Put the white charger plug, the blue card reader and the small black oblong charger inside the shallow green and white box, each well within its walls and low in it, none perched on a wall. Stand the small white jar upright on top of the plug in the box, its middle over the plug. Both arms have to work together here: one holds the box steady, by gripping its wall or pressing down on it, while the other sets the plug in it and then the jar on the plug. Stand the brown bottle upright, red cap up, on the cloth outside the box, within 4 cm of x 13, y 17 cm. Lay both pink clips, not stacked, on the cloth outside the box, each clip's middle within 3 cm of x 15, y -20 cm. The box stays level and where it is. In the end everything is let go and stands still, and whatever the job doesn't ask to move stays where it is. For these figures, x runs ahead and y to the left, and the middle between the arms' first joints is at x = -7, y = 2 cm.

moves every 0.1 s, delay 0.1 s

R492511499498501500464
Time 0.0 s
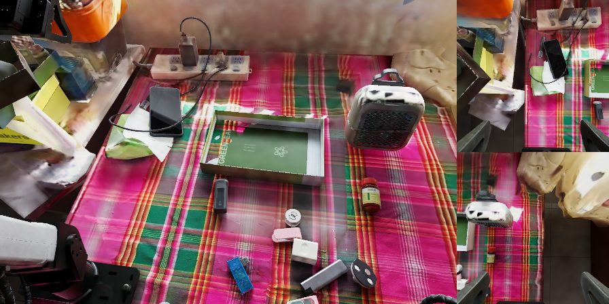C554 R606562329507588547599499486094 L429561355506588548599501485094

R484521498495501501464
R477529497494502501481
R477525496496503500500
R478522496498505499500
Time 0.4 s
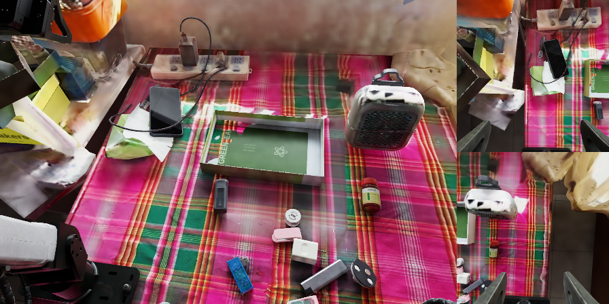C554 R600571328504592539599500488059 L429561355506588548599501485094

R480522497498506499500
R480523498497507500500
R480525498497507500500
R480525498497507500500
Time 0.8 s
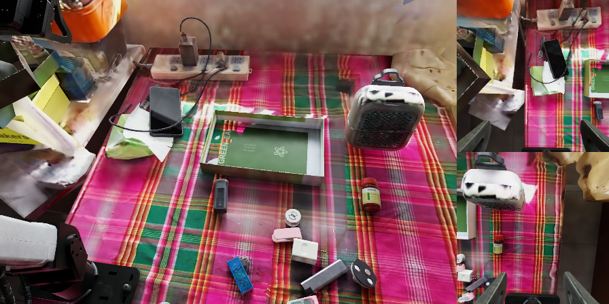C554 R591581327504595532599500487059 L429561355506588548599501485094

R479526497497507500500
R479525498497507500500
R479526498497507500500
R479527499496507500500
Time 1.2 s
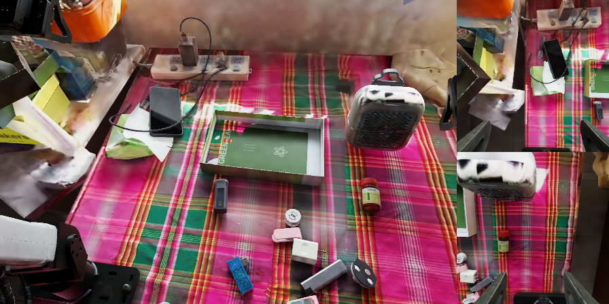C554 R583591325504597525599500485059 L429561355506588548599501485094

R479530499495507500500
R479531499494507501500
R478533499494507501500
R478532499494506501500
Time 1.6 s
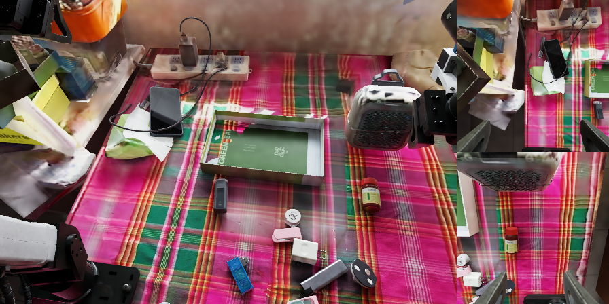C554 R576601324504598518598500482059 L429561355506588548599501485094

R477532498494506501500
R484522499496505500500
R485520498496505501500
R486518498497505501500
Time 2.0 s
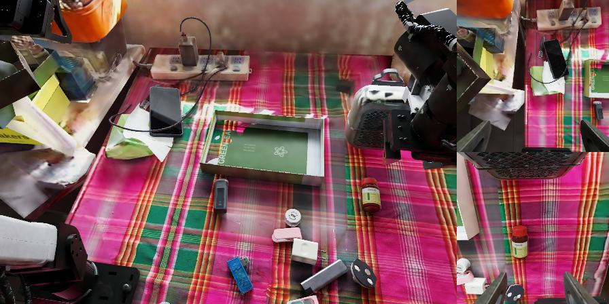C554 R570610324504599512598499480059 L429561355506588548599501485094

R485521496495504501500
R489516496496503501500
R491514496496503501500
R492512496497502501500
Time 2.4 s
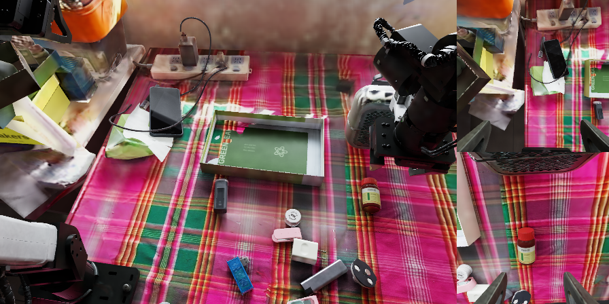C554 R566615324504599510597498477059 L429561355506588548599501485094

R492513495496502501500
R493513494496501501500
R493512494496501501500
R493512493496501501500
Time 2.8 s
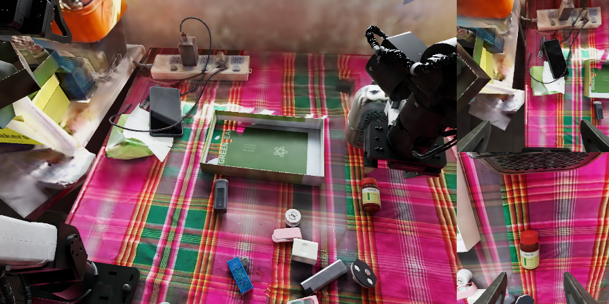C554 R565618324504600509597498476059 L429561355506588548599501485094

R493512493496501501500
R494511493496501501500
R495508494496501501500
R496505494497501501500
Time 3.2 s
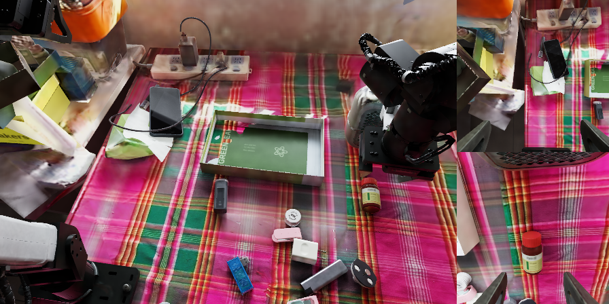C554 R564620324504600508597498476059 L429561355506588548599501485094

R497504493497501501500
R497503493497501501500
R497503492496500501500
R498502494497500500500
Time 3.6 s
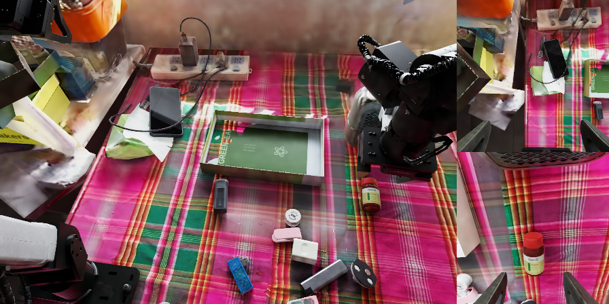C554 R563621324503600508597499475059 L429561355506588548599501485094

R499502495
R500502496
R501501496
R502501497
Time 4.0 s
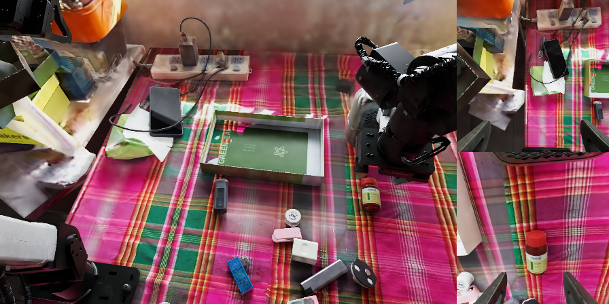C554 R562621324502600507597500475059 L429561355506588548599501485094

R502500497
R502500497
R502500497
R501500497
R501500498
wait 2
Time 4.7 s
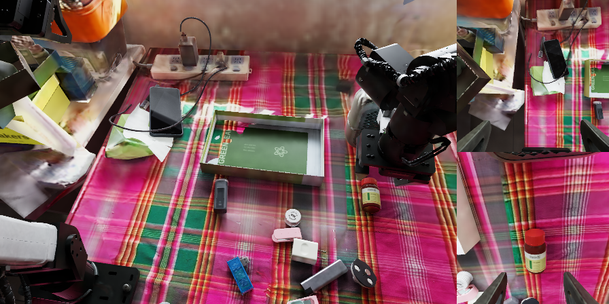C554 R562622323503600506597499475059 L429561355506588548599501485094

hold
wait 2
R500509499500498501500
R500518498500496501500
R500517500501496501500
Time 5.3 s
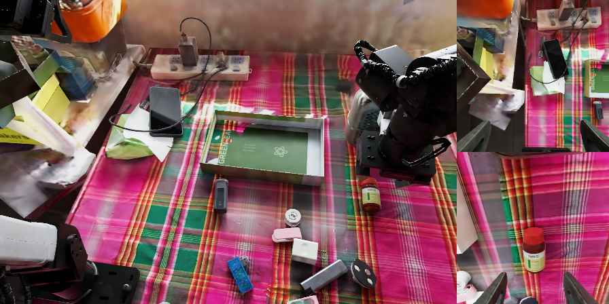C554 R563623321503600504597498475059 L429561355506588548599501485094

R497509507503496501500
R495500513506497502500
R495498513506498502500
R496506512505498502500
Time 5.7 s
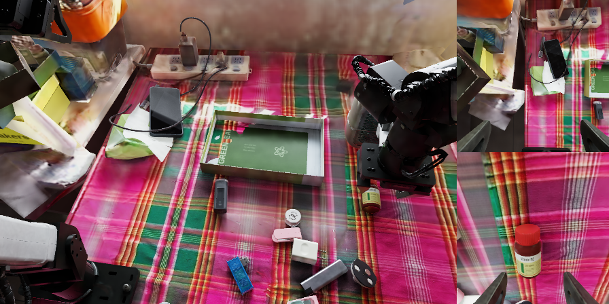C554 R563627319504600501597496477059 L429561355506588548599501485094

R496513511505498502500
R497518509504498502500
R498517507503499501500
R497513509504499502500
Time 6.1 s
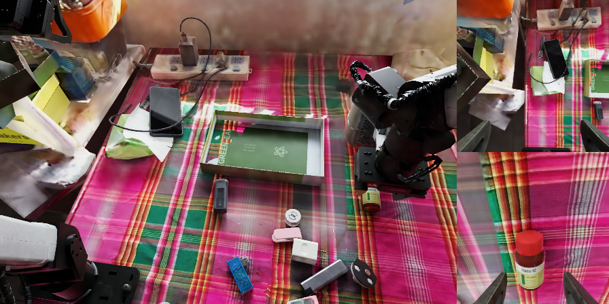C554 R563630320504600502597497478059 L429561355506588548599501485094

R497510510505499502500
R497510509504499502500
R497509508503499501500
R498510508503499501500
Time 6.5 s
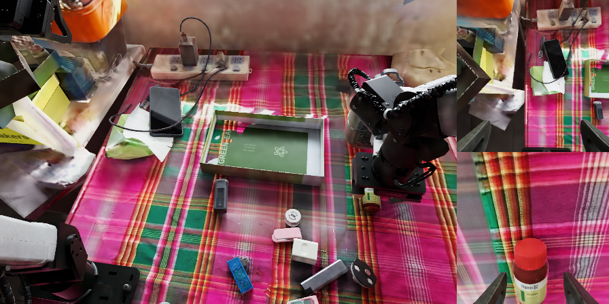C554 R563634320504600503598497478059 L429561355506588548599501485094

R498508507503499501500
R498505506503499501500
R498502507503499501500
R498501506503499501495
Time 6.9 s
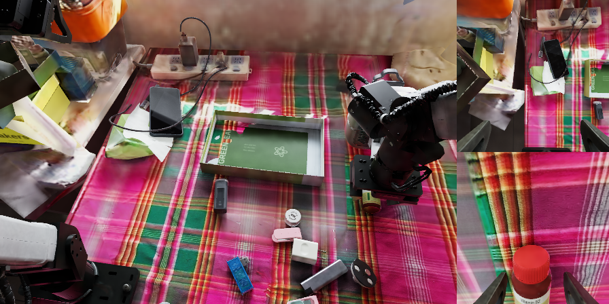C554 R563636321503600503598497478059 L429561355506588548599501485094

R498501505503499501495
R499501505503499501492
R499500504502499501492
R499499504502500501492
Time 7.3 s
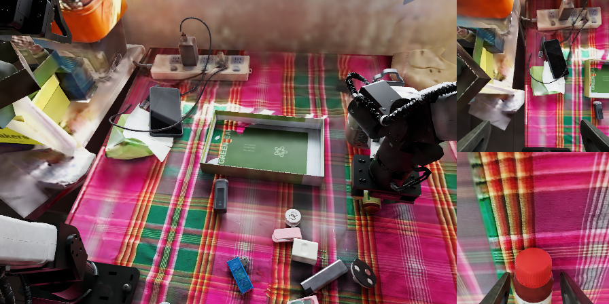C554 R563636321503600505598498479050 L429561355506588548599501485094

R499499503501500501492
R500499502501500500492
R500499501500500500492
R500499500500500500492
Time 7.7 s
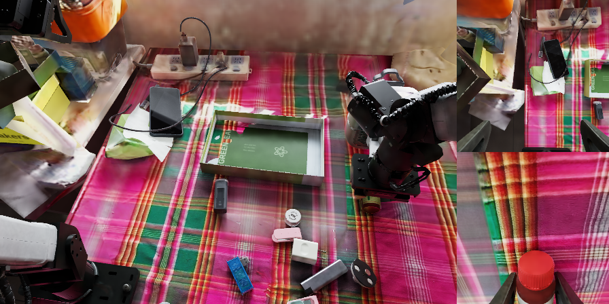C554 R562637322502600506598499479039 L429561355506588548599501485094

R500499500500500500492
R500499500500500500492
R500499500500501500495
R501499500500501500495
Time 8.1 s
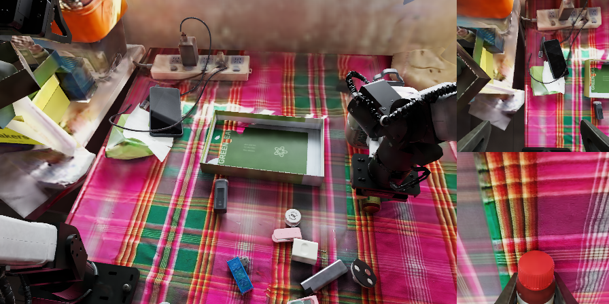C554 R562637322502600506598499479033 L429561355506588548599501485094

R500499500500500500506
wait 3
R500492500
R500485500
R497477501501500500500
R494469502503500500500
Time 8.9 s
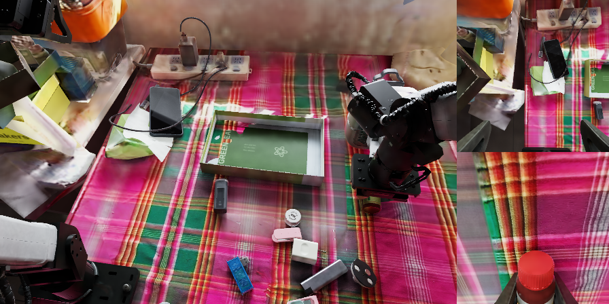C554 R562636322503600505598499479033 L429561355506588548599501485094

R482466503509500499500
R472468501512499497500
R466475501516500495500
R466481505519502495500
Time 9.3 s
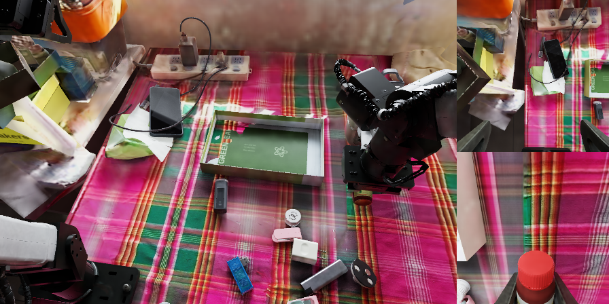C554 R555628322501599513599501484033 L429561355506588548599501485094

R467484510522505495500
R464485516526505496500
R461484520528506497500
R459485522529506498500
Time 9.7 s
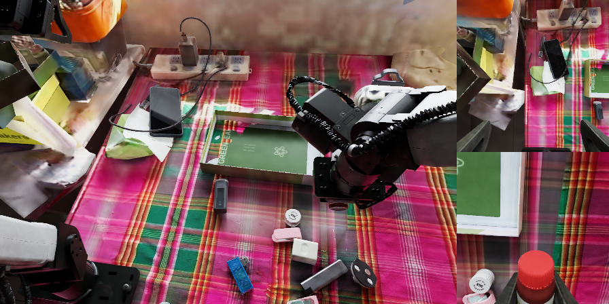C554 R543626320506596528599497489033 L429561355506588548599501485094

R459487524529506498500
R458486524529506499500
R457485524530505500500
R455483523530504501500
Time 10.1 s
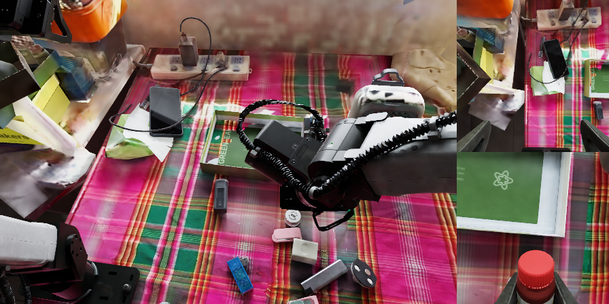C554 R530626322510588547599495490033 L429561355506588548599501485094

R455482522530504501500
R455482522530504501500
R455481521531504501500
R455481519531503501500
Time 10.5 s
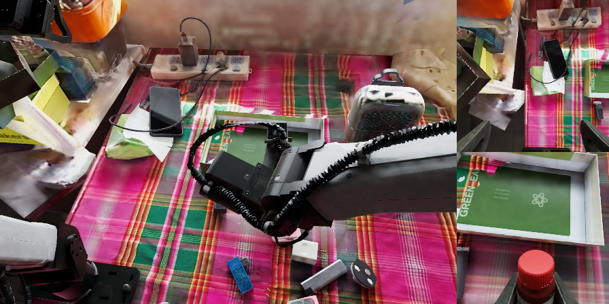C554 R516625324510575565599494491033 L429561355506588548599501485094

R455480517531503502500
R455480516530503502500
R455479516530503502500
R456479515530502502500
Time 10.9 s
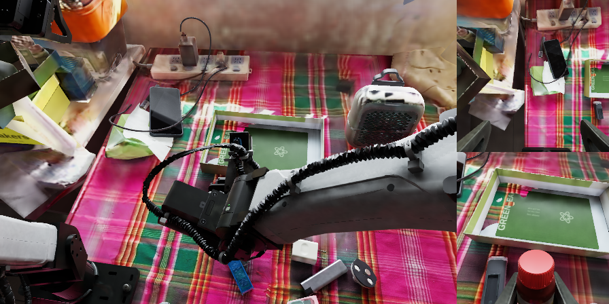C554 R502624327510559580600494492033 L429561355506588548599501485094

R456479513531502502500
R456479511531501501500
R455483510530501500500
R458486508529501500500
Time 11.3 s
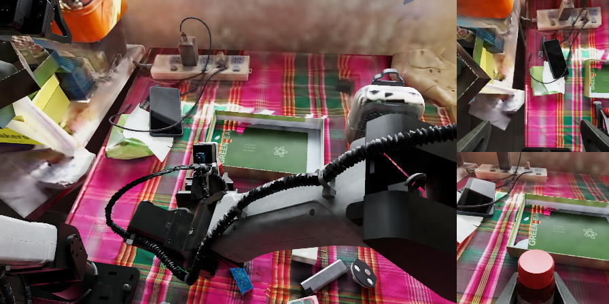C554 R489623330507539592600496494033 L429561355506588548599501485094

R470487507523502501500
R480494505518503502500
R485497503515504504500
R487502502513504504500
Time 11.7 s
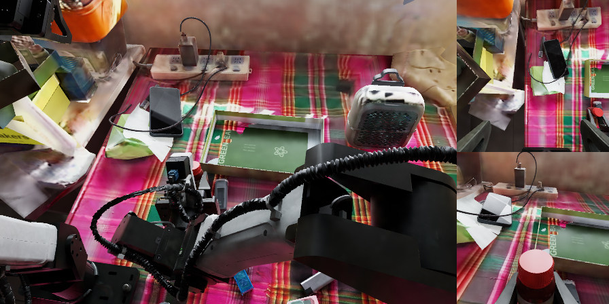C554 R480624332505523597600495496033 L429561355506588548599501485094

R489504500510504503500
R492502499508503503500
R494499499507503504500
R497500499506504504500
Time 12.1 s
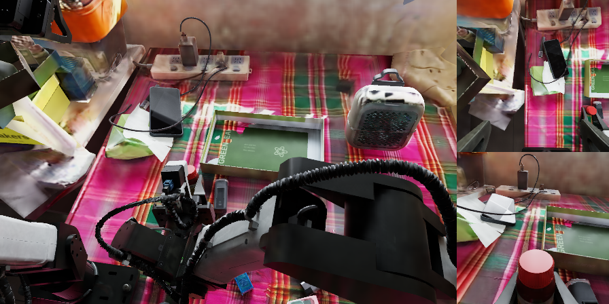C554 R477628333505518598600495496033 L429561355506588548599501485094

R499504499506504503500
R499506498505504502500
R499506498505503503500
R499503498505503503500
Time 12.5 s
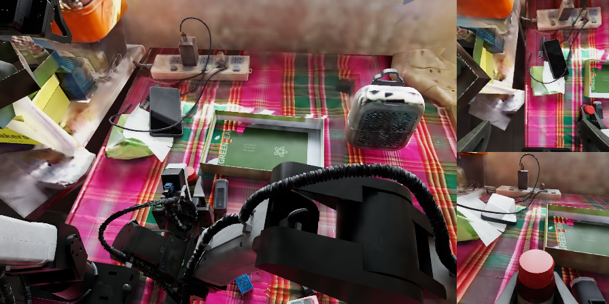C554 R477630333506517598600496495033 L429561355506588548599501485094

R499502498504503502500
R500502498504503501500
R501502497503503501500
R501502497503503501500
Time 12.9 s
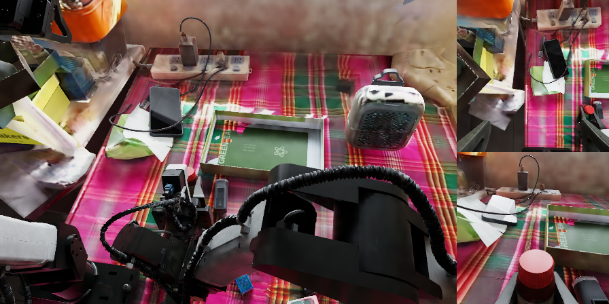C554 R476630333506516599600497495033 L429561355506588548599501485094

R501502497503503501500
R500502498503502501500
R500502498
R500502499
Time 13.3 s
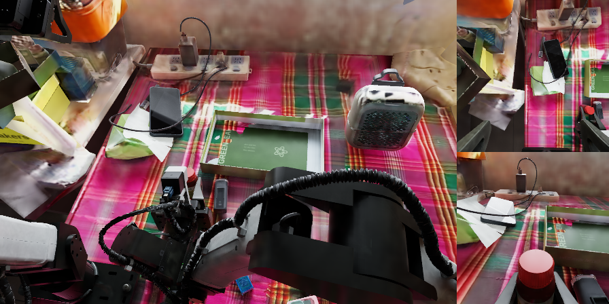C554 R477630333508513599600498492033 L429561355506588548599501485094

R500502499
hold
R500502500
hold
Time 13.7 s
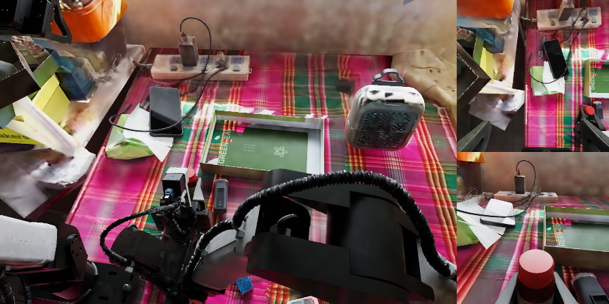C554 R477630332508512599600499492033 L429561355506588548599501485094

hold
hold
hold
hold
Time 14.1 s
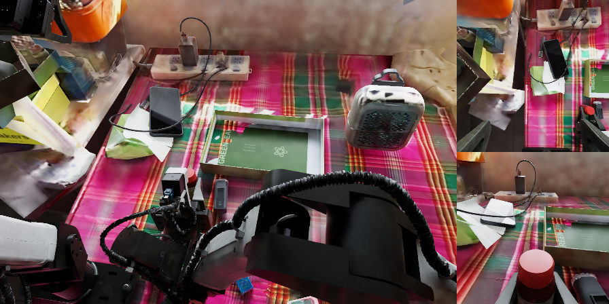C554 R477630332508512599600499492033 L429561355506588548599501485094

R500502500499500499526
R500502500499500499526
R500502500499500499515
hold
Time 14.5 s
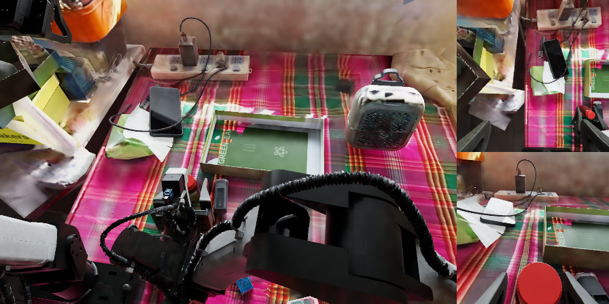C554 R477630332508512599600498492058 L429561355506588548599501485094

hold
hold
R499484500
R499469500
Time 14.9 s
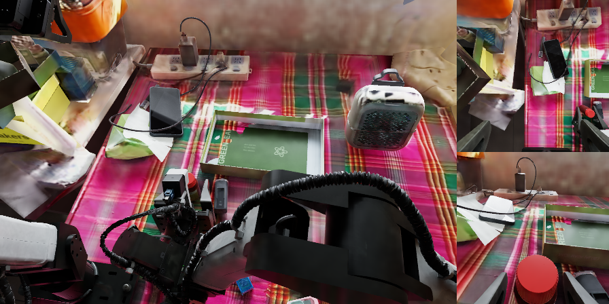C554 R477631332508513599600497492058 L429561355506588548599501485094

R499455500
R498442500
R497432501501500504500 L508506496498499500460
R496428501502500506500 L516513493496499500460
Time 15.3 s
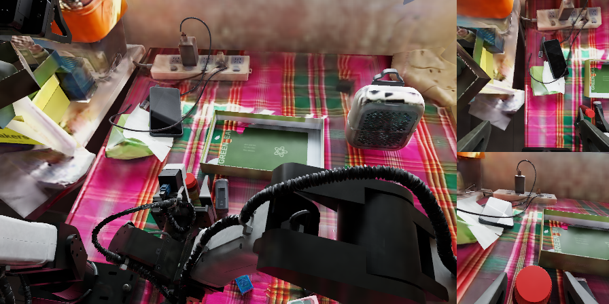C554 R477625332509514599599493492058 L429561355506588548599501485084

R500432498499497505495 L522518489494498501463
R504436494496494504495 L524518487495497501482
R509450487491488503492 L522515487497495501491
R514465482488483502492 L520513487498493501500
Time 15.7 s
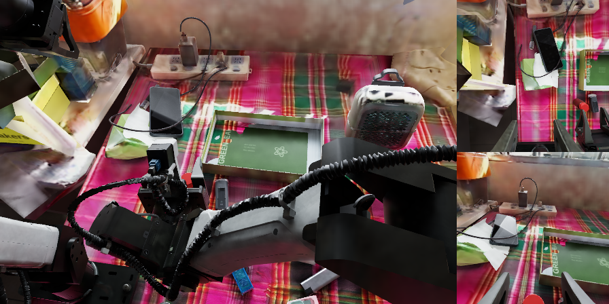C554 R477609331505516599600496496052 L438568352507592539598500482038

R518484479485480500492 L519513488498493501500
R516494478483479498500 L520514489498492501500
R513498478483478498500 L519515489497492501500
R513499476483477498500 L520514489497492501500
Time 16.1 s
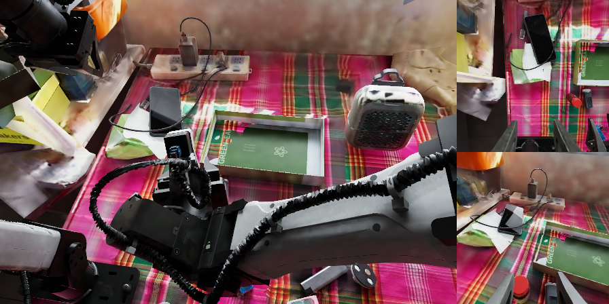C554 R482606325488531594599497513044 L446574348505594533599500484038

R513499476484476497500 L519514489497492501500
R513499476484476497500 L520517490497493501500
R513499477485476496500 L520519490496493501500
R514500477485476495500 L521520491495493501500
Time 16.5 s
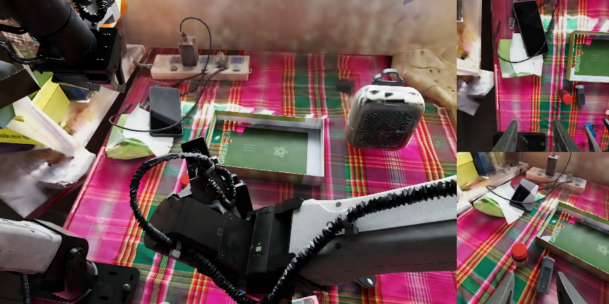C554 R487609317470549582593497536044 L454579343504596529599500487038

R515500479485477494500 L522521492495493502500
R516501480486477493500 L522522492494493502500
R517502478487477492500 L522522491494493502500
R518503476487476491500 L521522491495493502500
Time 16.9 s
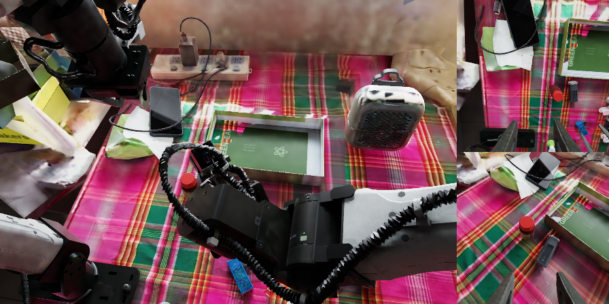C554 R491611311459564565584498555044 L462585340503597523599499489038

R519503476488475491500 L522522490495494502500
R519503476488475491500 L522522490494494502500
R520503475489475490500 L522522490494494502500
R519504475489475489500 L522523489494494501500
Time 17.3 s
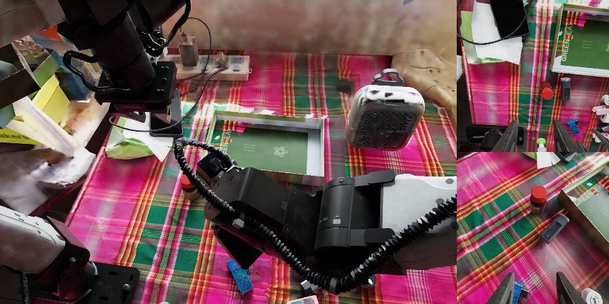C554 R497614304455577546570498571044 L470591337501598517600500492038

R520503474490475489500 L523523487493494501500
R520502475491475489500 L524523486492495501500
R518498476492475490500 L525523486492495500500
R516495477493475491500 L525523485492495500500
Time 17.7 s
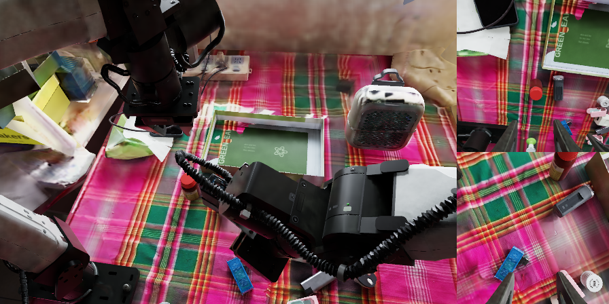C554 R504620296461588527553498585044 L477597334500599512600501495038

R515493478494475491500 L524524484492495500500
R514492479495475491500 L524525484492495500500
R515494479495475490500 L521529485492496501500
R516497478496475488500 L518531486492496501500
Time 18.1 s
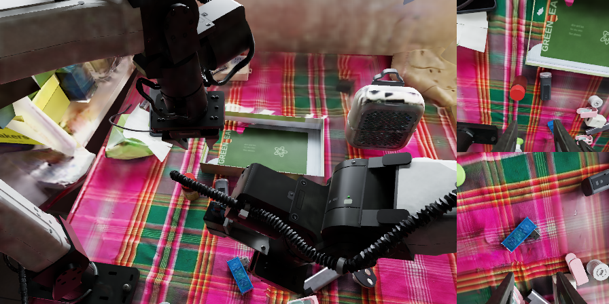C554 R510621289470595512533498594044 L486603331501600507600499498038

R517501477496474487500 L513534488493497501500
R517503476497475486500 L510534490495497501500
R512501481497480491500 L506525492496498501500
R511500483498482492500 L505522493497498500500
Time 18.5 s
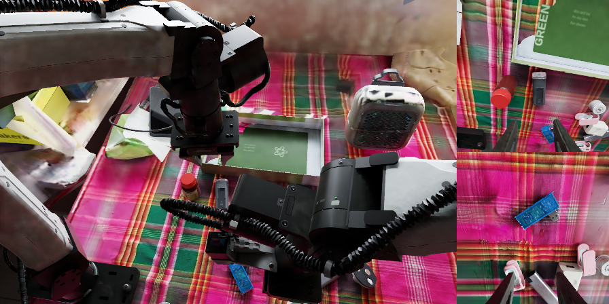C554 R515623284483599504512498599044 L490613329500600502600500500038

R510499485499483492500 L503520494
R509499485499483492500 L501521493497499501500
R508501488499486493500 L500519493497500502500
R507501492500489495500 L500516494497500502500
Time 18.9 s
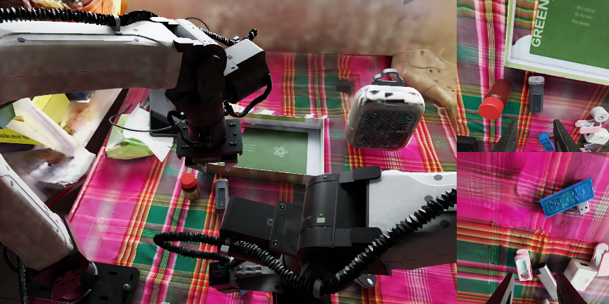C554 R518625279492600500499500600044 L491617329501600502600499502038

R506501495501490496500 L499514493497500502500
R506501495501491497500 L498513493497500502500
R506502496501491497500 L498513493497500502500
R507503496501492496500 L497514492497500503500
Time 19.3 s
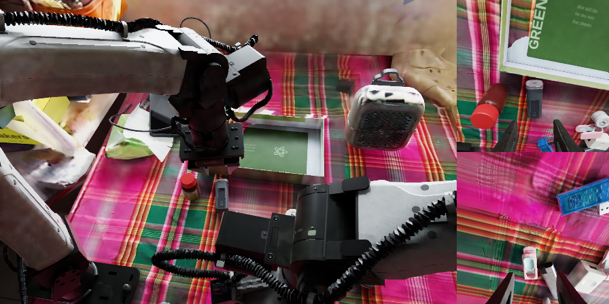C554 R519626276497600499490501599044 L491620329502600503600498501038

R508503497501493496500 L497513492497500503500
R507502498501494497500 L497510492497500503500
R506500500501496498500 L497508492497500503500
R506499501501497498500 L496507492497500503500
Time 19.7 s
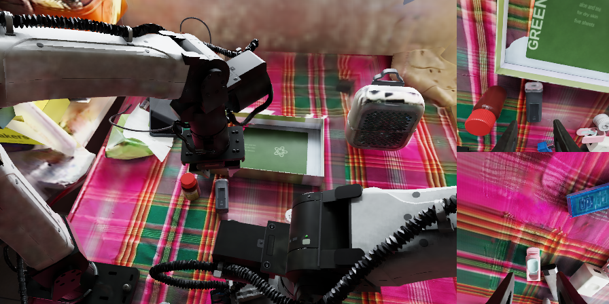C554 R519628275499600499485501599044 L492622329502600503600498501038

R506499501501497498500 L496507492497500503500
R506499501501497498500 L495507492497500503500
R505499500 L496506493497500503500
R504499500 L497503495497500502500
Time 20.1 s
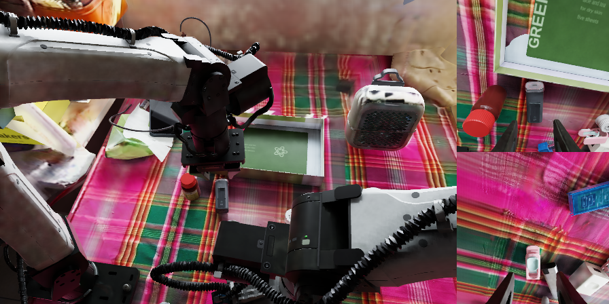C554 R520628275501600499484501599044 L491623329501600502600499501038

R502499500 L498501497
L498500498
L498499498
L497499499
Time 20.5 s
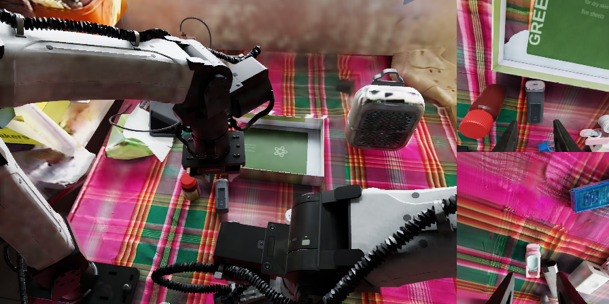C554 R521628275502600500482501598044 L491624328501600500600499501038

L497499499
L497499499
L497499499
L498499499
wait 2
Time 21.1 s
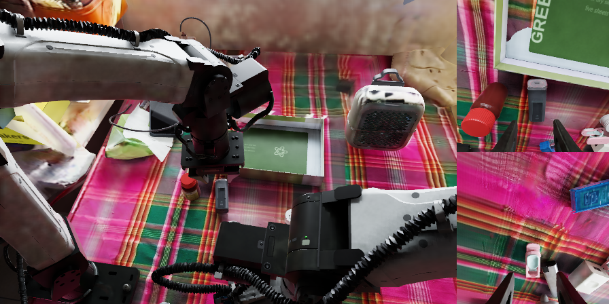C554 R521628275502600500482501598044 L491624327500600499600500501038

hold
hold
L503506500501499499500
L505512499
L504512499
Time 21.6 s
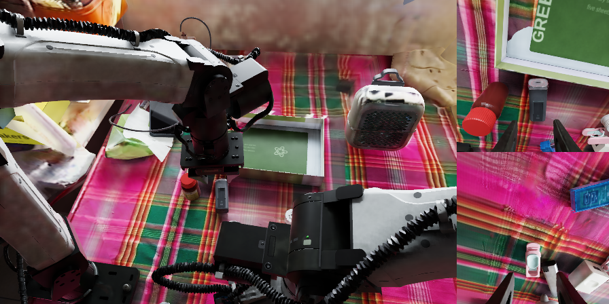C554 R521627275502600500482500598044 L490624327499600499600501502038

L505511500
L507506502502499498500
L508504503502499497500
L508504503502499497500
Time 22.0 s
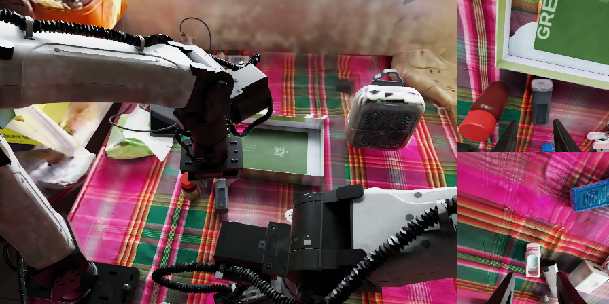C554 R521627275502600500482500598044 L490626326498600498600502502038

L508504503502500497500
L506504502
L504503501
R501506499 L502513501
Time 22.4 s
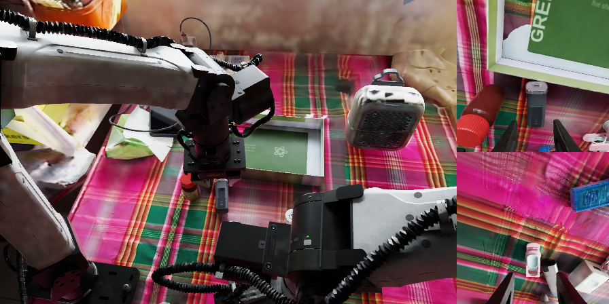C554 R521627275502600500482500598044 L491627327500600499600500502038

R501510499 L501521501
R500512499 L500526500
R495511500500500503500 L501522501
R491510501500500504500 L504516503
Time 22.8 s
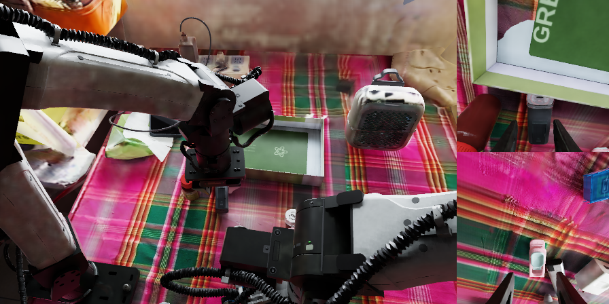C554 R524630275505600499482502598044 L490633326498600498600502503038

R490508501500500504500 L504509503
R490509501501500504500 L504504503
R490511501501500504500 L502501502
R491513501500500503500
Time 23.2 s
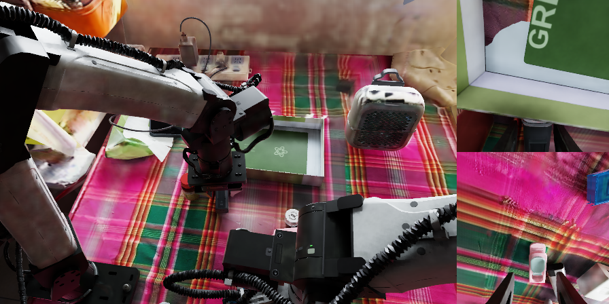C554 R524632274504600499482501598044 L491637327500600500600500503038

R490513502500500503500
R490513502
R491515502
R492514502500501501495 L499500499500500501495
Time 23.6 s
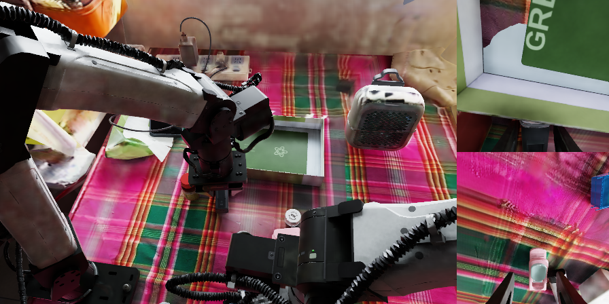C554 R524633274502600500482501598044 L492637327500600500600500503038

R492511502500501501495 L499500499500500501495
R492509502500501501492 L499500500500500501492
R493508501500500501492 L499500500500500501492
R494508501500500501492 L499499500500500500492
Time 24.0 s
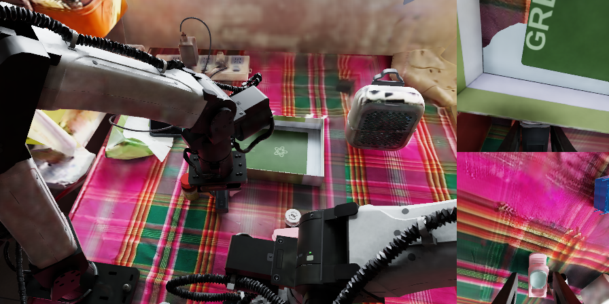C554 R523635274502600500482500598037 L492637327500600500600500502031

R494508501500500501492 L500499500500500500492
R495506501500500501492 L500499500500500500492
R496503501500500501492 L500499500500500500495
R497501500500500501492 L500499500500500500495
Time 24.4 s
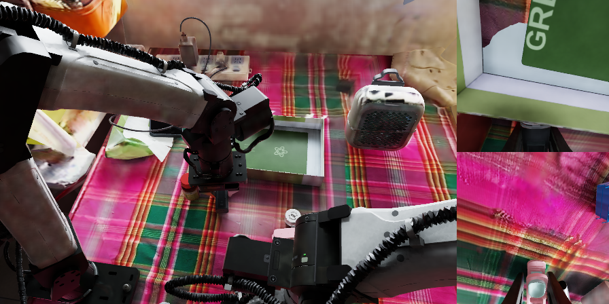C554 R522636275501600500482500598023 L492637327500600500600500502025

R499500500500500500492 L500499500500500500506
R500500500500500500492
R500500500500500500495
R500500500500500500495
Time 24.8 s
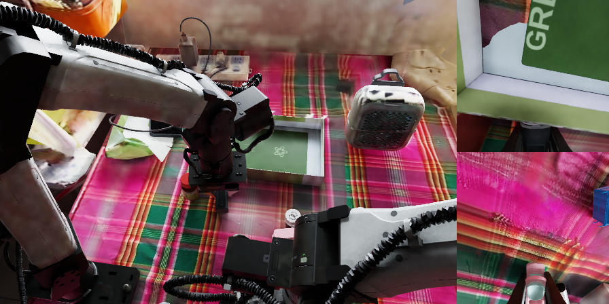C554 R522636275501600500482500598018 L492637327500600500600500502025

R500500500500500500506
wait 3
R500487500
R501473500
R501460501
R501448501
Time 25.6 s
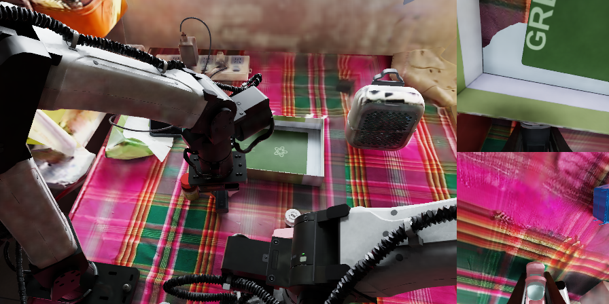C554 R522635275501600500482500598018 L492637327500600500600500502025

R510448507
R522454513
R534468520499500497500 L500489500
R539478525499500497500 L500478500
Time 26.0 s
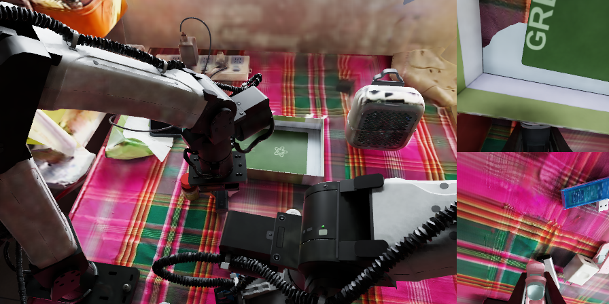C554 R521624276498600501482499598018 L492637327500600500600500502025

R539487526499498498500 L500468500
R541495524499497498500 L501461501
R543500522499496497500 L500458502
R541501522499495497500 L499458504
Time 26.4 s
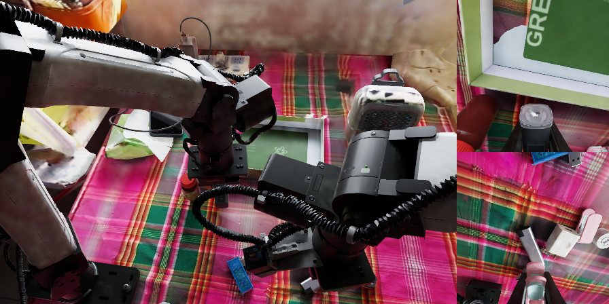C554 R530620286499600501486499599018 L492632327499600499600501502025

R539500522499495498500 L499463510
R537500523500495499500 L498466515
R537500523500494500500 L498472522
R535500524500494500500 L497479527
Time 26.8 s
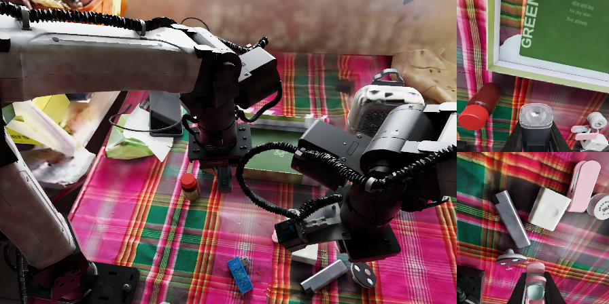C554 R544623296501600499487501599018 L494619330501600500600499503025

R534501525501494501500 L497488530
R532501525501494501500 L498496530498502503500
R531503525502493501500 L498498531498503503500
R530503527502493501500 L499497532499503502500
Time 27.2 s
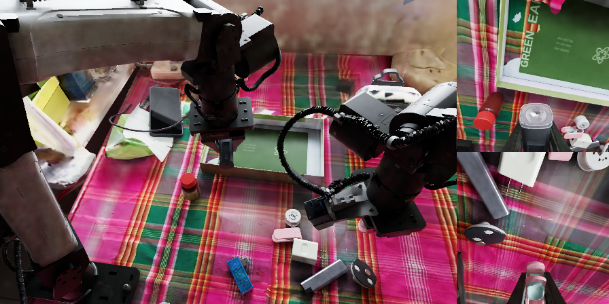C554 R554624303502600498488502599018 L495615338502600501600498504025

R530508526501493501500 L500500533499503502500
R530512526500494500500 L500504532499503502500
R523521521501494500500 L499515528499502502500
R516528516501494500500 L497523523
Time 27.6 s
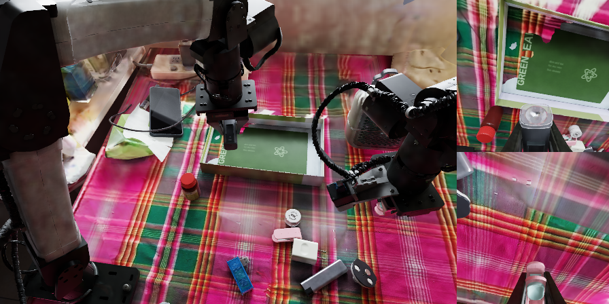C554 R565628312501600498487502599018 L497614349501600501600499503025

R509521509502495500500 L497529517
R504510507502496501500 L500532516
R502500507503498501500 L501534514
R502498505 L501534512
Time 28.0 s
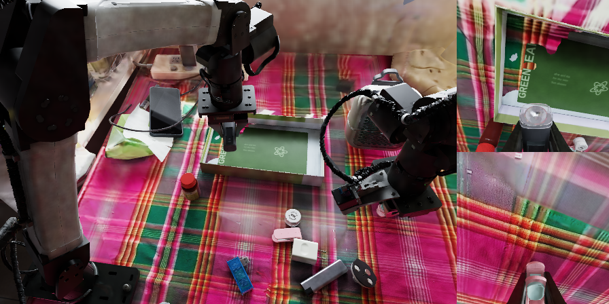C554 R567634314501600497483503599018 L497620352499600498600501502025

R502498502 L501530512
R503498501 L501522512502501498500
R502500501 L500519511502501498500
R501501500 L500518510
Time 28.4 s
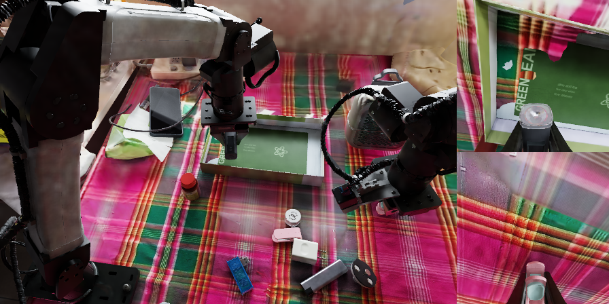C554 R567634315501600499482502598018 L497627352498600498600502501025

R500502500 L499520509
R500503500 L498520509
R500505499 L498520508
R501506498 L498519508
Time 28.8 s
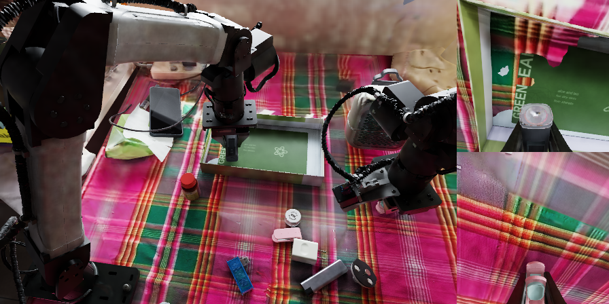C554 R568634316500600500482500598018 L497630353499600498600501501025

R501506497 L498518508
R501504497 L498515508
R501503498 L498513508
R501502498 L498511508
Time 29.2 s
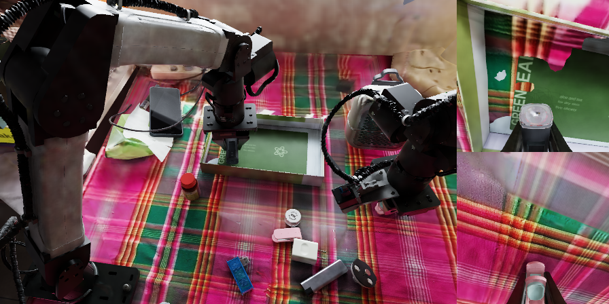C554 R568635316500600500482500598018 L497633353499600499600501501025

R501502497 L497511508
R501502497 L497510507
R500501498 L497510507
L497509506
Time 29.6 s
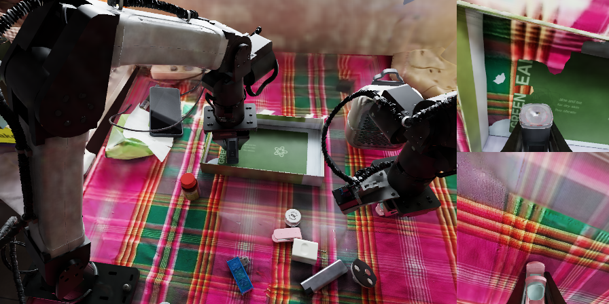C554 R568636315501600499482501598018 L497634354500600499600500501025

L499505504
L500502502
hold
hold
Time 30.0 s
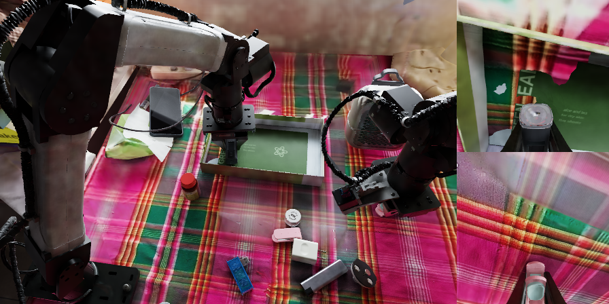C554 R568636315501600499482501598018 L497635355500600499600500501025

hold
hold
R500500500500500500525 L500499499500500500526
R500500500500500500525 L500499499500500500526
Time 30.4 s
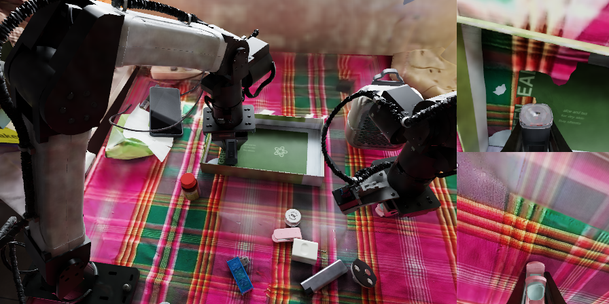C554 R568636315501600499482501598023 L497636355500600499600500501030

R500500500500499500515 L500499499500500500515
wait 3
R499487500 L500488500
R497474499 L500477500
R487467497500501500500 L500467500
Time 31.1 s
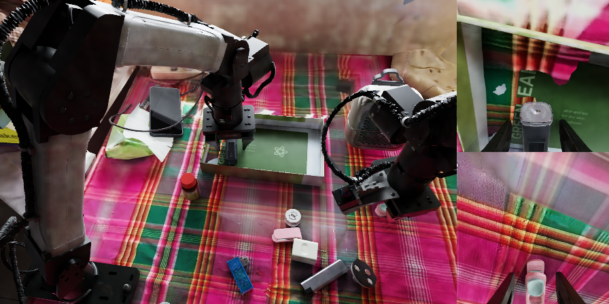C554 R568635315501600498482502598042 L497636355500600499600500501050

R478462496 L501457500
R468470490501503500500 L500451500
R465478486499505500500 L498447498
R464485485499508500495 L497456497
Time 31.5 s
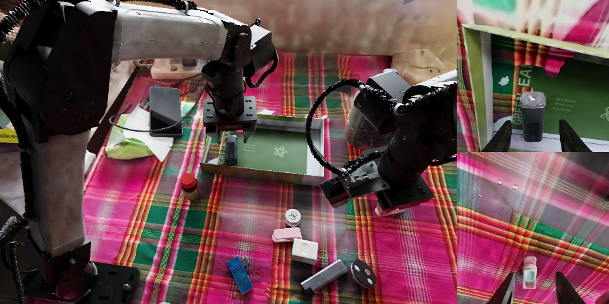C554 R560628315500600500480500598042 L498629356499600499600501501050

R463488488499509500495 L496466496
R462492489499509500495 L495477495
R461494489499509499500 L496481496
R461495489499509499500 L498481498
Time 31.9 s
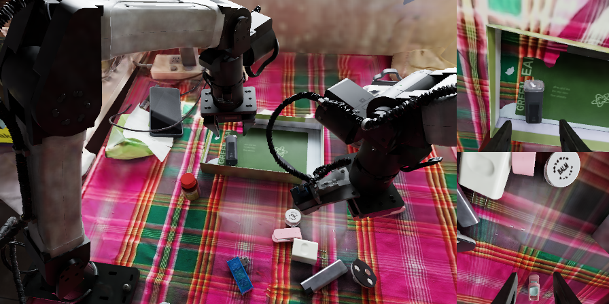C554 R549626312500600500481500598037 L497624355499600498600501501050

R460494490500510500500 L499481499
R460494491500510500500 L500482500
R461494492500510500500 L501486500
R473494495500508500500 L500494500
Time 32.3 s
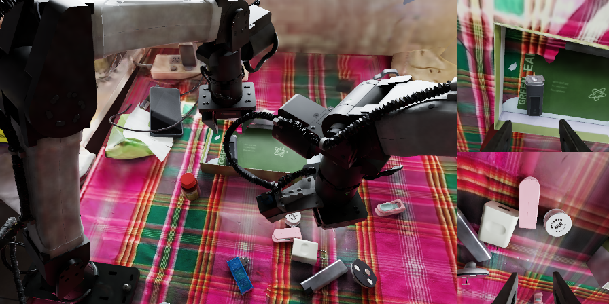C554 R536626308501600500485500599036 L497621355499600499600501501050

R476494495500507500500
R478494494499507500500 L500503500
R476495494499505500500 L500503500
R481495494499505500500 L500503500
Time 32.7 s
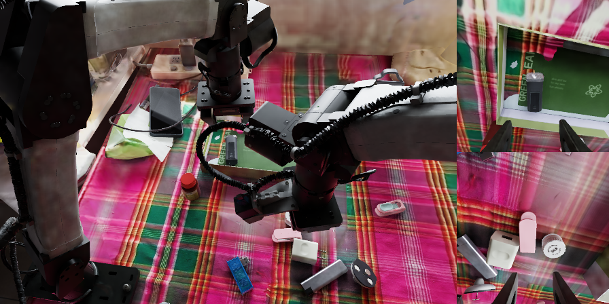C554 R527626307501600500490500600036 L497619355500600500600500501050

R486497495499504499500 L500503500
R487498495499504499500 L500502500
R487499495500503500500 L500502500
R488499495 L500502500
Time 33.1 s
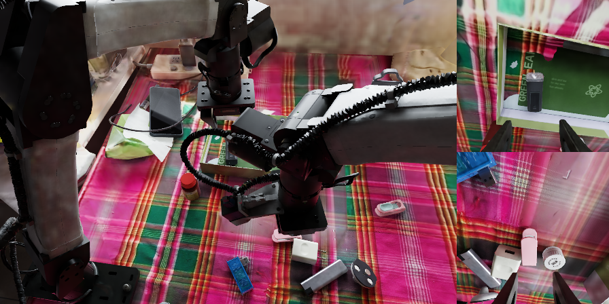C554 R523627306501600500493500600036 L497619355500600500600500501050

R488498497 L500502500
R487499498 L500502500
R485499500500503501500 L500502500
R486497501 L500502500
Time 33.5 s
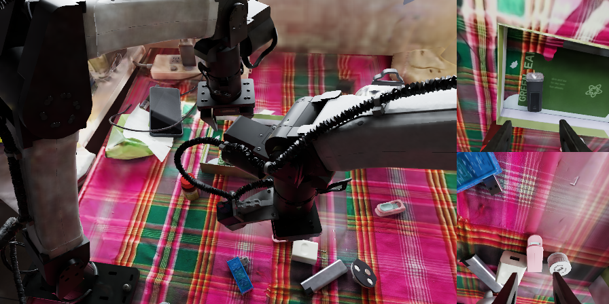C554 R521628304502600499493501600036 L497619355500600500600500501050

R488496501 L500502500
R491495500 L500502500
R491495500 L500502500
R492495500 L500502500
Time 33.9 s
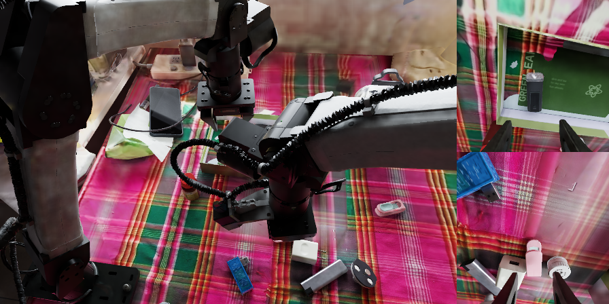C554 R520629304503600499495501600036 L497619355500600500600500501050

R492495500 L500502500
R493496500 L500502500
R496498499 L500502500
L500502500
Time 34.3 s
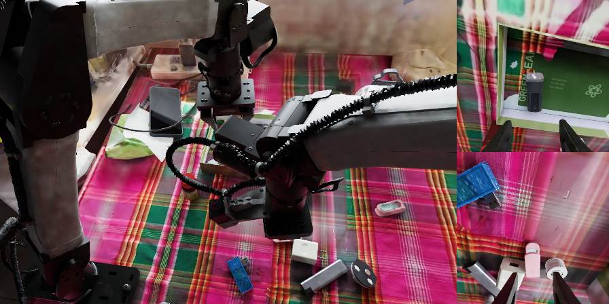C554 R518628305501600500495500600036 L497619355500600500600500501050

hold
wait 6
R501507499500499500500
R501513498500498500500
R501518498
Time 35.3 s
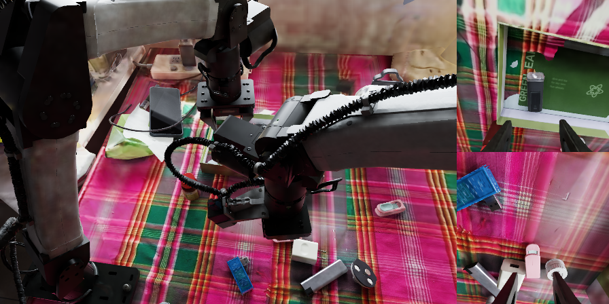C554 R518628305501600500496500600036 L497619355500600499600500501050

R501520498
R500519499501497501500
R499513500
R498509501
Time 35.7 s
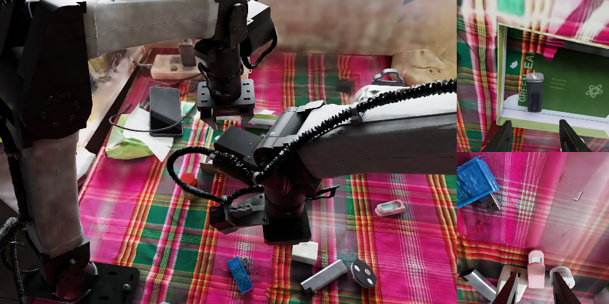C554 R518632304502600499495501600036 L497619355500600500600500501050

R499507501
R500507501
R501507500
R501507500
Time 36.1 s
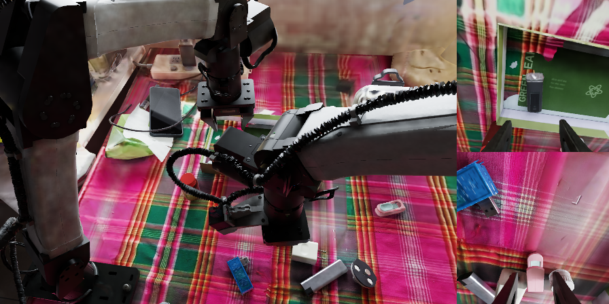C554 R518632304501600499495501600036 L497619355500600500600500501050

R501505500
R499502501
R499504501
R500506501
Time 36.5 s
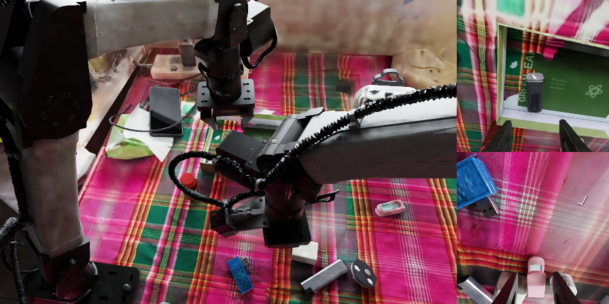C554 R518634304501600500493500600036 L497619355500600500600500501050

R501509500
R501510500
R500507500
R500504501500501499495
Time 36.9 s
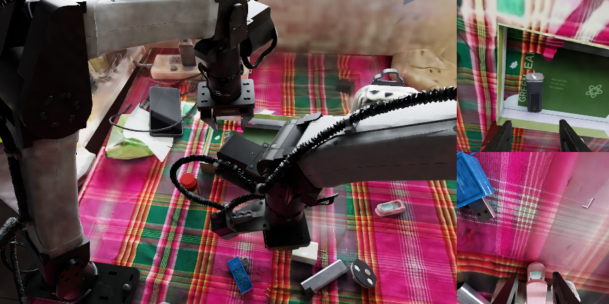C554 R518636304501600500493500600036 L497619355500600500600500501050

R500501501500501500495
R500500500500501499492
R500500501500501500492
R500500501500501500492
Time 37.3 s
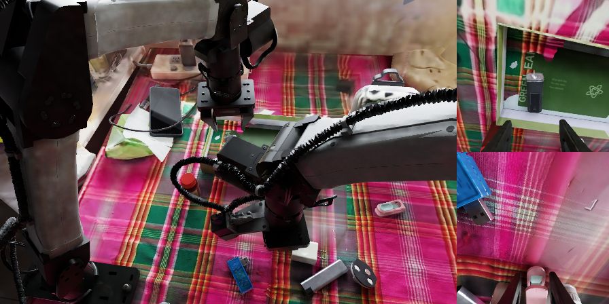C554 R518637304501600500493500600028 L497619355500600499600500501050

R500499501500501500492
R500499500500501500492
R500499500500501500492
R500499500500500500492
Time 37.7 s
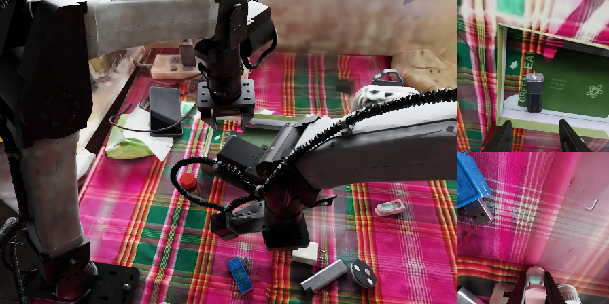C554 R518637304501600500493500600018 L497619355500600499600500501050

R500500500500500500495
R500500501500500500495
R500499500500500500506
hold
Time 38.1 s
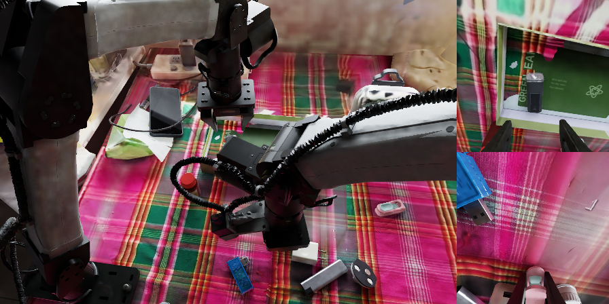C554 R518637304501600500493500600018 L497619355500600499600500501050

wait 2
R500486500
R500471500
R506459503500502500500
R512451506
R526455509500505500500
R536463514500507499500
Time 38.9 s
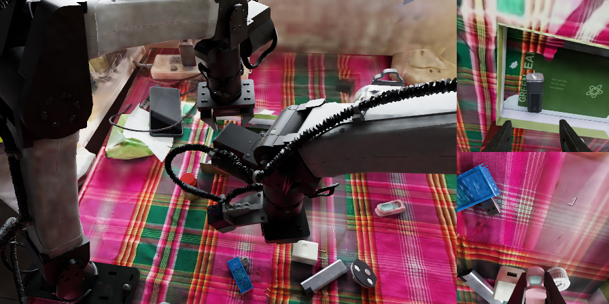C554 R518629305500600500494500600018 L497619355500600499600500501050

R544474516499509499500
R546482516499508499500
R547487514499507499500
R548491512498506498500
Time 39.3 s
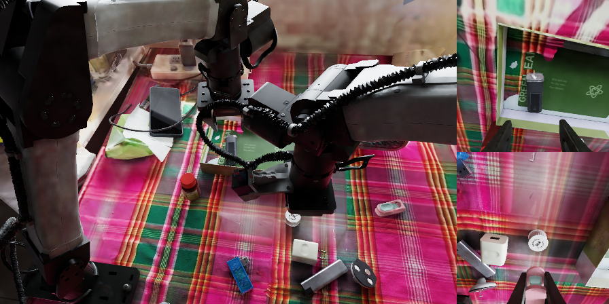C554 R529622312499600501506499600018 L497619355500600499600500501050

R546492511499506498500
R546493511499506499500
R546492511499506499500
R546492512499506499500
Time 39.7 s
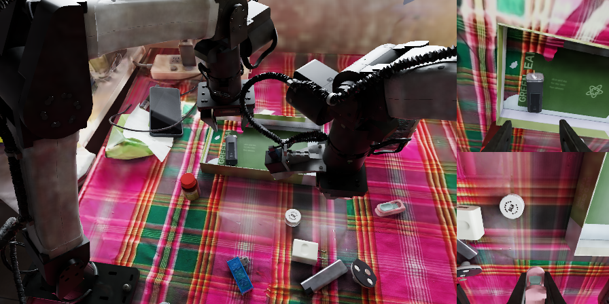C554 R542622319500600500516500599018 L497619355500600499600500501050

R544492512499505499500
R544493510499505499500
R540501508499504499500
R537509507499503499500
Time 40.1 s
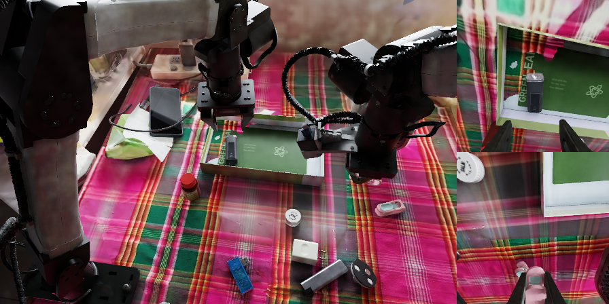C554 R555621325500600500527500596018 L497619355500600499600500501050

R526517502500501500500
R517522503501500500500
R508523504
R504521506
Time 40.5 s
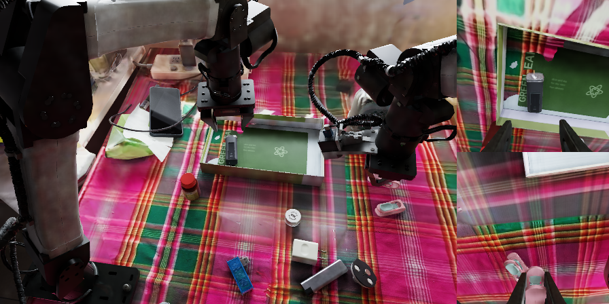C554 R563625325501600497530502595018 L497619355500600499600500501050

R503516506
R503514505
R503512504
R504513502
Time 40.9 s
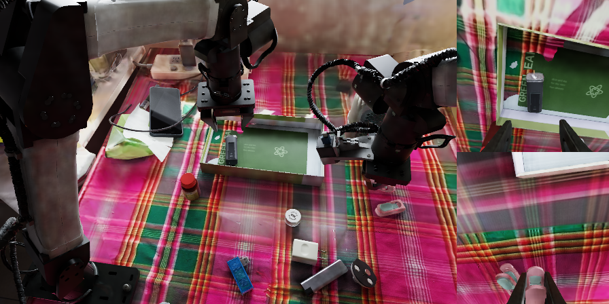C554 R563631326501600498530502596018 L497619355500600499600500501050

R504513501
R504510501
R504506501
R504504501
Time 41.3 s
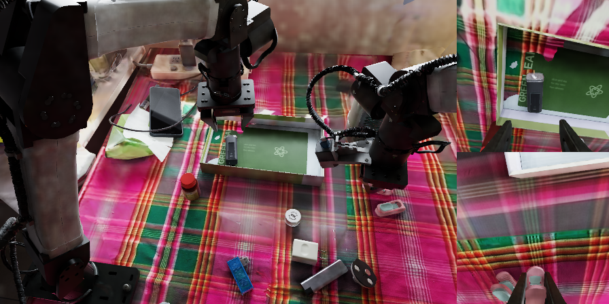C554 R563634326501600499529501596018 L497619355500600499600500501050

R504506500
R504509500
R504509499
R504507499
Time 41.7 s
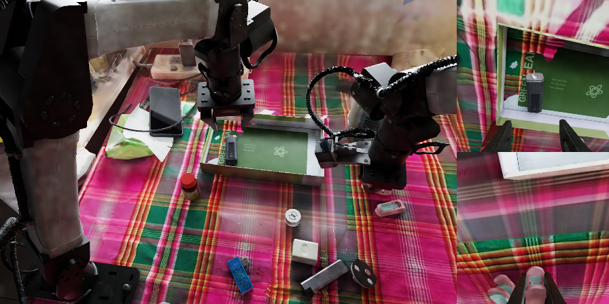C554 R563635327500600499529501596018 L497619355500600499600500501050

R504505500
R504503500
R504503499
R505503499
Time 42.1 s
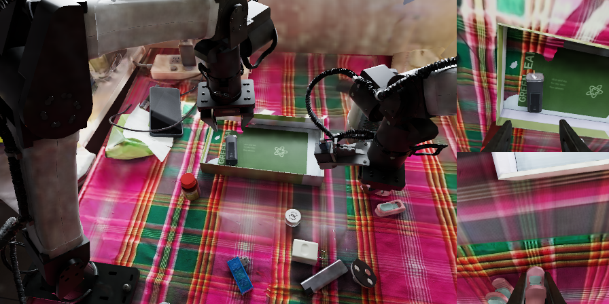C554 R563635327500600499529501596018 L497619355500600499600500501050

R504503499
R503501500
hold
hold
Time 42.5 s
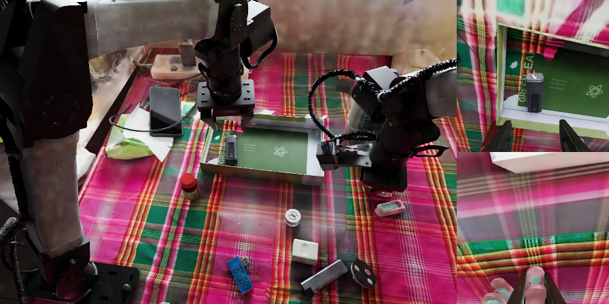C554 R564636327500600499529501596018 L497619355500600499600500501050

hold
R500500499500500500525
R500500500500500500525
R500500500500500500515
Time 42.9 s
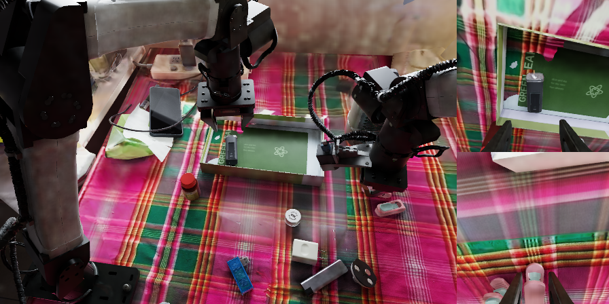C554 R564636327500600499529501596035 L497619355500600499600500501050

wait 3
R500487500
R500473500
R496462497
R491452494
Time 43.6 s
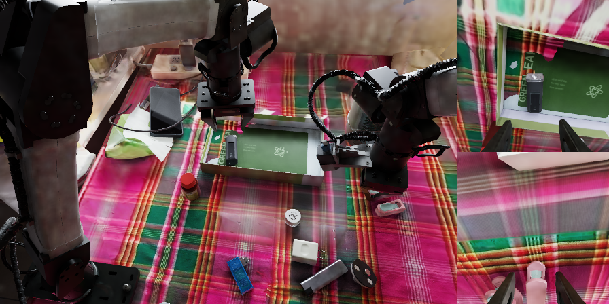C554 R564635327501600498529502596042 L497619355500600499600500501050

R482456485
R475466474
R470479467498500499518
R470486467498502499518
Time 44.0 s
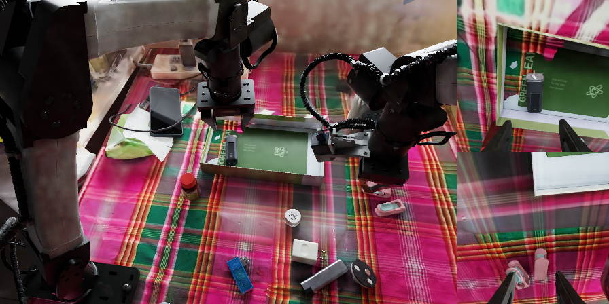C554 R558625324500600500526500596046 L497619355500600499600500501050

R470490468499503499509
R472494467499504499500
R473496466499504499500 L494501503500503500495
R473496466499504499500 L487502505500506500495
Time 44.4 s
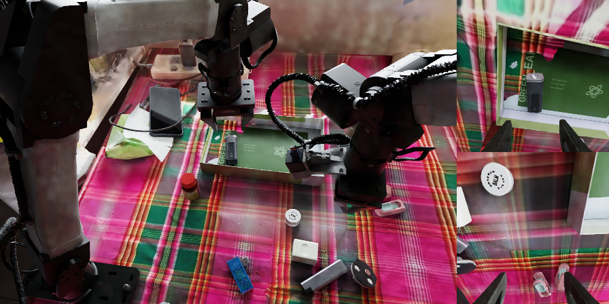C554 R547624316500600500523500597060 L497619355500600499600500500049

R472496468500505500500 L481502508500508500492
R472496469500505500500 L479501509501509499492
R483496479500505500500 L488496508502508498492
R484496482500505500500 L490493507503508497492
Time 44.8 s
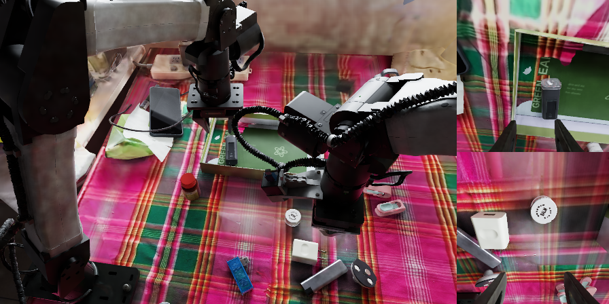C554 R537625307501600499522500598060 L490622356497600496600502495039

R484497484500505500500 L493491508504508497494
R482498482500503500500 L491491507504508497500
R484498486 L493489507504506497500
R487500490500503500500 L495488506504505496500
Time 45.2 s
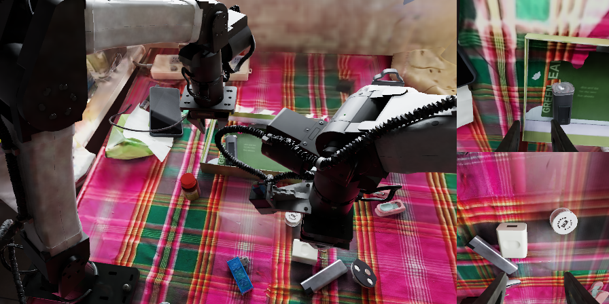C554 R533625302501600499523500597060 L487624357497600495599503489032

R488501493501503500500 L497488506505504496500
R487501494 L497489505505503497500
R486501495 L498488505505503497500
R487501496501502502500 L498487506505503496500
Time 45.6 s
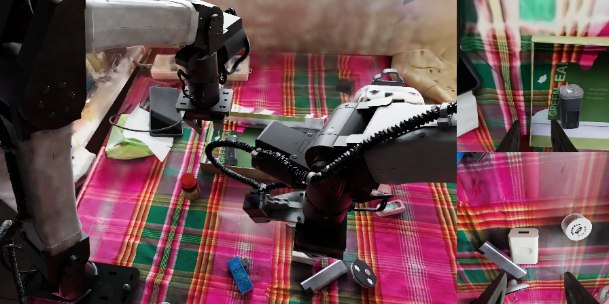C554 R531626299503600499524501597060 L485626358497600495599503485032

R487501496501502502500 L498487506505502496500
R487501496 L497488506505502496500
R488501496 L499486505505501497500
R490500497 L501485505505501497500
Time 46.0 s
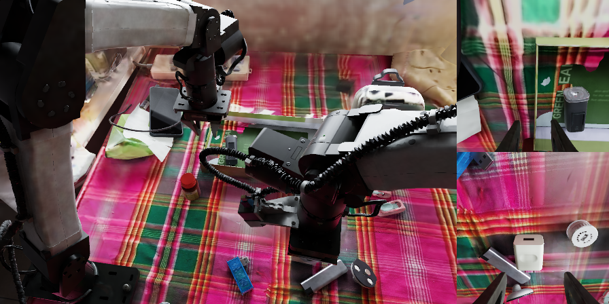C554 R529627298502600499524501597060 L484627359497600495598502482032

R492499498 L502484505505501497500
R493498499 L502484505505501496500
R494498498 L502484505505500496500
R495498499 L502484505505500497500
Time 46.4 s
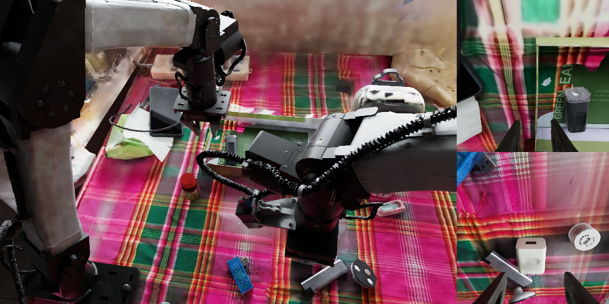C554 R528628297502600499525500597060 L484627359497600495598502482032

R496498500 L501485504505500497500
R496498501 L501490503503500498500
R497498501 L500496501
R497498501
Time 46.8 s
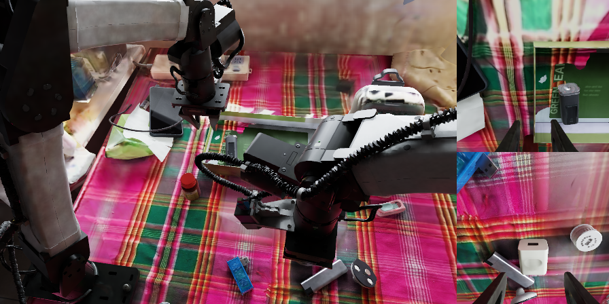C554 R528628297502600499526500597060 L484623360500600499598500481032

R497498501
R498498501
hold
hold
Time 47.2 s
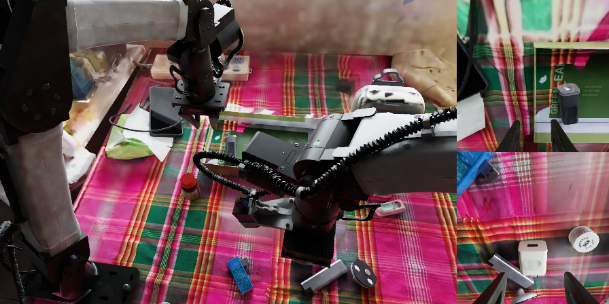C554 R527627297501600500526500597060 L484623360500600499598500482032

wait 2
R499508499 L499510499
R499514498500499500500 L499516499
R498518497 L499519498
R501516497 L501514501
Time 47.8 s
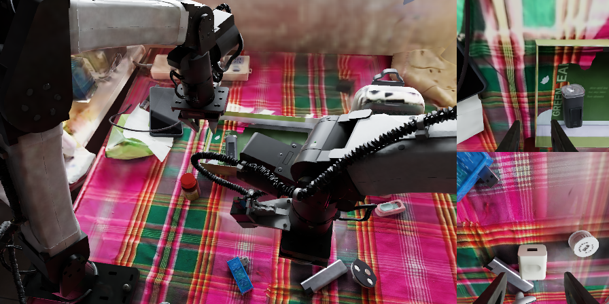C554 R525628298500600500525500597060 L484626359500600499598500482032

R505516496 L502513503
R506515496 L503512503
R507516496 L501514501
R507516496 L501516500
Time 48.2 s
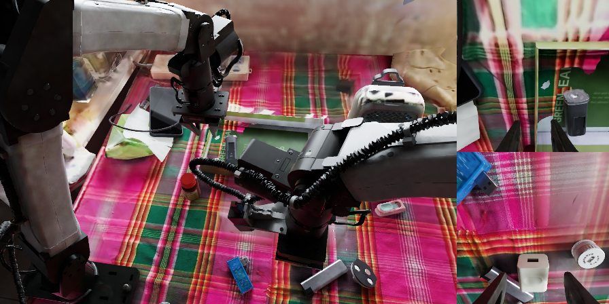C554 R524631298499600501525499597060 L484628359501600500598499482032

R507516496 L500517500
R507516496 L501517500
R507514496 L501517500
R507511496499500498495 L500515500498500502495
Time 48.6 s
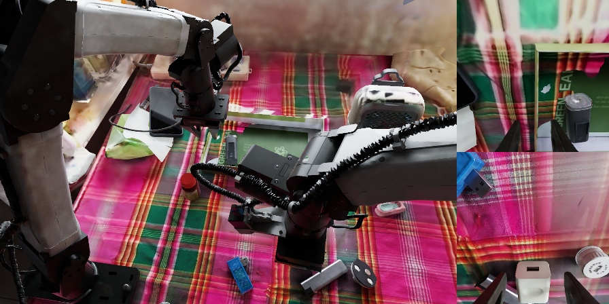C554 R524634298499600501525499597060 L484630359501600501598499482032

R507509496499500498495 L500514499498500502495
R508508496499500498492 L499513498497500502492
R508508495499500497492 L499513497497500502492
R509508495499500497492 L499513497497500502492
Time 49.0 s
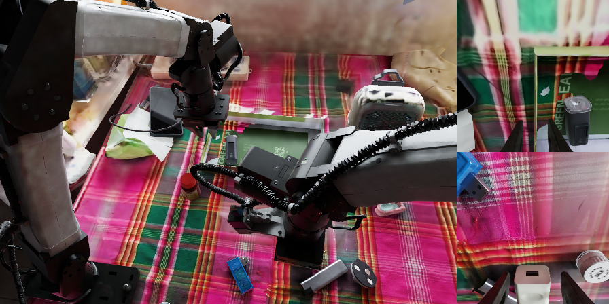C554 R524635298499600501525499597051 L484630360502600502598498482024

R508506496499500497492 L499513497497500502492
R505503498499500498492 L499511498497500502492
R502501500500500499492 L500507498498500501493
R501500500500500500492 L500502499499500501494
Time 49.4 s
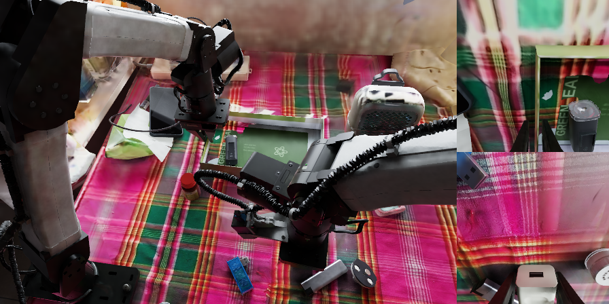C554 R526637297501600500524500597039 L484633359500600500598500482013

R501500500500500500492 L501499500500500500495
R501500500500500500492 L501499500500500500495
R501500500500500500495 L501499500500499500495
R501500500500500500495
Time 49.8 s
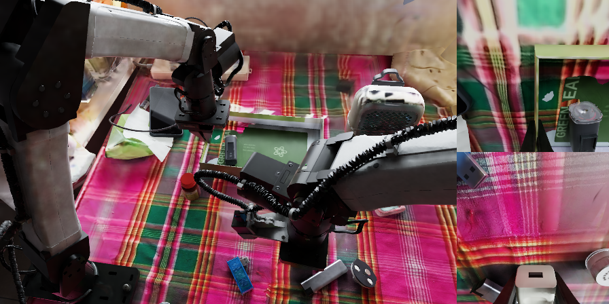C554 R526637297501600500524500597035 L484634359500600499598500482002

R501500500500500500506
hold
L501499500500500500506
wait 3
R501486500
R501472500
R502460506500504500500
R499449513501508501500
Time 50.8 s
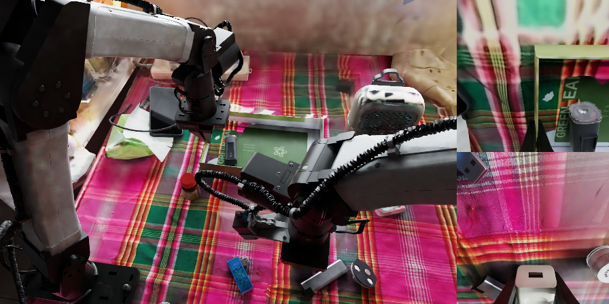C554 R527636296502600499524500597035 L484634359500600499598500482002

R498452525501515501500
R502461532500521500500
R507473535499525499500
R507483535498527498500
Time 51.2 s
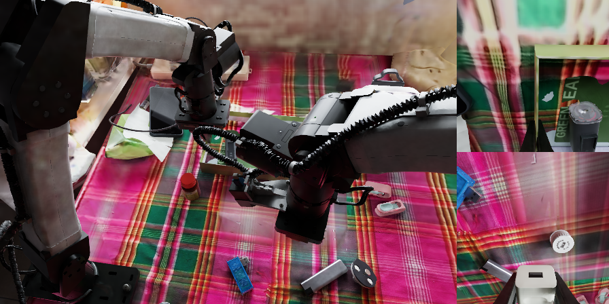C554 R525624305499600501538499593035 L484634359500600499598500482002

R506490535497527497500
R504492536497528497500
R502491538498528498500
R502490538499528499500
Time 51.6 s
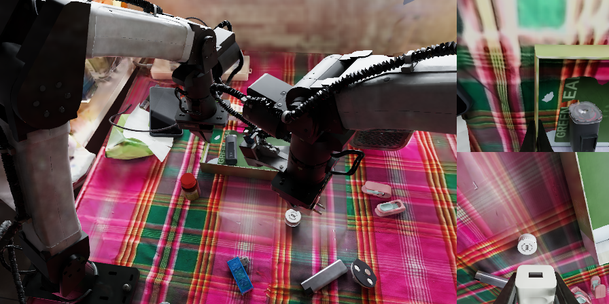C554 R527622317500600500561500579035 L484634359500600499598500482002

R502490538499528499500
R503490537499528499500
R503490538499529499500
R504491537498529499500
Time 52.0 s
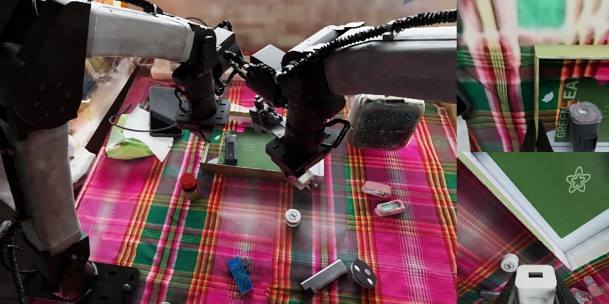C554 R527621328500600501578500562035 L484634359500600499598500482002

R504491537498529499500
R504492536498529499500
R504500534497528499500
R504507533497528499500
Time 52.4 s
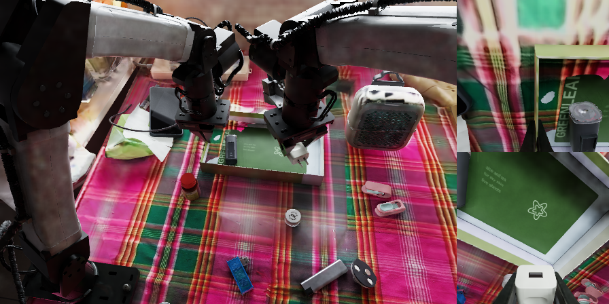C554 R527620342499600501594500535035 L484634359500600499598500482002

R505517524497522498500
R504521515497516498500
R501520510499511499500
R498512509500507501500
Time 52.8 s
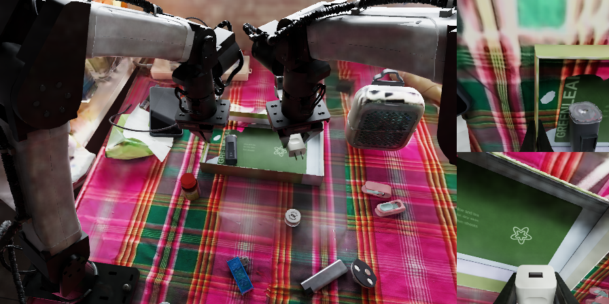C554 R529626348502600498599499515035 L484634359500600499598500482002

R498512509501505501500
R500514507501504501500
R501517506
R501517505
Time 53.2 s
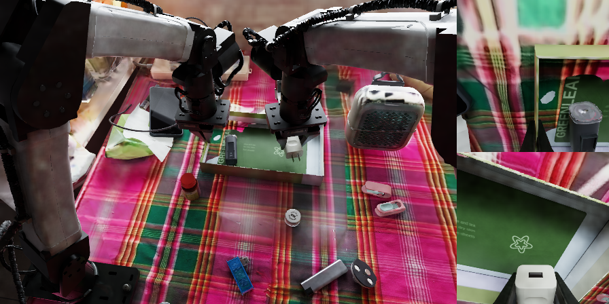C554 R528629349501600499599499512035 L484634359500600499598500482002

R500514507
R499513507
R499513506
R500513506
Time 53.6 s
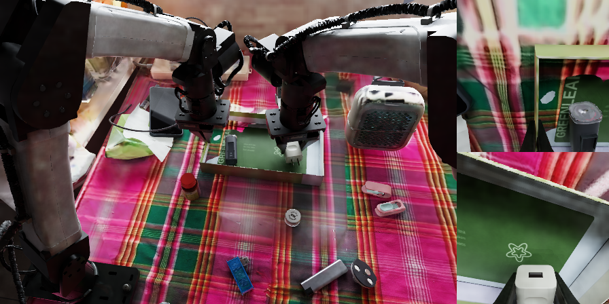C554 R528633349501600499599499511035 L484634359500600499598500482002

R500510505
R500507505
R500504505
R501504504
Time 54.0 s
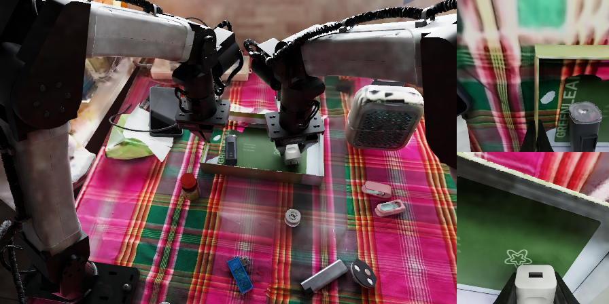C554 R528635350501600499599499511035 L484634359500600499598500482002

R501504504
R501504504
R501503504
R500501503
R498499503
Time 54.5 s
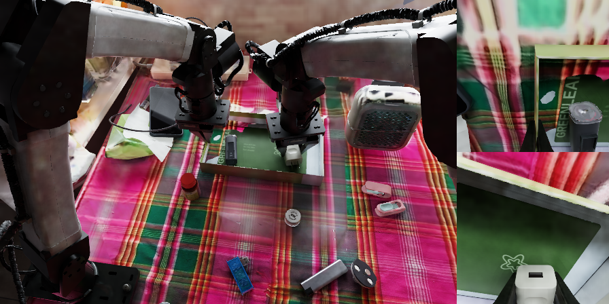C554 R529636350501600498600499510035 L484634359500600499598500482002

R498499503
R498499503
R498499503
R499499502
R499499502
R499499501
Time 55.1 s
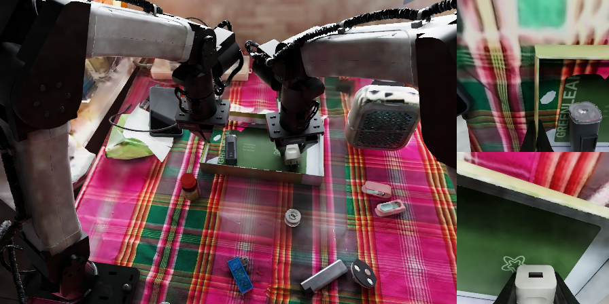C554 R528636350501600499600499509035 L484634359500600499598500482002

hold
hold
hold
R500499500500500500520
R500499500500500500520
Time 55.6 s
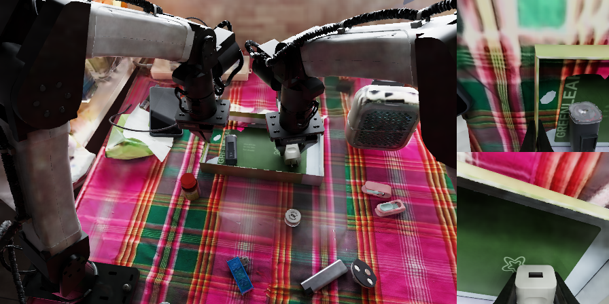C554 R528636351501600499600499509038 L484634359500600499598500482002

R500499500500500500512
hold
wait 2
R500485500
R500472500
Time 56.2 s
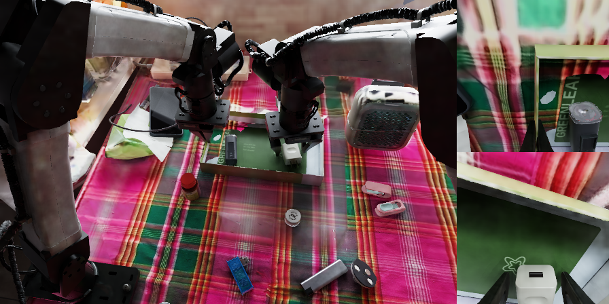C554 R528636351501600499600499509054 L484634359500600499598500482002

R501460497
R505455490497500498500
R507458475496499497500
R506460464496499498500
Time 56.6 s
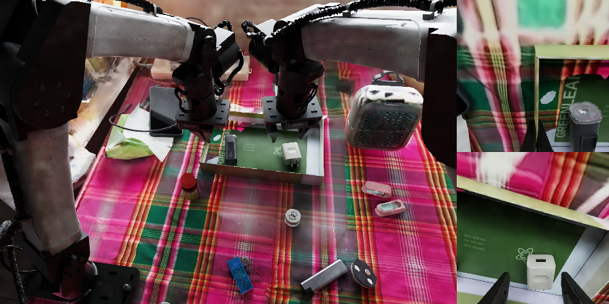C554 R526628354499600502600501509054 L484634359500600499598500482002

R505470452497499498500
R502480444498499498500
R500492440498498498500
R497499445
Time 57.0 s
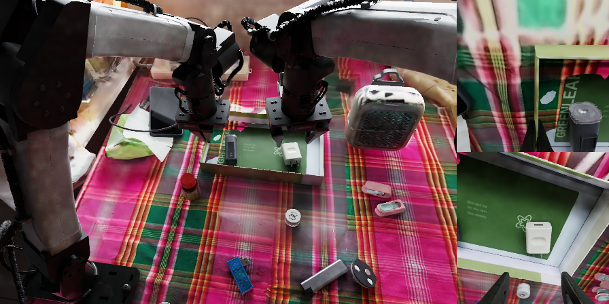C554 R528621343501600499600499509054 L484634359500600499598500482002

R496501453
R495501458503500502500
R495497472503500503500
R495496475503500503500
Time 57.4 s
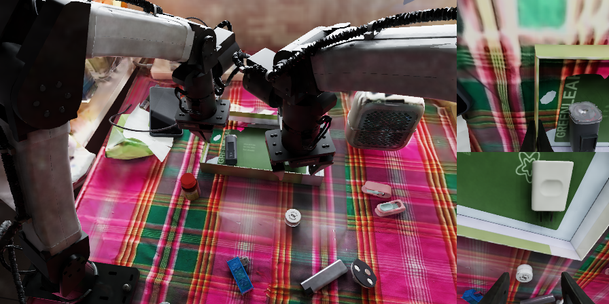C554 R527624327504600496599497511054 L484634359500600499598500482002

R495497476503500503500
R497499471502500502500
R497497476502499502500
R498498482503500502500
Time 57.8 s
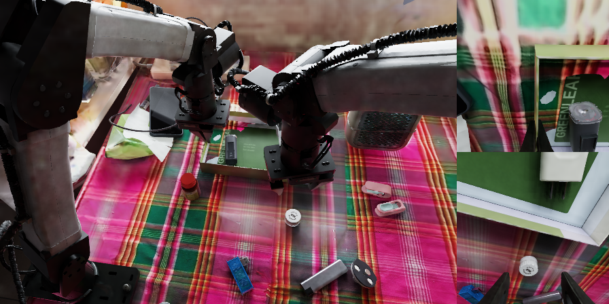C554 R526625321503600497599497511054 L484634359500600499598500482002

R499499485502500502500
R500500484
R499499485502499502500
R499499485502499502500
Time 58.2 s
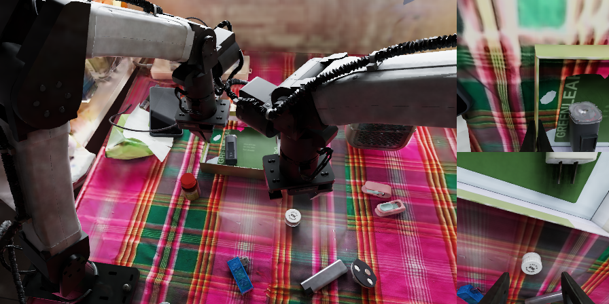C554 R525627318503600497599497510054 L484634359500600499598500482002

R499498485502499502500
R500498486502499502500
R500498487502499502500
R501496489
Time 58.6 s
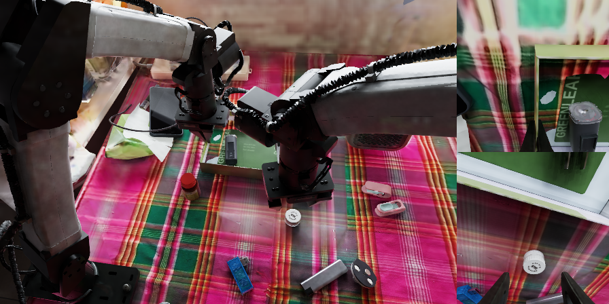C554 R525629315503600497599497510054 L484634359500600499598500482002

R501495492502499502500
R501494493
R502494492
R502494492
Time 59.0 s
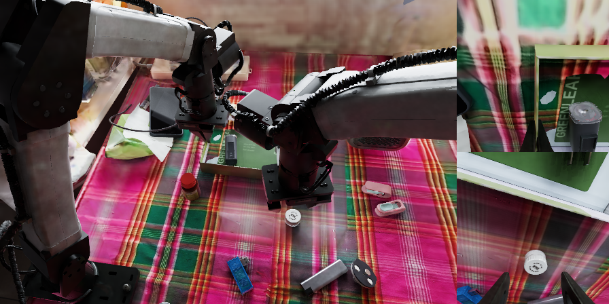C554 R524629315502600498600498509054 L484634359500600499598500482002

R502494492
R501494494
R501497496
R502500498
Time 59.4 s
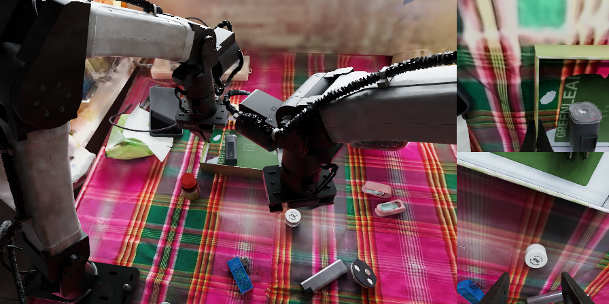C554 R524627313501600499599499511054 L484634359500600499598500482002

R502501499
hold
hold
R501508499
R502514498
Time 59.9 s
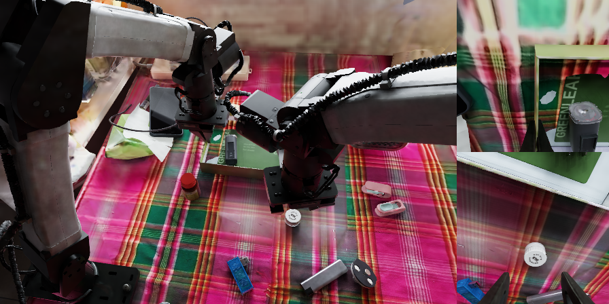C554 R525628313501600499599499511054 L484634359500600499598500482002

R502518498
R499513501
R496511503
R496512503
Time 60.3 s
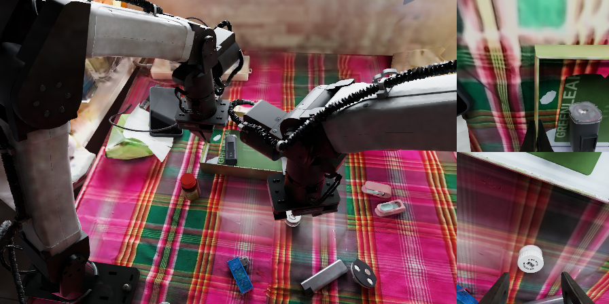C554 R526631312501600499599499511054 L484634359500600499598500482002

R498514502
R499516501
R499517501
R499519501
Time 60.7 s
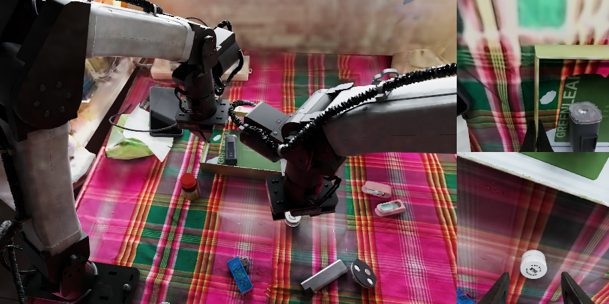C554 R525632312500600500599500511054 L484634359500600499598500482002

R500517500
R500514500498500498495
R500511500498500498495
R500510500498500498492
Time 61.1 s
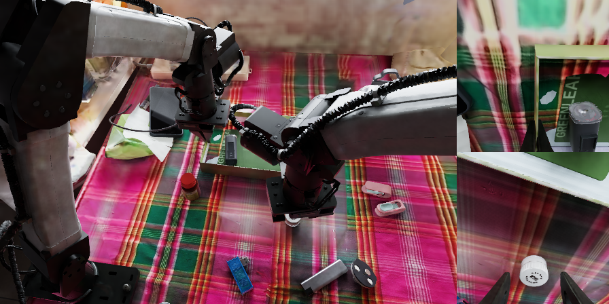C554 R525634312499600501599500511051 L484634359500600499598500482002

R500510500498500498492
R500510500498500498492
R500508500499500499492
R499504501500500500492
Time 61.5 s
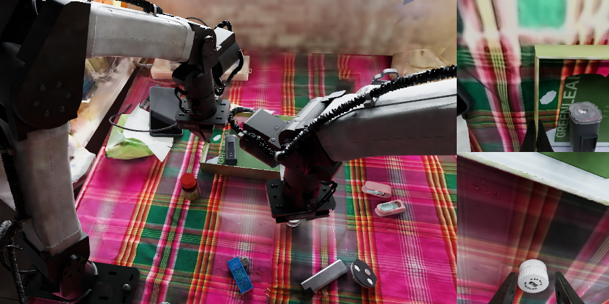C554 R526636312501600499599499511039 L484634359500600499598500482002

R499501501500500500492
R500500500500500500492
R500500500500500500492
R500500500500500500492
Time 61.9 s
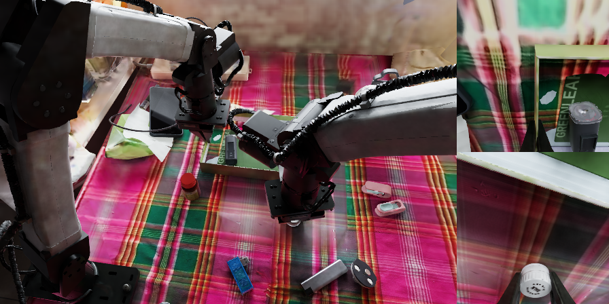C554 R525637312501600499599499511030 L484634359500600499598500482002

R500500500500500500495
R500500500500500500495
R500500500500500500506
hold
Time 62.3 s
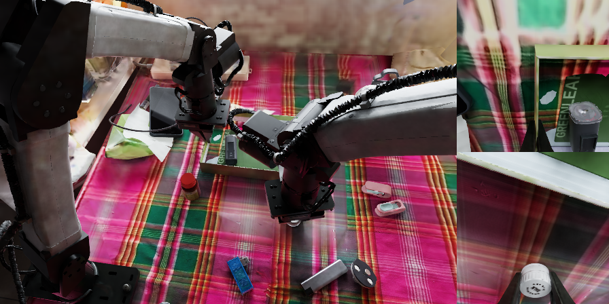C554 R525637312501600499599499511029 L484634359500600499598500482002

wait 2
R500487500
R500475500
R501463504
R501453508
R505455518
R509459524
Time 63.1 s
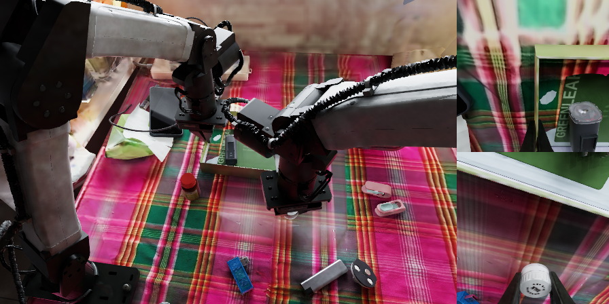C554 R524632314501600499599499511029 L484634359500600499598500482002

R513470531
R514480533498498498500
R513491532497497496500
R513497532496496496500
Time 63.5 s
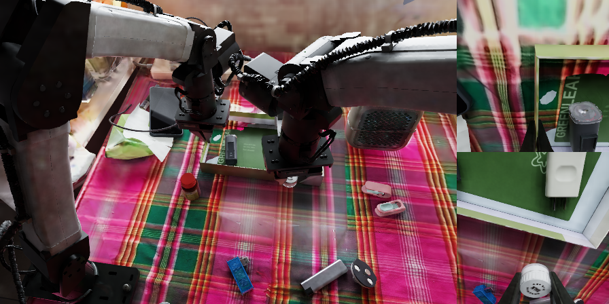C554 R524622326498600502600502508029 L484634359500600499598500482002

R513496533496496497500
R512494535497497498500
R511496534498497498500
R510499529497497498500
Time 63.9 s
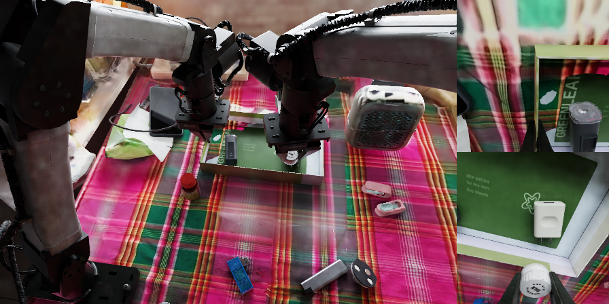C554 R526622339499600501600501508029 L484634359500600499598500482002

R509500520497497498500
R509505512497497498500
R508507506497497498500
R507509504498498498500
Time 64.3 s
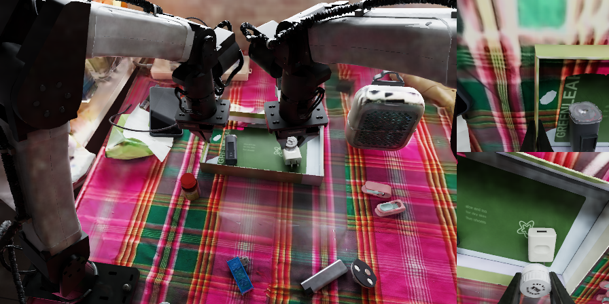C554 R527625346500600501600500510029 L484634359500600499598500482002

R506509505
R505507507
R505507508
R505505508
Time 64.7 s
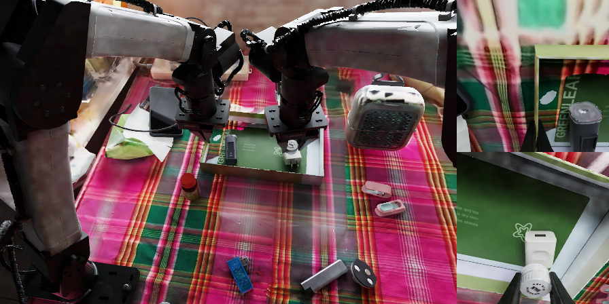C554 R527627346501600498599499510029 L484634359500600499598500482002

R504503507
R504501506
R504500505
R504504505
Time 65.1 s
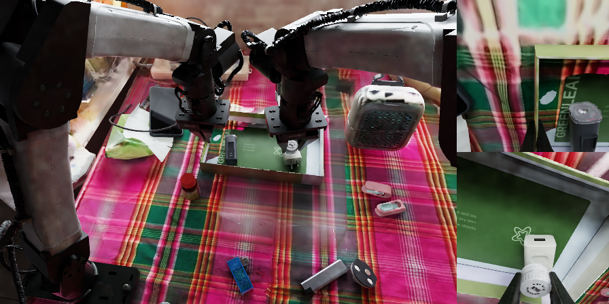C554 R528628347501600499599499510029 L484634359500600499598500482002

R504506505
R504509504
R504508502
R504507501
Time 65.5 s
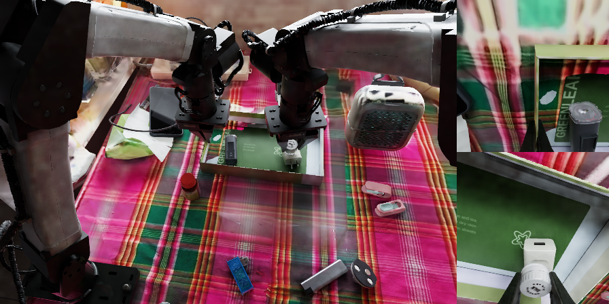C554 R527629348501600499599500510029 L484634359500600499598500482002

R504505501
R504504501
R504504501
R505504500
R504503500
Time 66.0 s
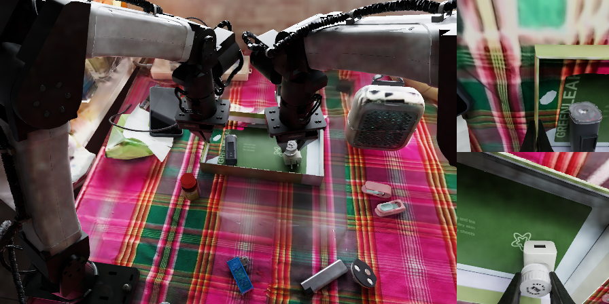C554 R527630348500600500599500511029 L484634359500600499598500482002

R503502500
hold
hold
hold
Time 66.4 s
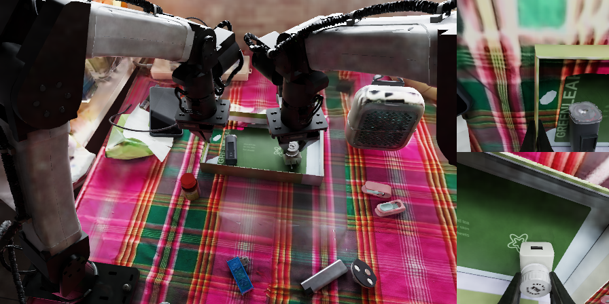C554 R528630348501600499599499511029 L484634359500600499598500482002

hold
R501499500500500500526
R501499500500500500526
R501500500500500500515
hold
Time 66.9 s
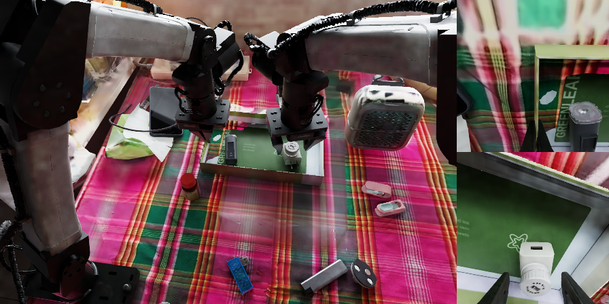C554 R528630348501600499599499511054 L484634359500600499598500482002

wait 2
R500486500
R500471500
R500458499
R499447498
R497450485499498500500
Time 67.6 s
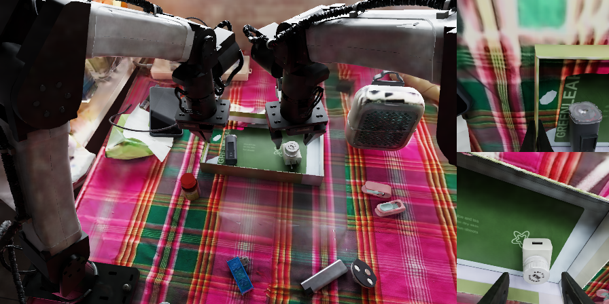C554 R528625349500600500599500511054 L484634359500600499598500482002

R494455471498496499500
R490467459498495499495 L500500500500500500526
R483473453500494500495 L500500500500500500526
R480481450501494501494 L500500500500500500516
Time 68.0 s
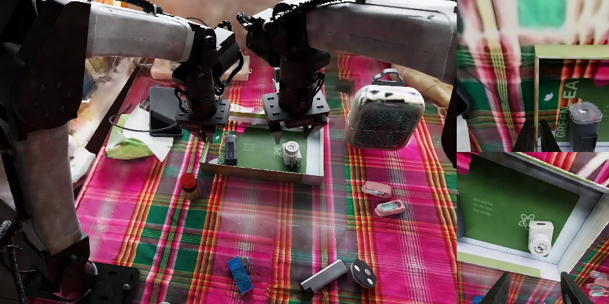C554 R526618344502600498599499515051 L484634359500600499598500482019

R481489452501495501500
R481493458502497502500
R478494462504497503500
R476493464504497504500 L500487500
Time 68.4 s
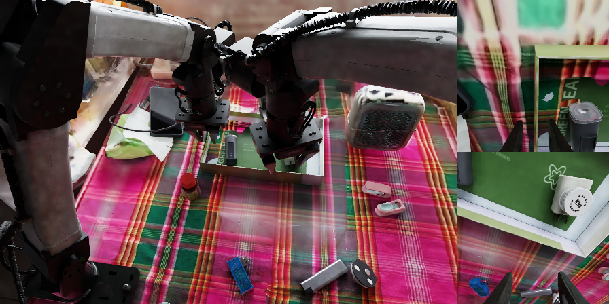C554 R522619330505600495597496523047 L484634359500600499598500482027

R474492464505497505500 L500475500
R475492464505497505500 L499463500
R476493463504498505500 L497457498
R475493464504498506500 L490456492
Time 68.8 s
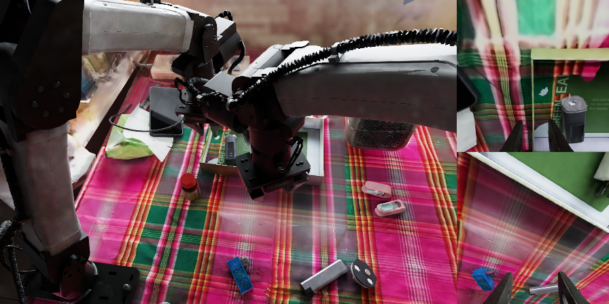C554 R515622316506600495595496531047 L485628361501600500598499482027

R475494464504498506500 L483459488
R476494463504498506500 L472467483498500502500
R475494462503498506500 L465474483498500502500
R475494462503498506500 L460482481
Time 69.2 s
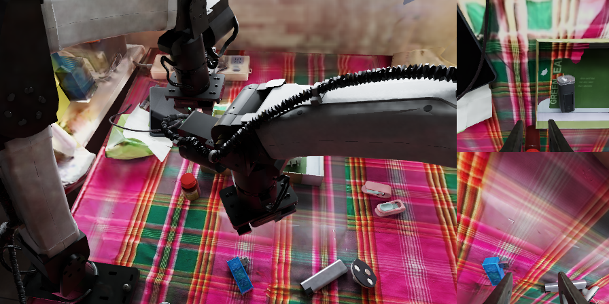C554 R510625305506600496593495536047 L483617359501600501598499482027

R476494463503498506500 L457492478496501502500
R482492474502499505500 L468500481496502503500
R485496478502500505500 L472501483496502502500
R487499482502501504500 L475502484497502502500
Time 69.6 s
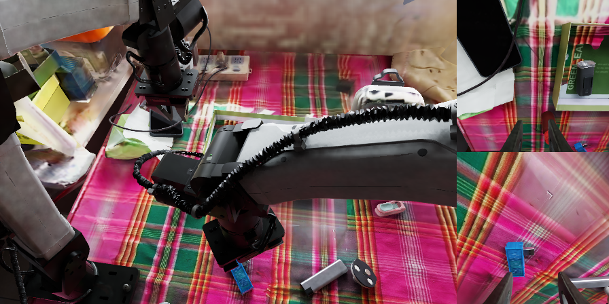C554 R503627294505600498591496542047 L472611356502600502599499484027

R487503481501501504500 L473501484498502501500
R489501484501500503500 L479500488
R492499490501501503500 L482500489
R495498495 L484502490498501501500
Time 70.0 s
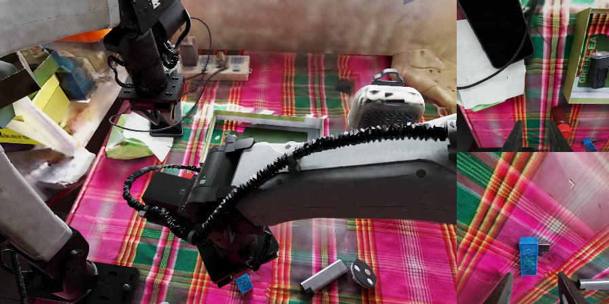C554 R500628289503600499590498543047 L466610353501600502599499483027

R497498496 L483503489497501502500
R497497495 L484502489498501502500
R498497495 L485502489
R498497496 L485502489
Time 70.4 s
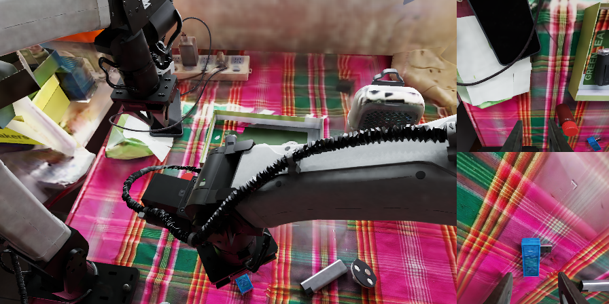C554 R500629289502600499591498542047 L462610352501600502598499483027

R498497497 L485502489
R499496499 L487503490497501501500
R499496500 L490503490497501501500
R499497500 L492503492497501501500
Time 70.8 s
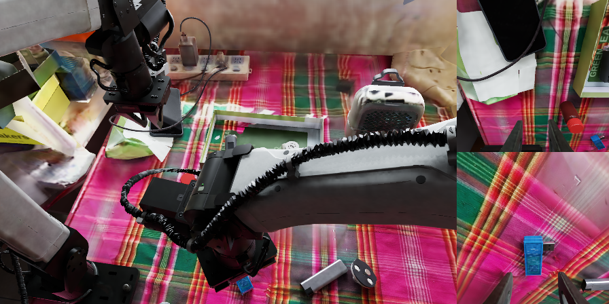C554 R500629288502600499591498541047 L460610351501600502598499482027

R499497500 L493503492497501501500
R499497500 L493503492
R499497500 L494504492
R499497500 L495503493
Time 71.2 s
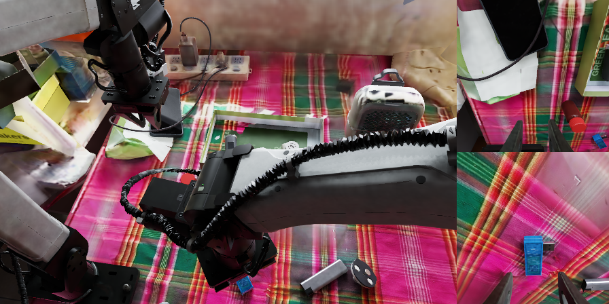C554 R500629288502600499591498541047 L459610351501600501598499482027

R499497500 L497501495
R499497500 L498500498
hold
hold
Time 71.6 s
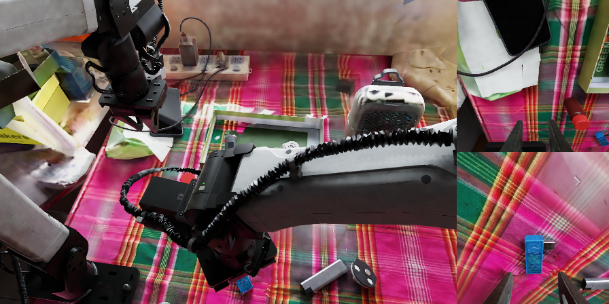C554 R499628288502600500591499541047 L458610349500600499598500481027

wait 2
R500507499
R500513498
R501517498500499500500
R501518498
R500516499
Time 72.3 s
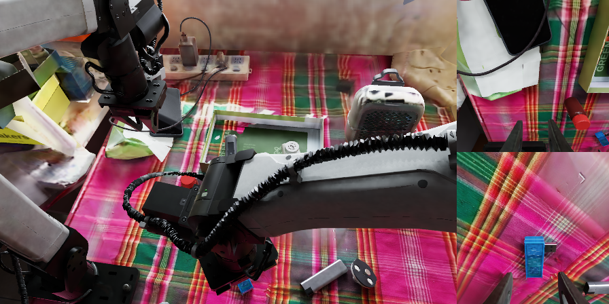C554 R500630287501600500591499542047 L458610349500600499598500481027

R499512500
R500510500
R500509500
R502509500
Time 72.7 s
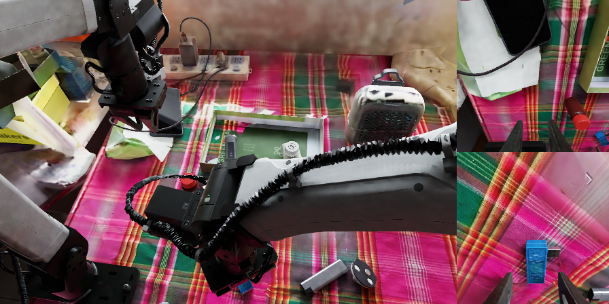C554 R499632287500600500591500542047 L458610349500600499598500481027

R502508500
R503508499
R503508499499499497500
R503508499499499497500
R502510500
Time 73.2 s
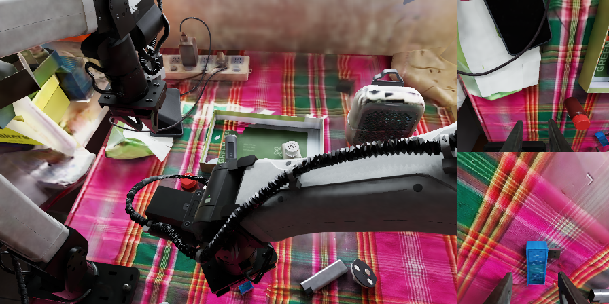C554 R499632287499600500591500542047 L458610349500600499598500481027

R502511500
R501511500
R500511500
R499509500
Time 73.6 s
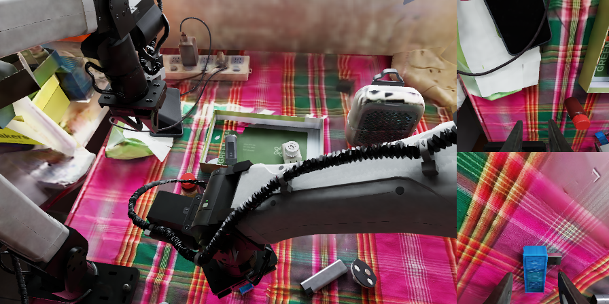C554 R500635287501600500591499542047 L458610349500600499598500481027

R499506500500500500495
R500503500500500500495
R500502500500500500492
R500501500500499500492
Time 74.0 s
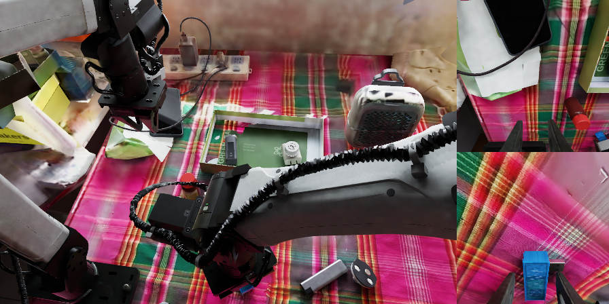C554 R500636287501600500591499542041 L458610349500600499598500481027

R500501500500499500492
R501501500500499500492
R501501500500500500492
R501501500500500500492
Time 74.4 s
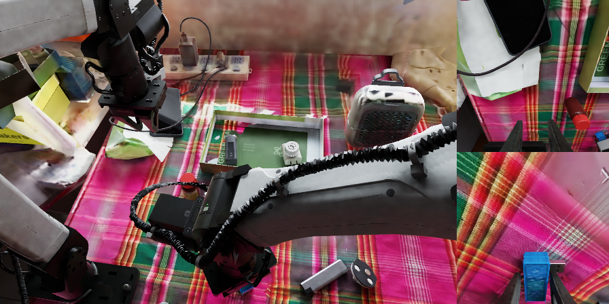C554 R500637287501600500591499542029 L458610349500600499598500481027

R500500500500500500492
R499500500500500500492
R500500500500500500492
R500499500500500500492
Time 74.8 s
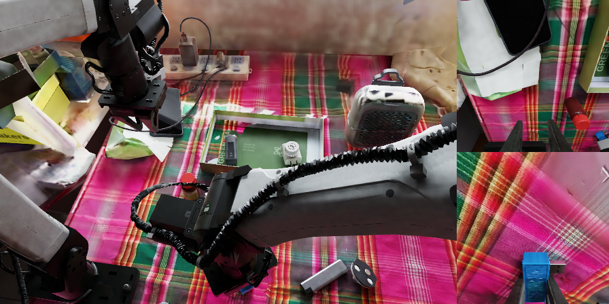C554 R500637287501600500591499542021 L458610349500600499598500481027

R500500500500500500495
R500500500500500500495
R500500500500500500506
hold
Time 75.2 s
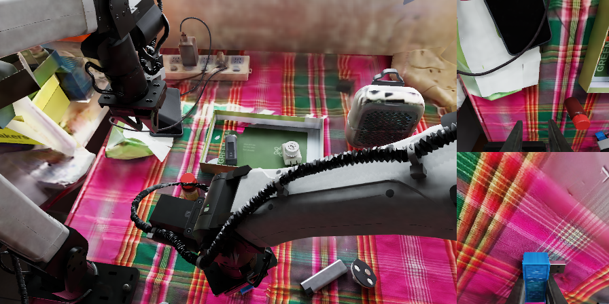C554 R500637287501600500591499542020 L458610349500600499598500481027

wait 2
R500486500
R500473501
R501461506
R501450511500501500500
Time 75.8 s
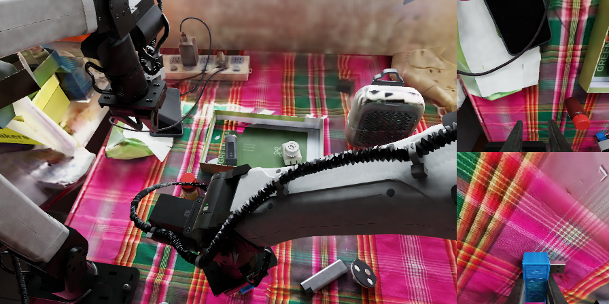C554 R500636287502600500591498542021 L458610349500600499598500481027

R505452522500503500500
R511456532500506500500
R516467540500507500500
R517474542500507500500
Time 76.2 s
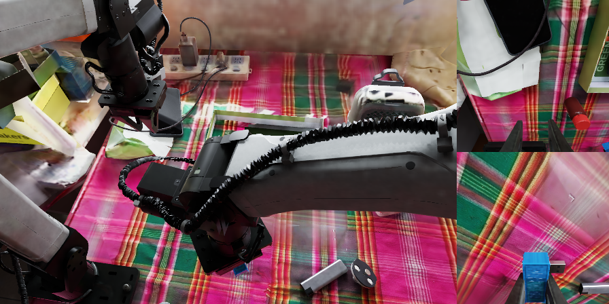C554 R499627294501600500592499540021 L458610349500600499598500481027

R515478541500506500500
R512480541500506500500
R511484542500506500500
R512490541499506498500
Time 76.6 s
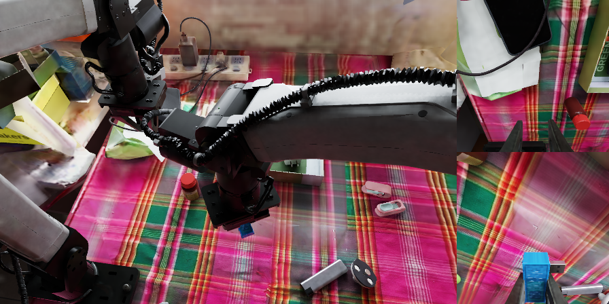C554 R502622307499600501595501532021 L458610349500600499598500481027

R514494540498506497500
R514494540498506497500
R514493540498506498500
R513492540498506498500
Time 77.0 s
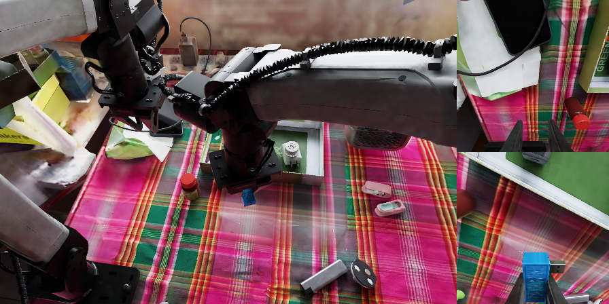C554 R504621321499600501597500524021 L458610349500600499598500481027

R514493540498506498500
R514493539498506498500
R515494538498506497500
R515494538497507497500
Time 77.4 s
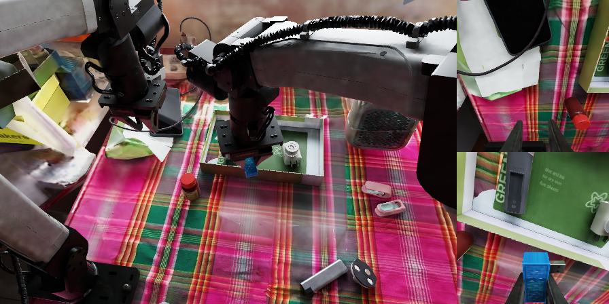C554 R506620335499600501598501517021 L458610349500600499598500481027

R515502535497506497500
R516510532497506497500
R515519521497505497500
R512522513497503498500
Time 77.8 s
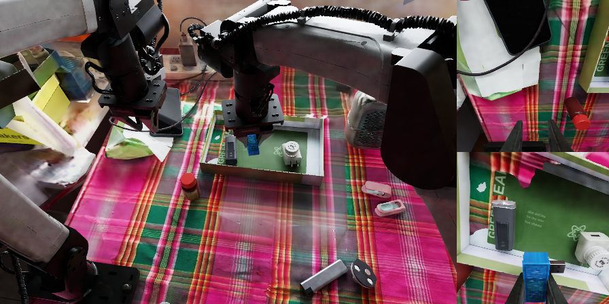C554 R508623347500600501599500511021 L458610349500600499598500481027

R507520509
R504514507
R503516507
R504517506
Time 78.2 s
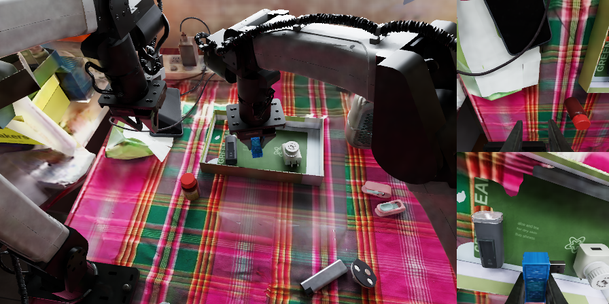C554 R510628349501600499600499510021 L458610349500600499598500481027

R504517505
R504516506
R504515506
R504514506
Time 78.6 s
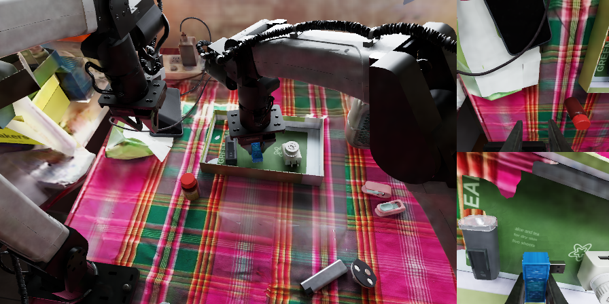C554 R510632349501600499600499510021 L458610349500600499598500481027

R504514505
R504512506
R504509506
R504507505
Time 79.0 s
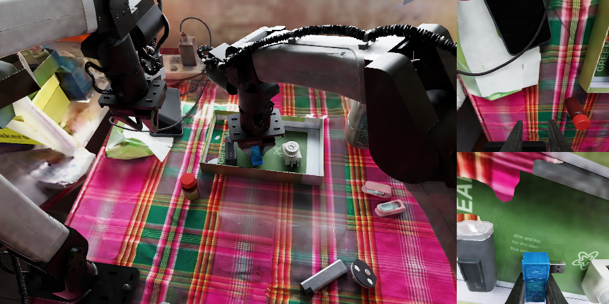C554 R510634349501600499600499510021 L458610349500600499598500481027

R504505505
R505505505
R505505504
R505505504
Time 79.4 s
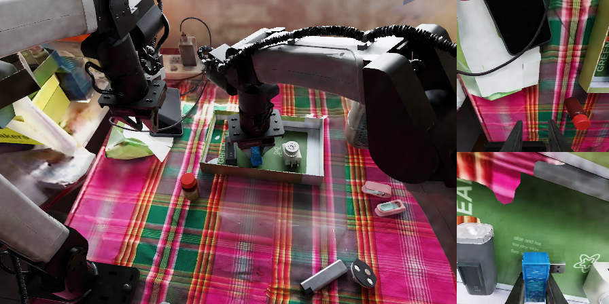C554 R510635349501600499600499510021 L458610349500600499598500481027

R504504503
R502503502
hold
hold
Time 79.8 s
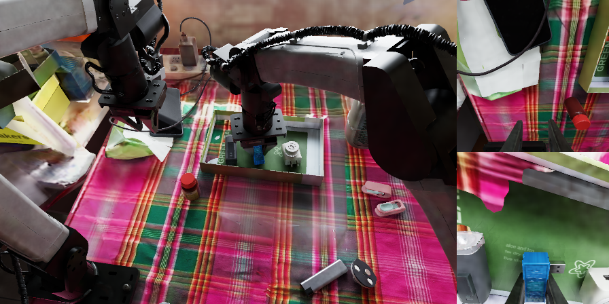C554 R511636350501600499600499508021 L458610349500600499598500481027

hold
hold
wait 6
R499498500500500500526
R500499500500500500526
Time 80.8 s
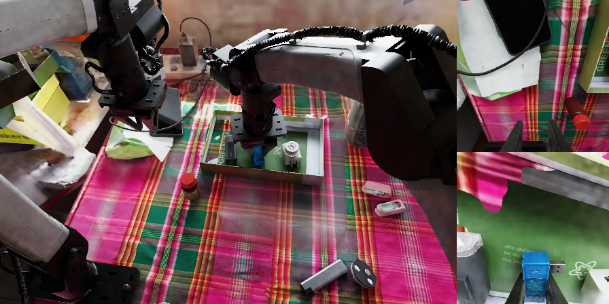C554 R511636350501600499600499509026 L458610349500600499598500481027

R500498500500500500515
hold
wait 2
R500488500
R500477500
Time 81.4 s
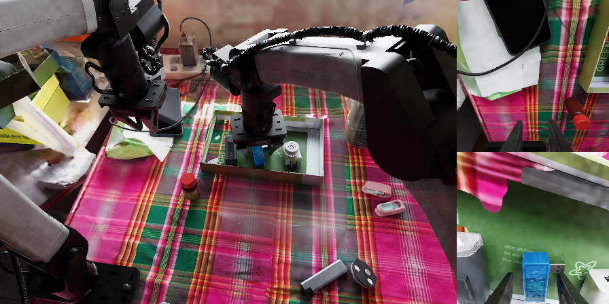C554 R511636350501600499600499509045 L458610349500600499598500481027

R500467499
R503463496
R506462493498500498500
R507462490497500497500
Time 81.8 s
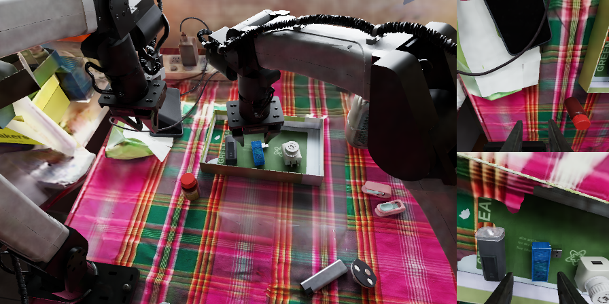C554 R509628353499600502600501509045 L458610349500600499598500481027

R508473490497500497500
R508484490497500497500
R509496489496500497500
R507497491497500497500
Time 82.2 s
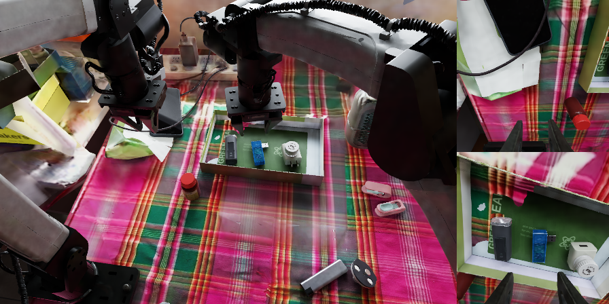C554 R509620353499600501600501509045 L458610349500600499598500481027

R505497492497500498500
R505497493498500498500
R504497495
R502497497
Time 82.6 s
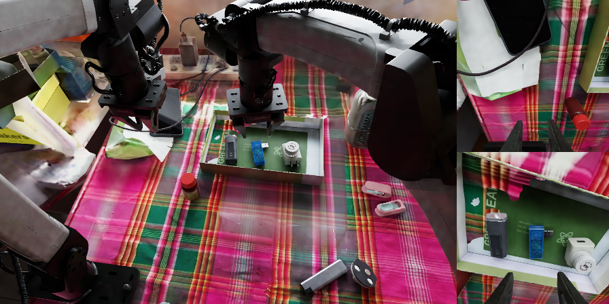C554 R510620351501600499600499509045 L458610349500600499598500481027

R502497498
R501497499
R501497499
R500497500
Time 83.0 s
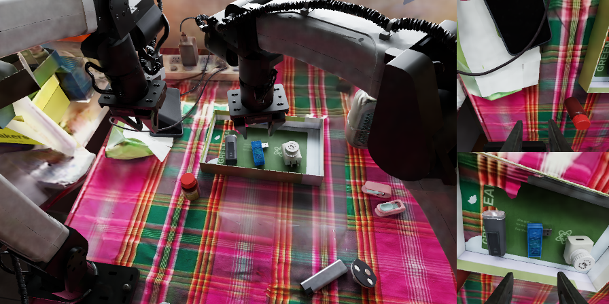C554 R511620351501600498600499509045 L458610349500600499598500481027

R501498500
R500497500
R500497500
R499496501
R500496501
R500496501
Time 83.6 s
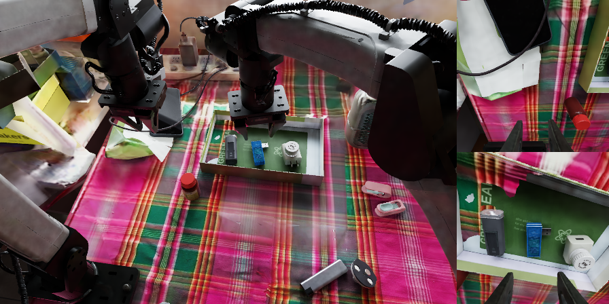C554 R511620350502600498600498509045 L458610349500600499598500481027

R500497501
R499499502
hold
R499501501
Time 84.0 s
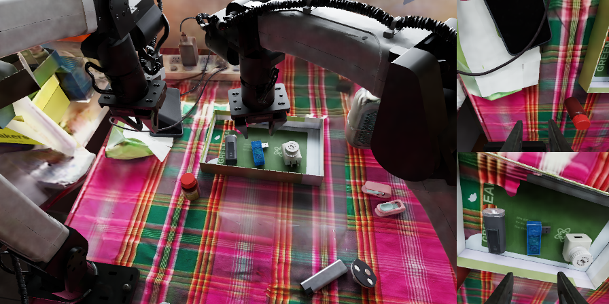C554 R511619350501600499600499509045 L458610349500600499598500481027

R499501501
R499501501
R499501502
R499501502
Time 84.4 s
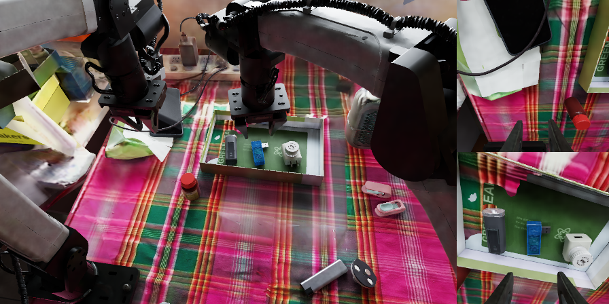C554 R511619350501600499600499509045 L458610349500600499598500481027

R499501502
R499501502
hold
hold
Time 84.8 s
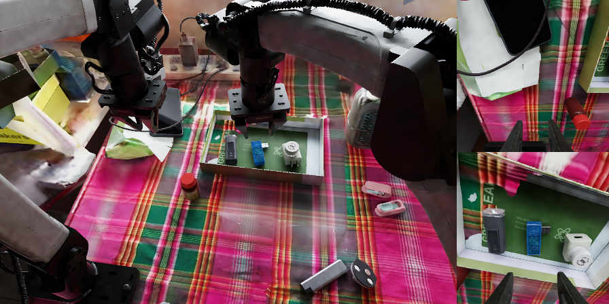C554 R511619350501600499600499509045 L458610349500600499598500481027

hold
hold
hold
hold
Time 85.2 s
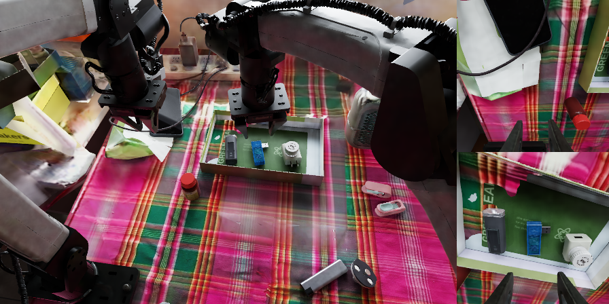C554 R511619350501600499600499509045 L458610349500600499598500481027

done
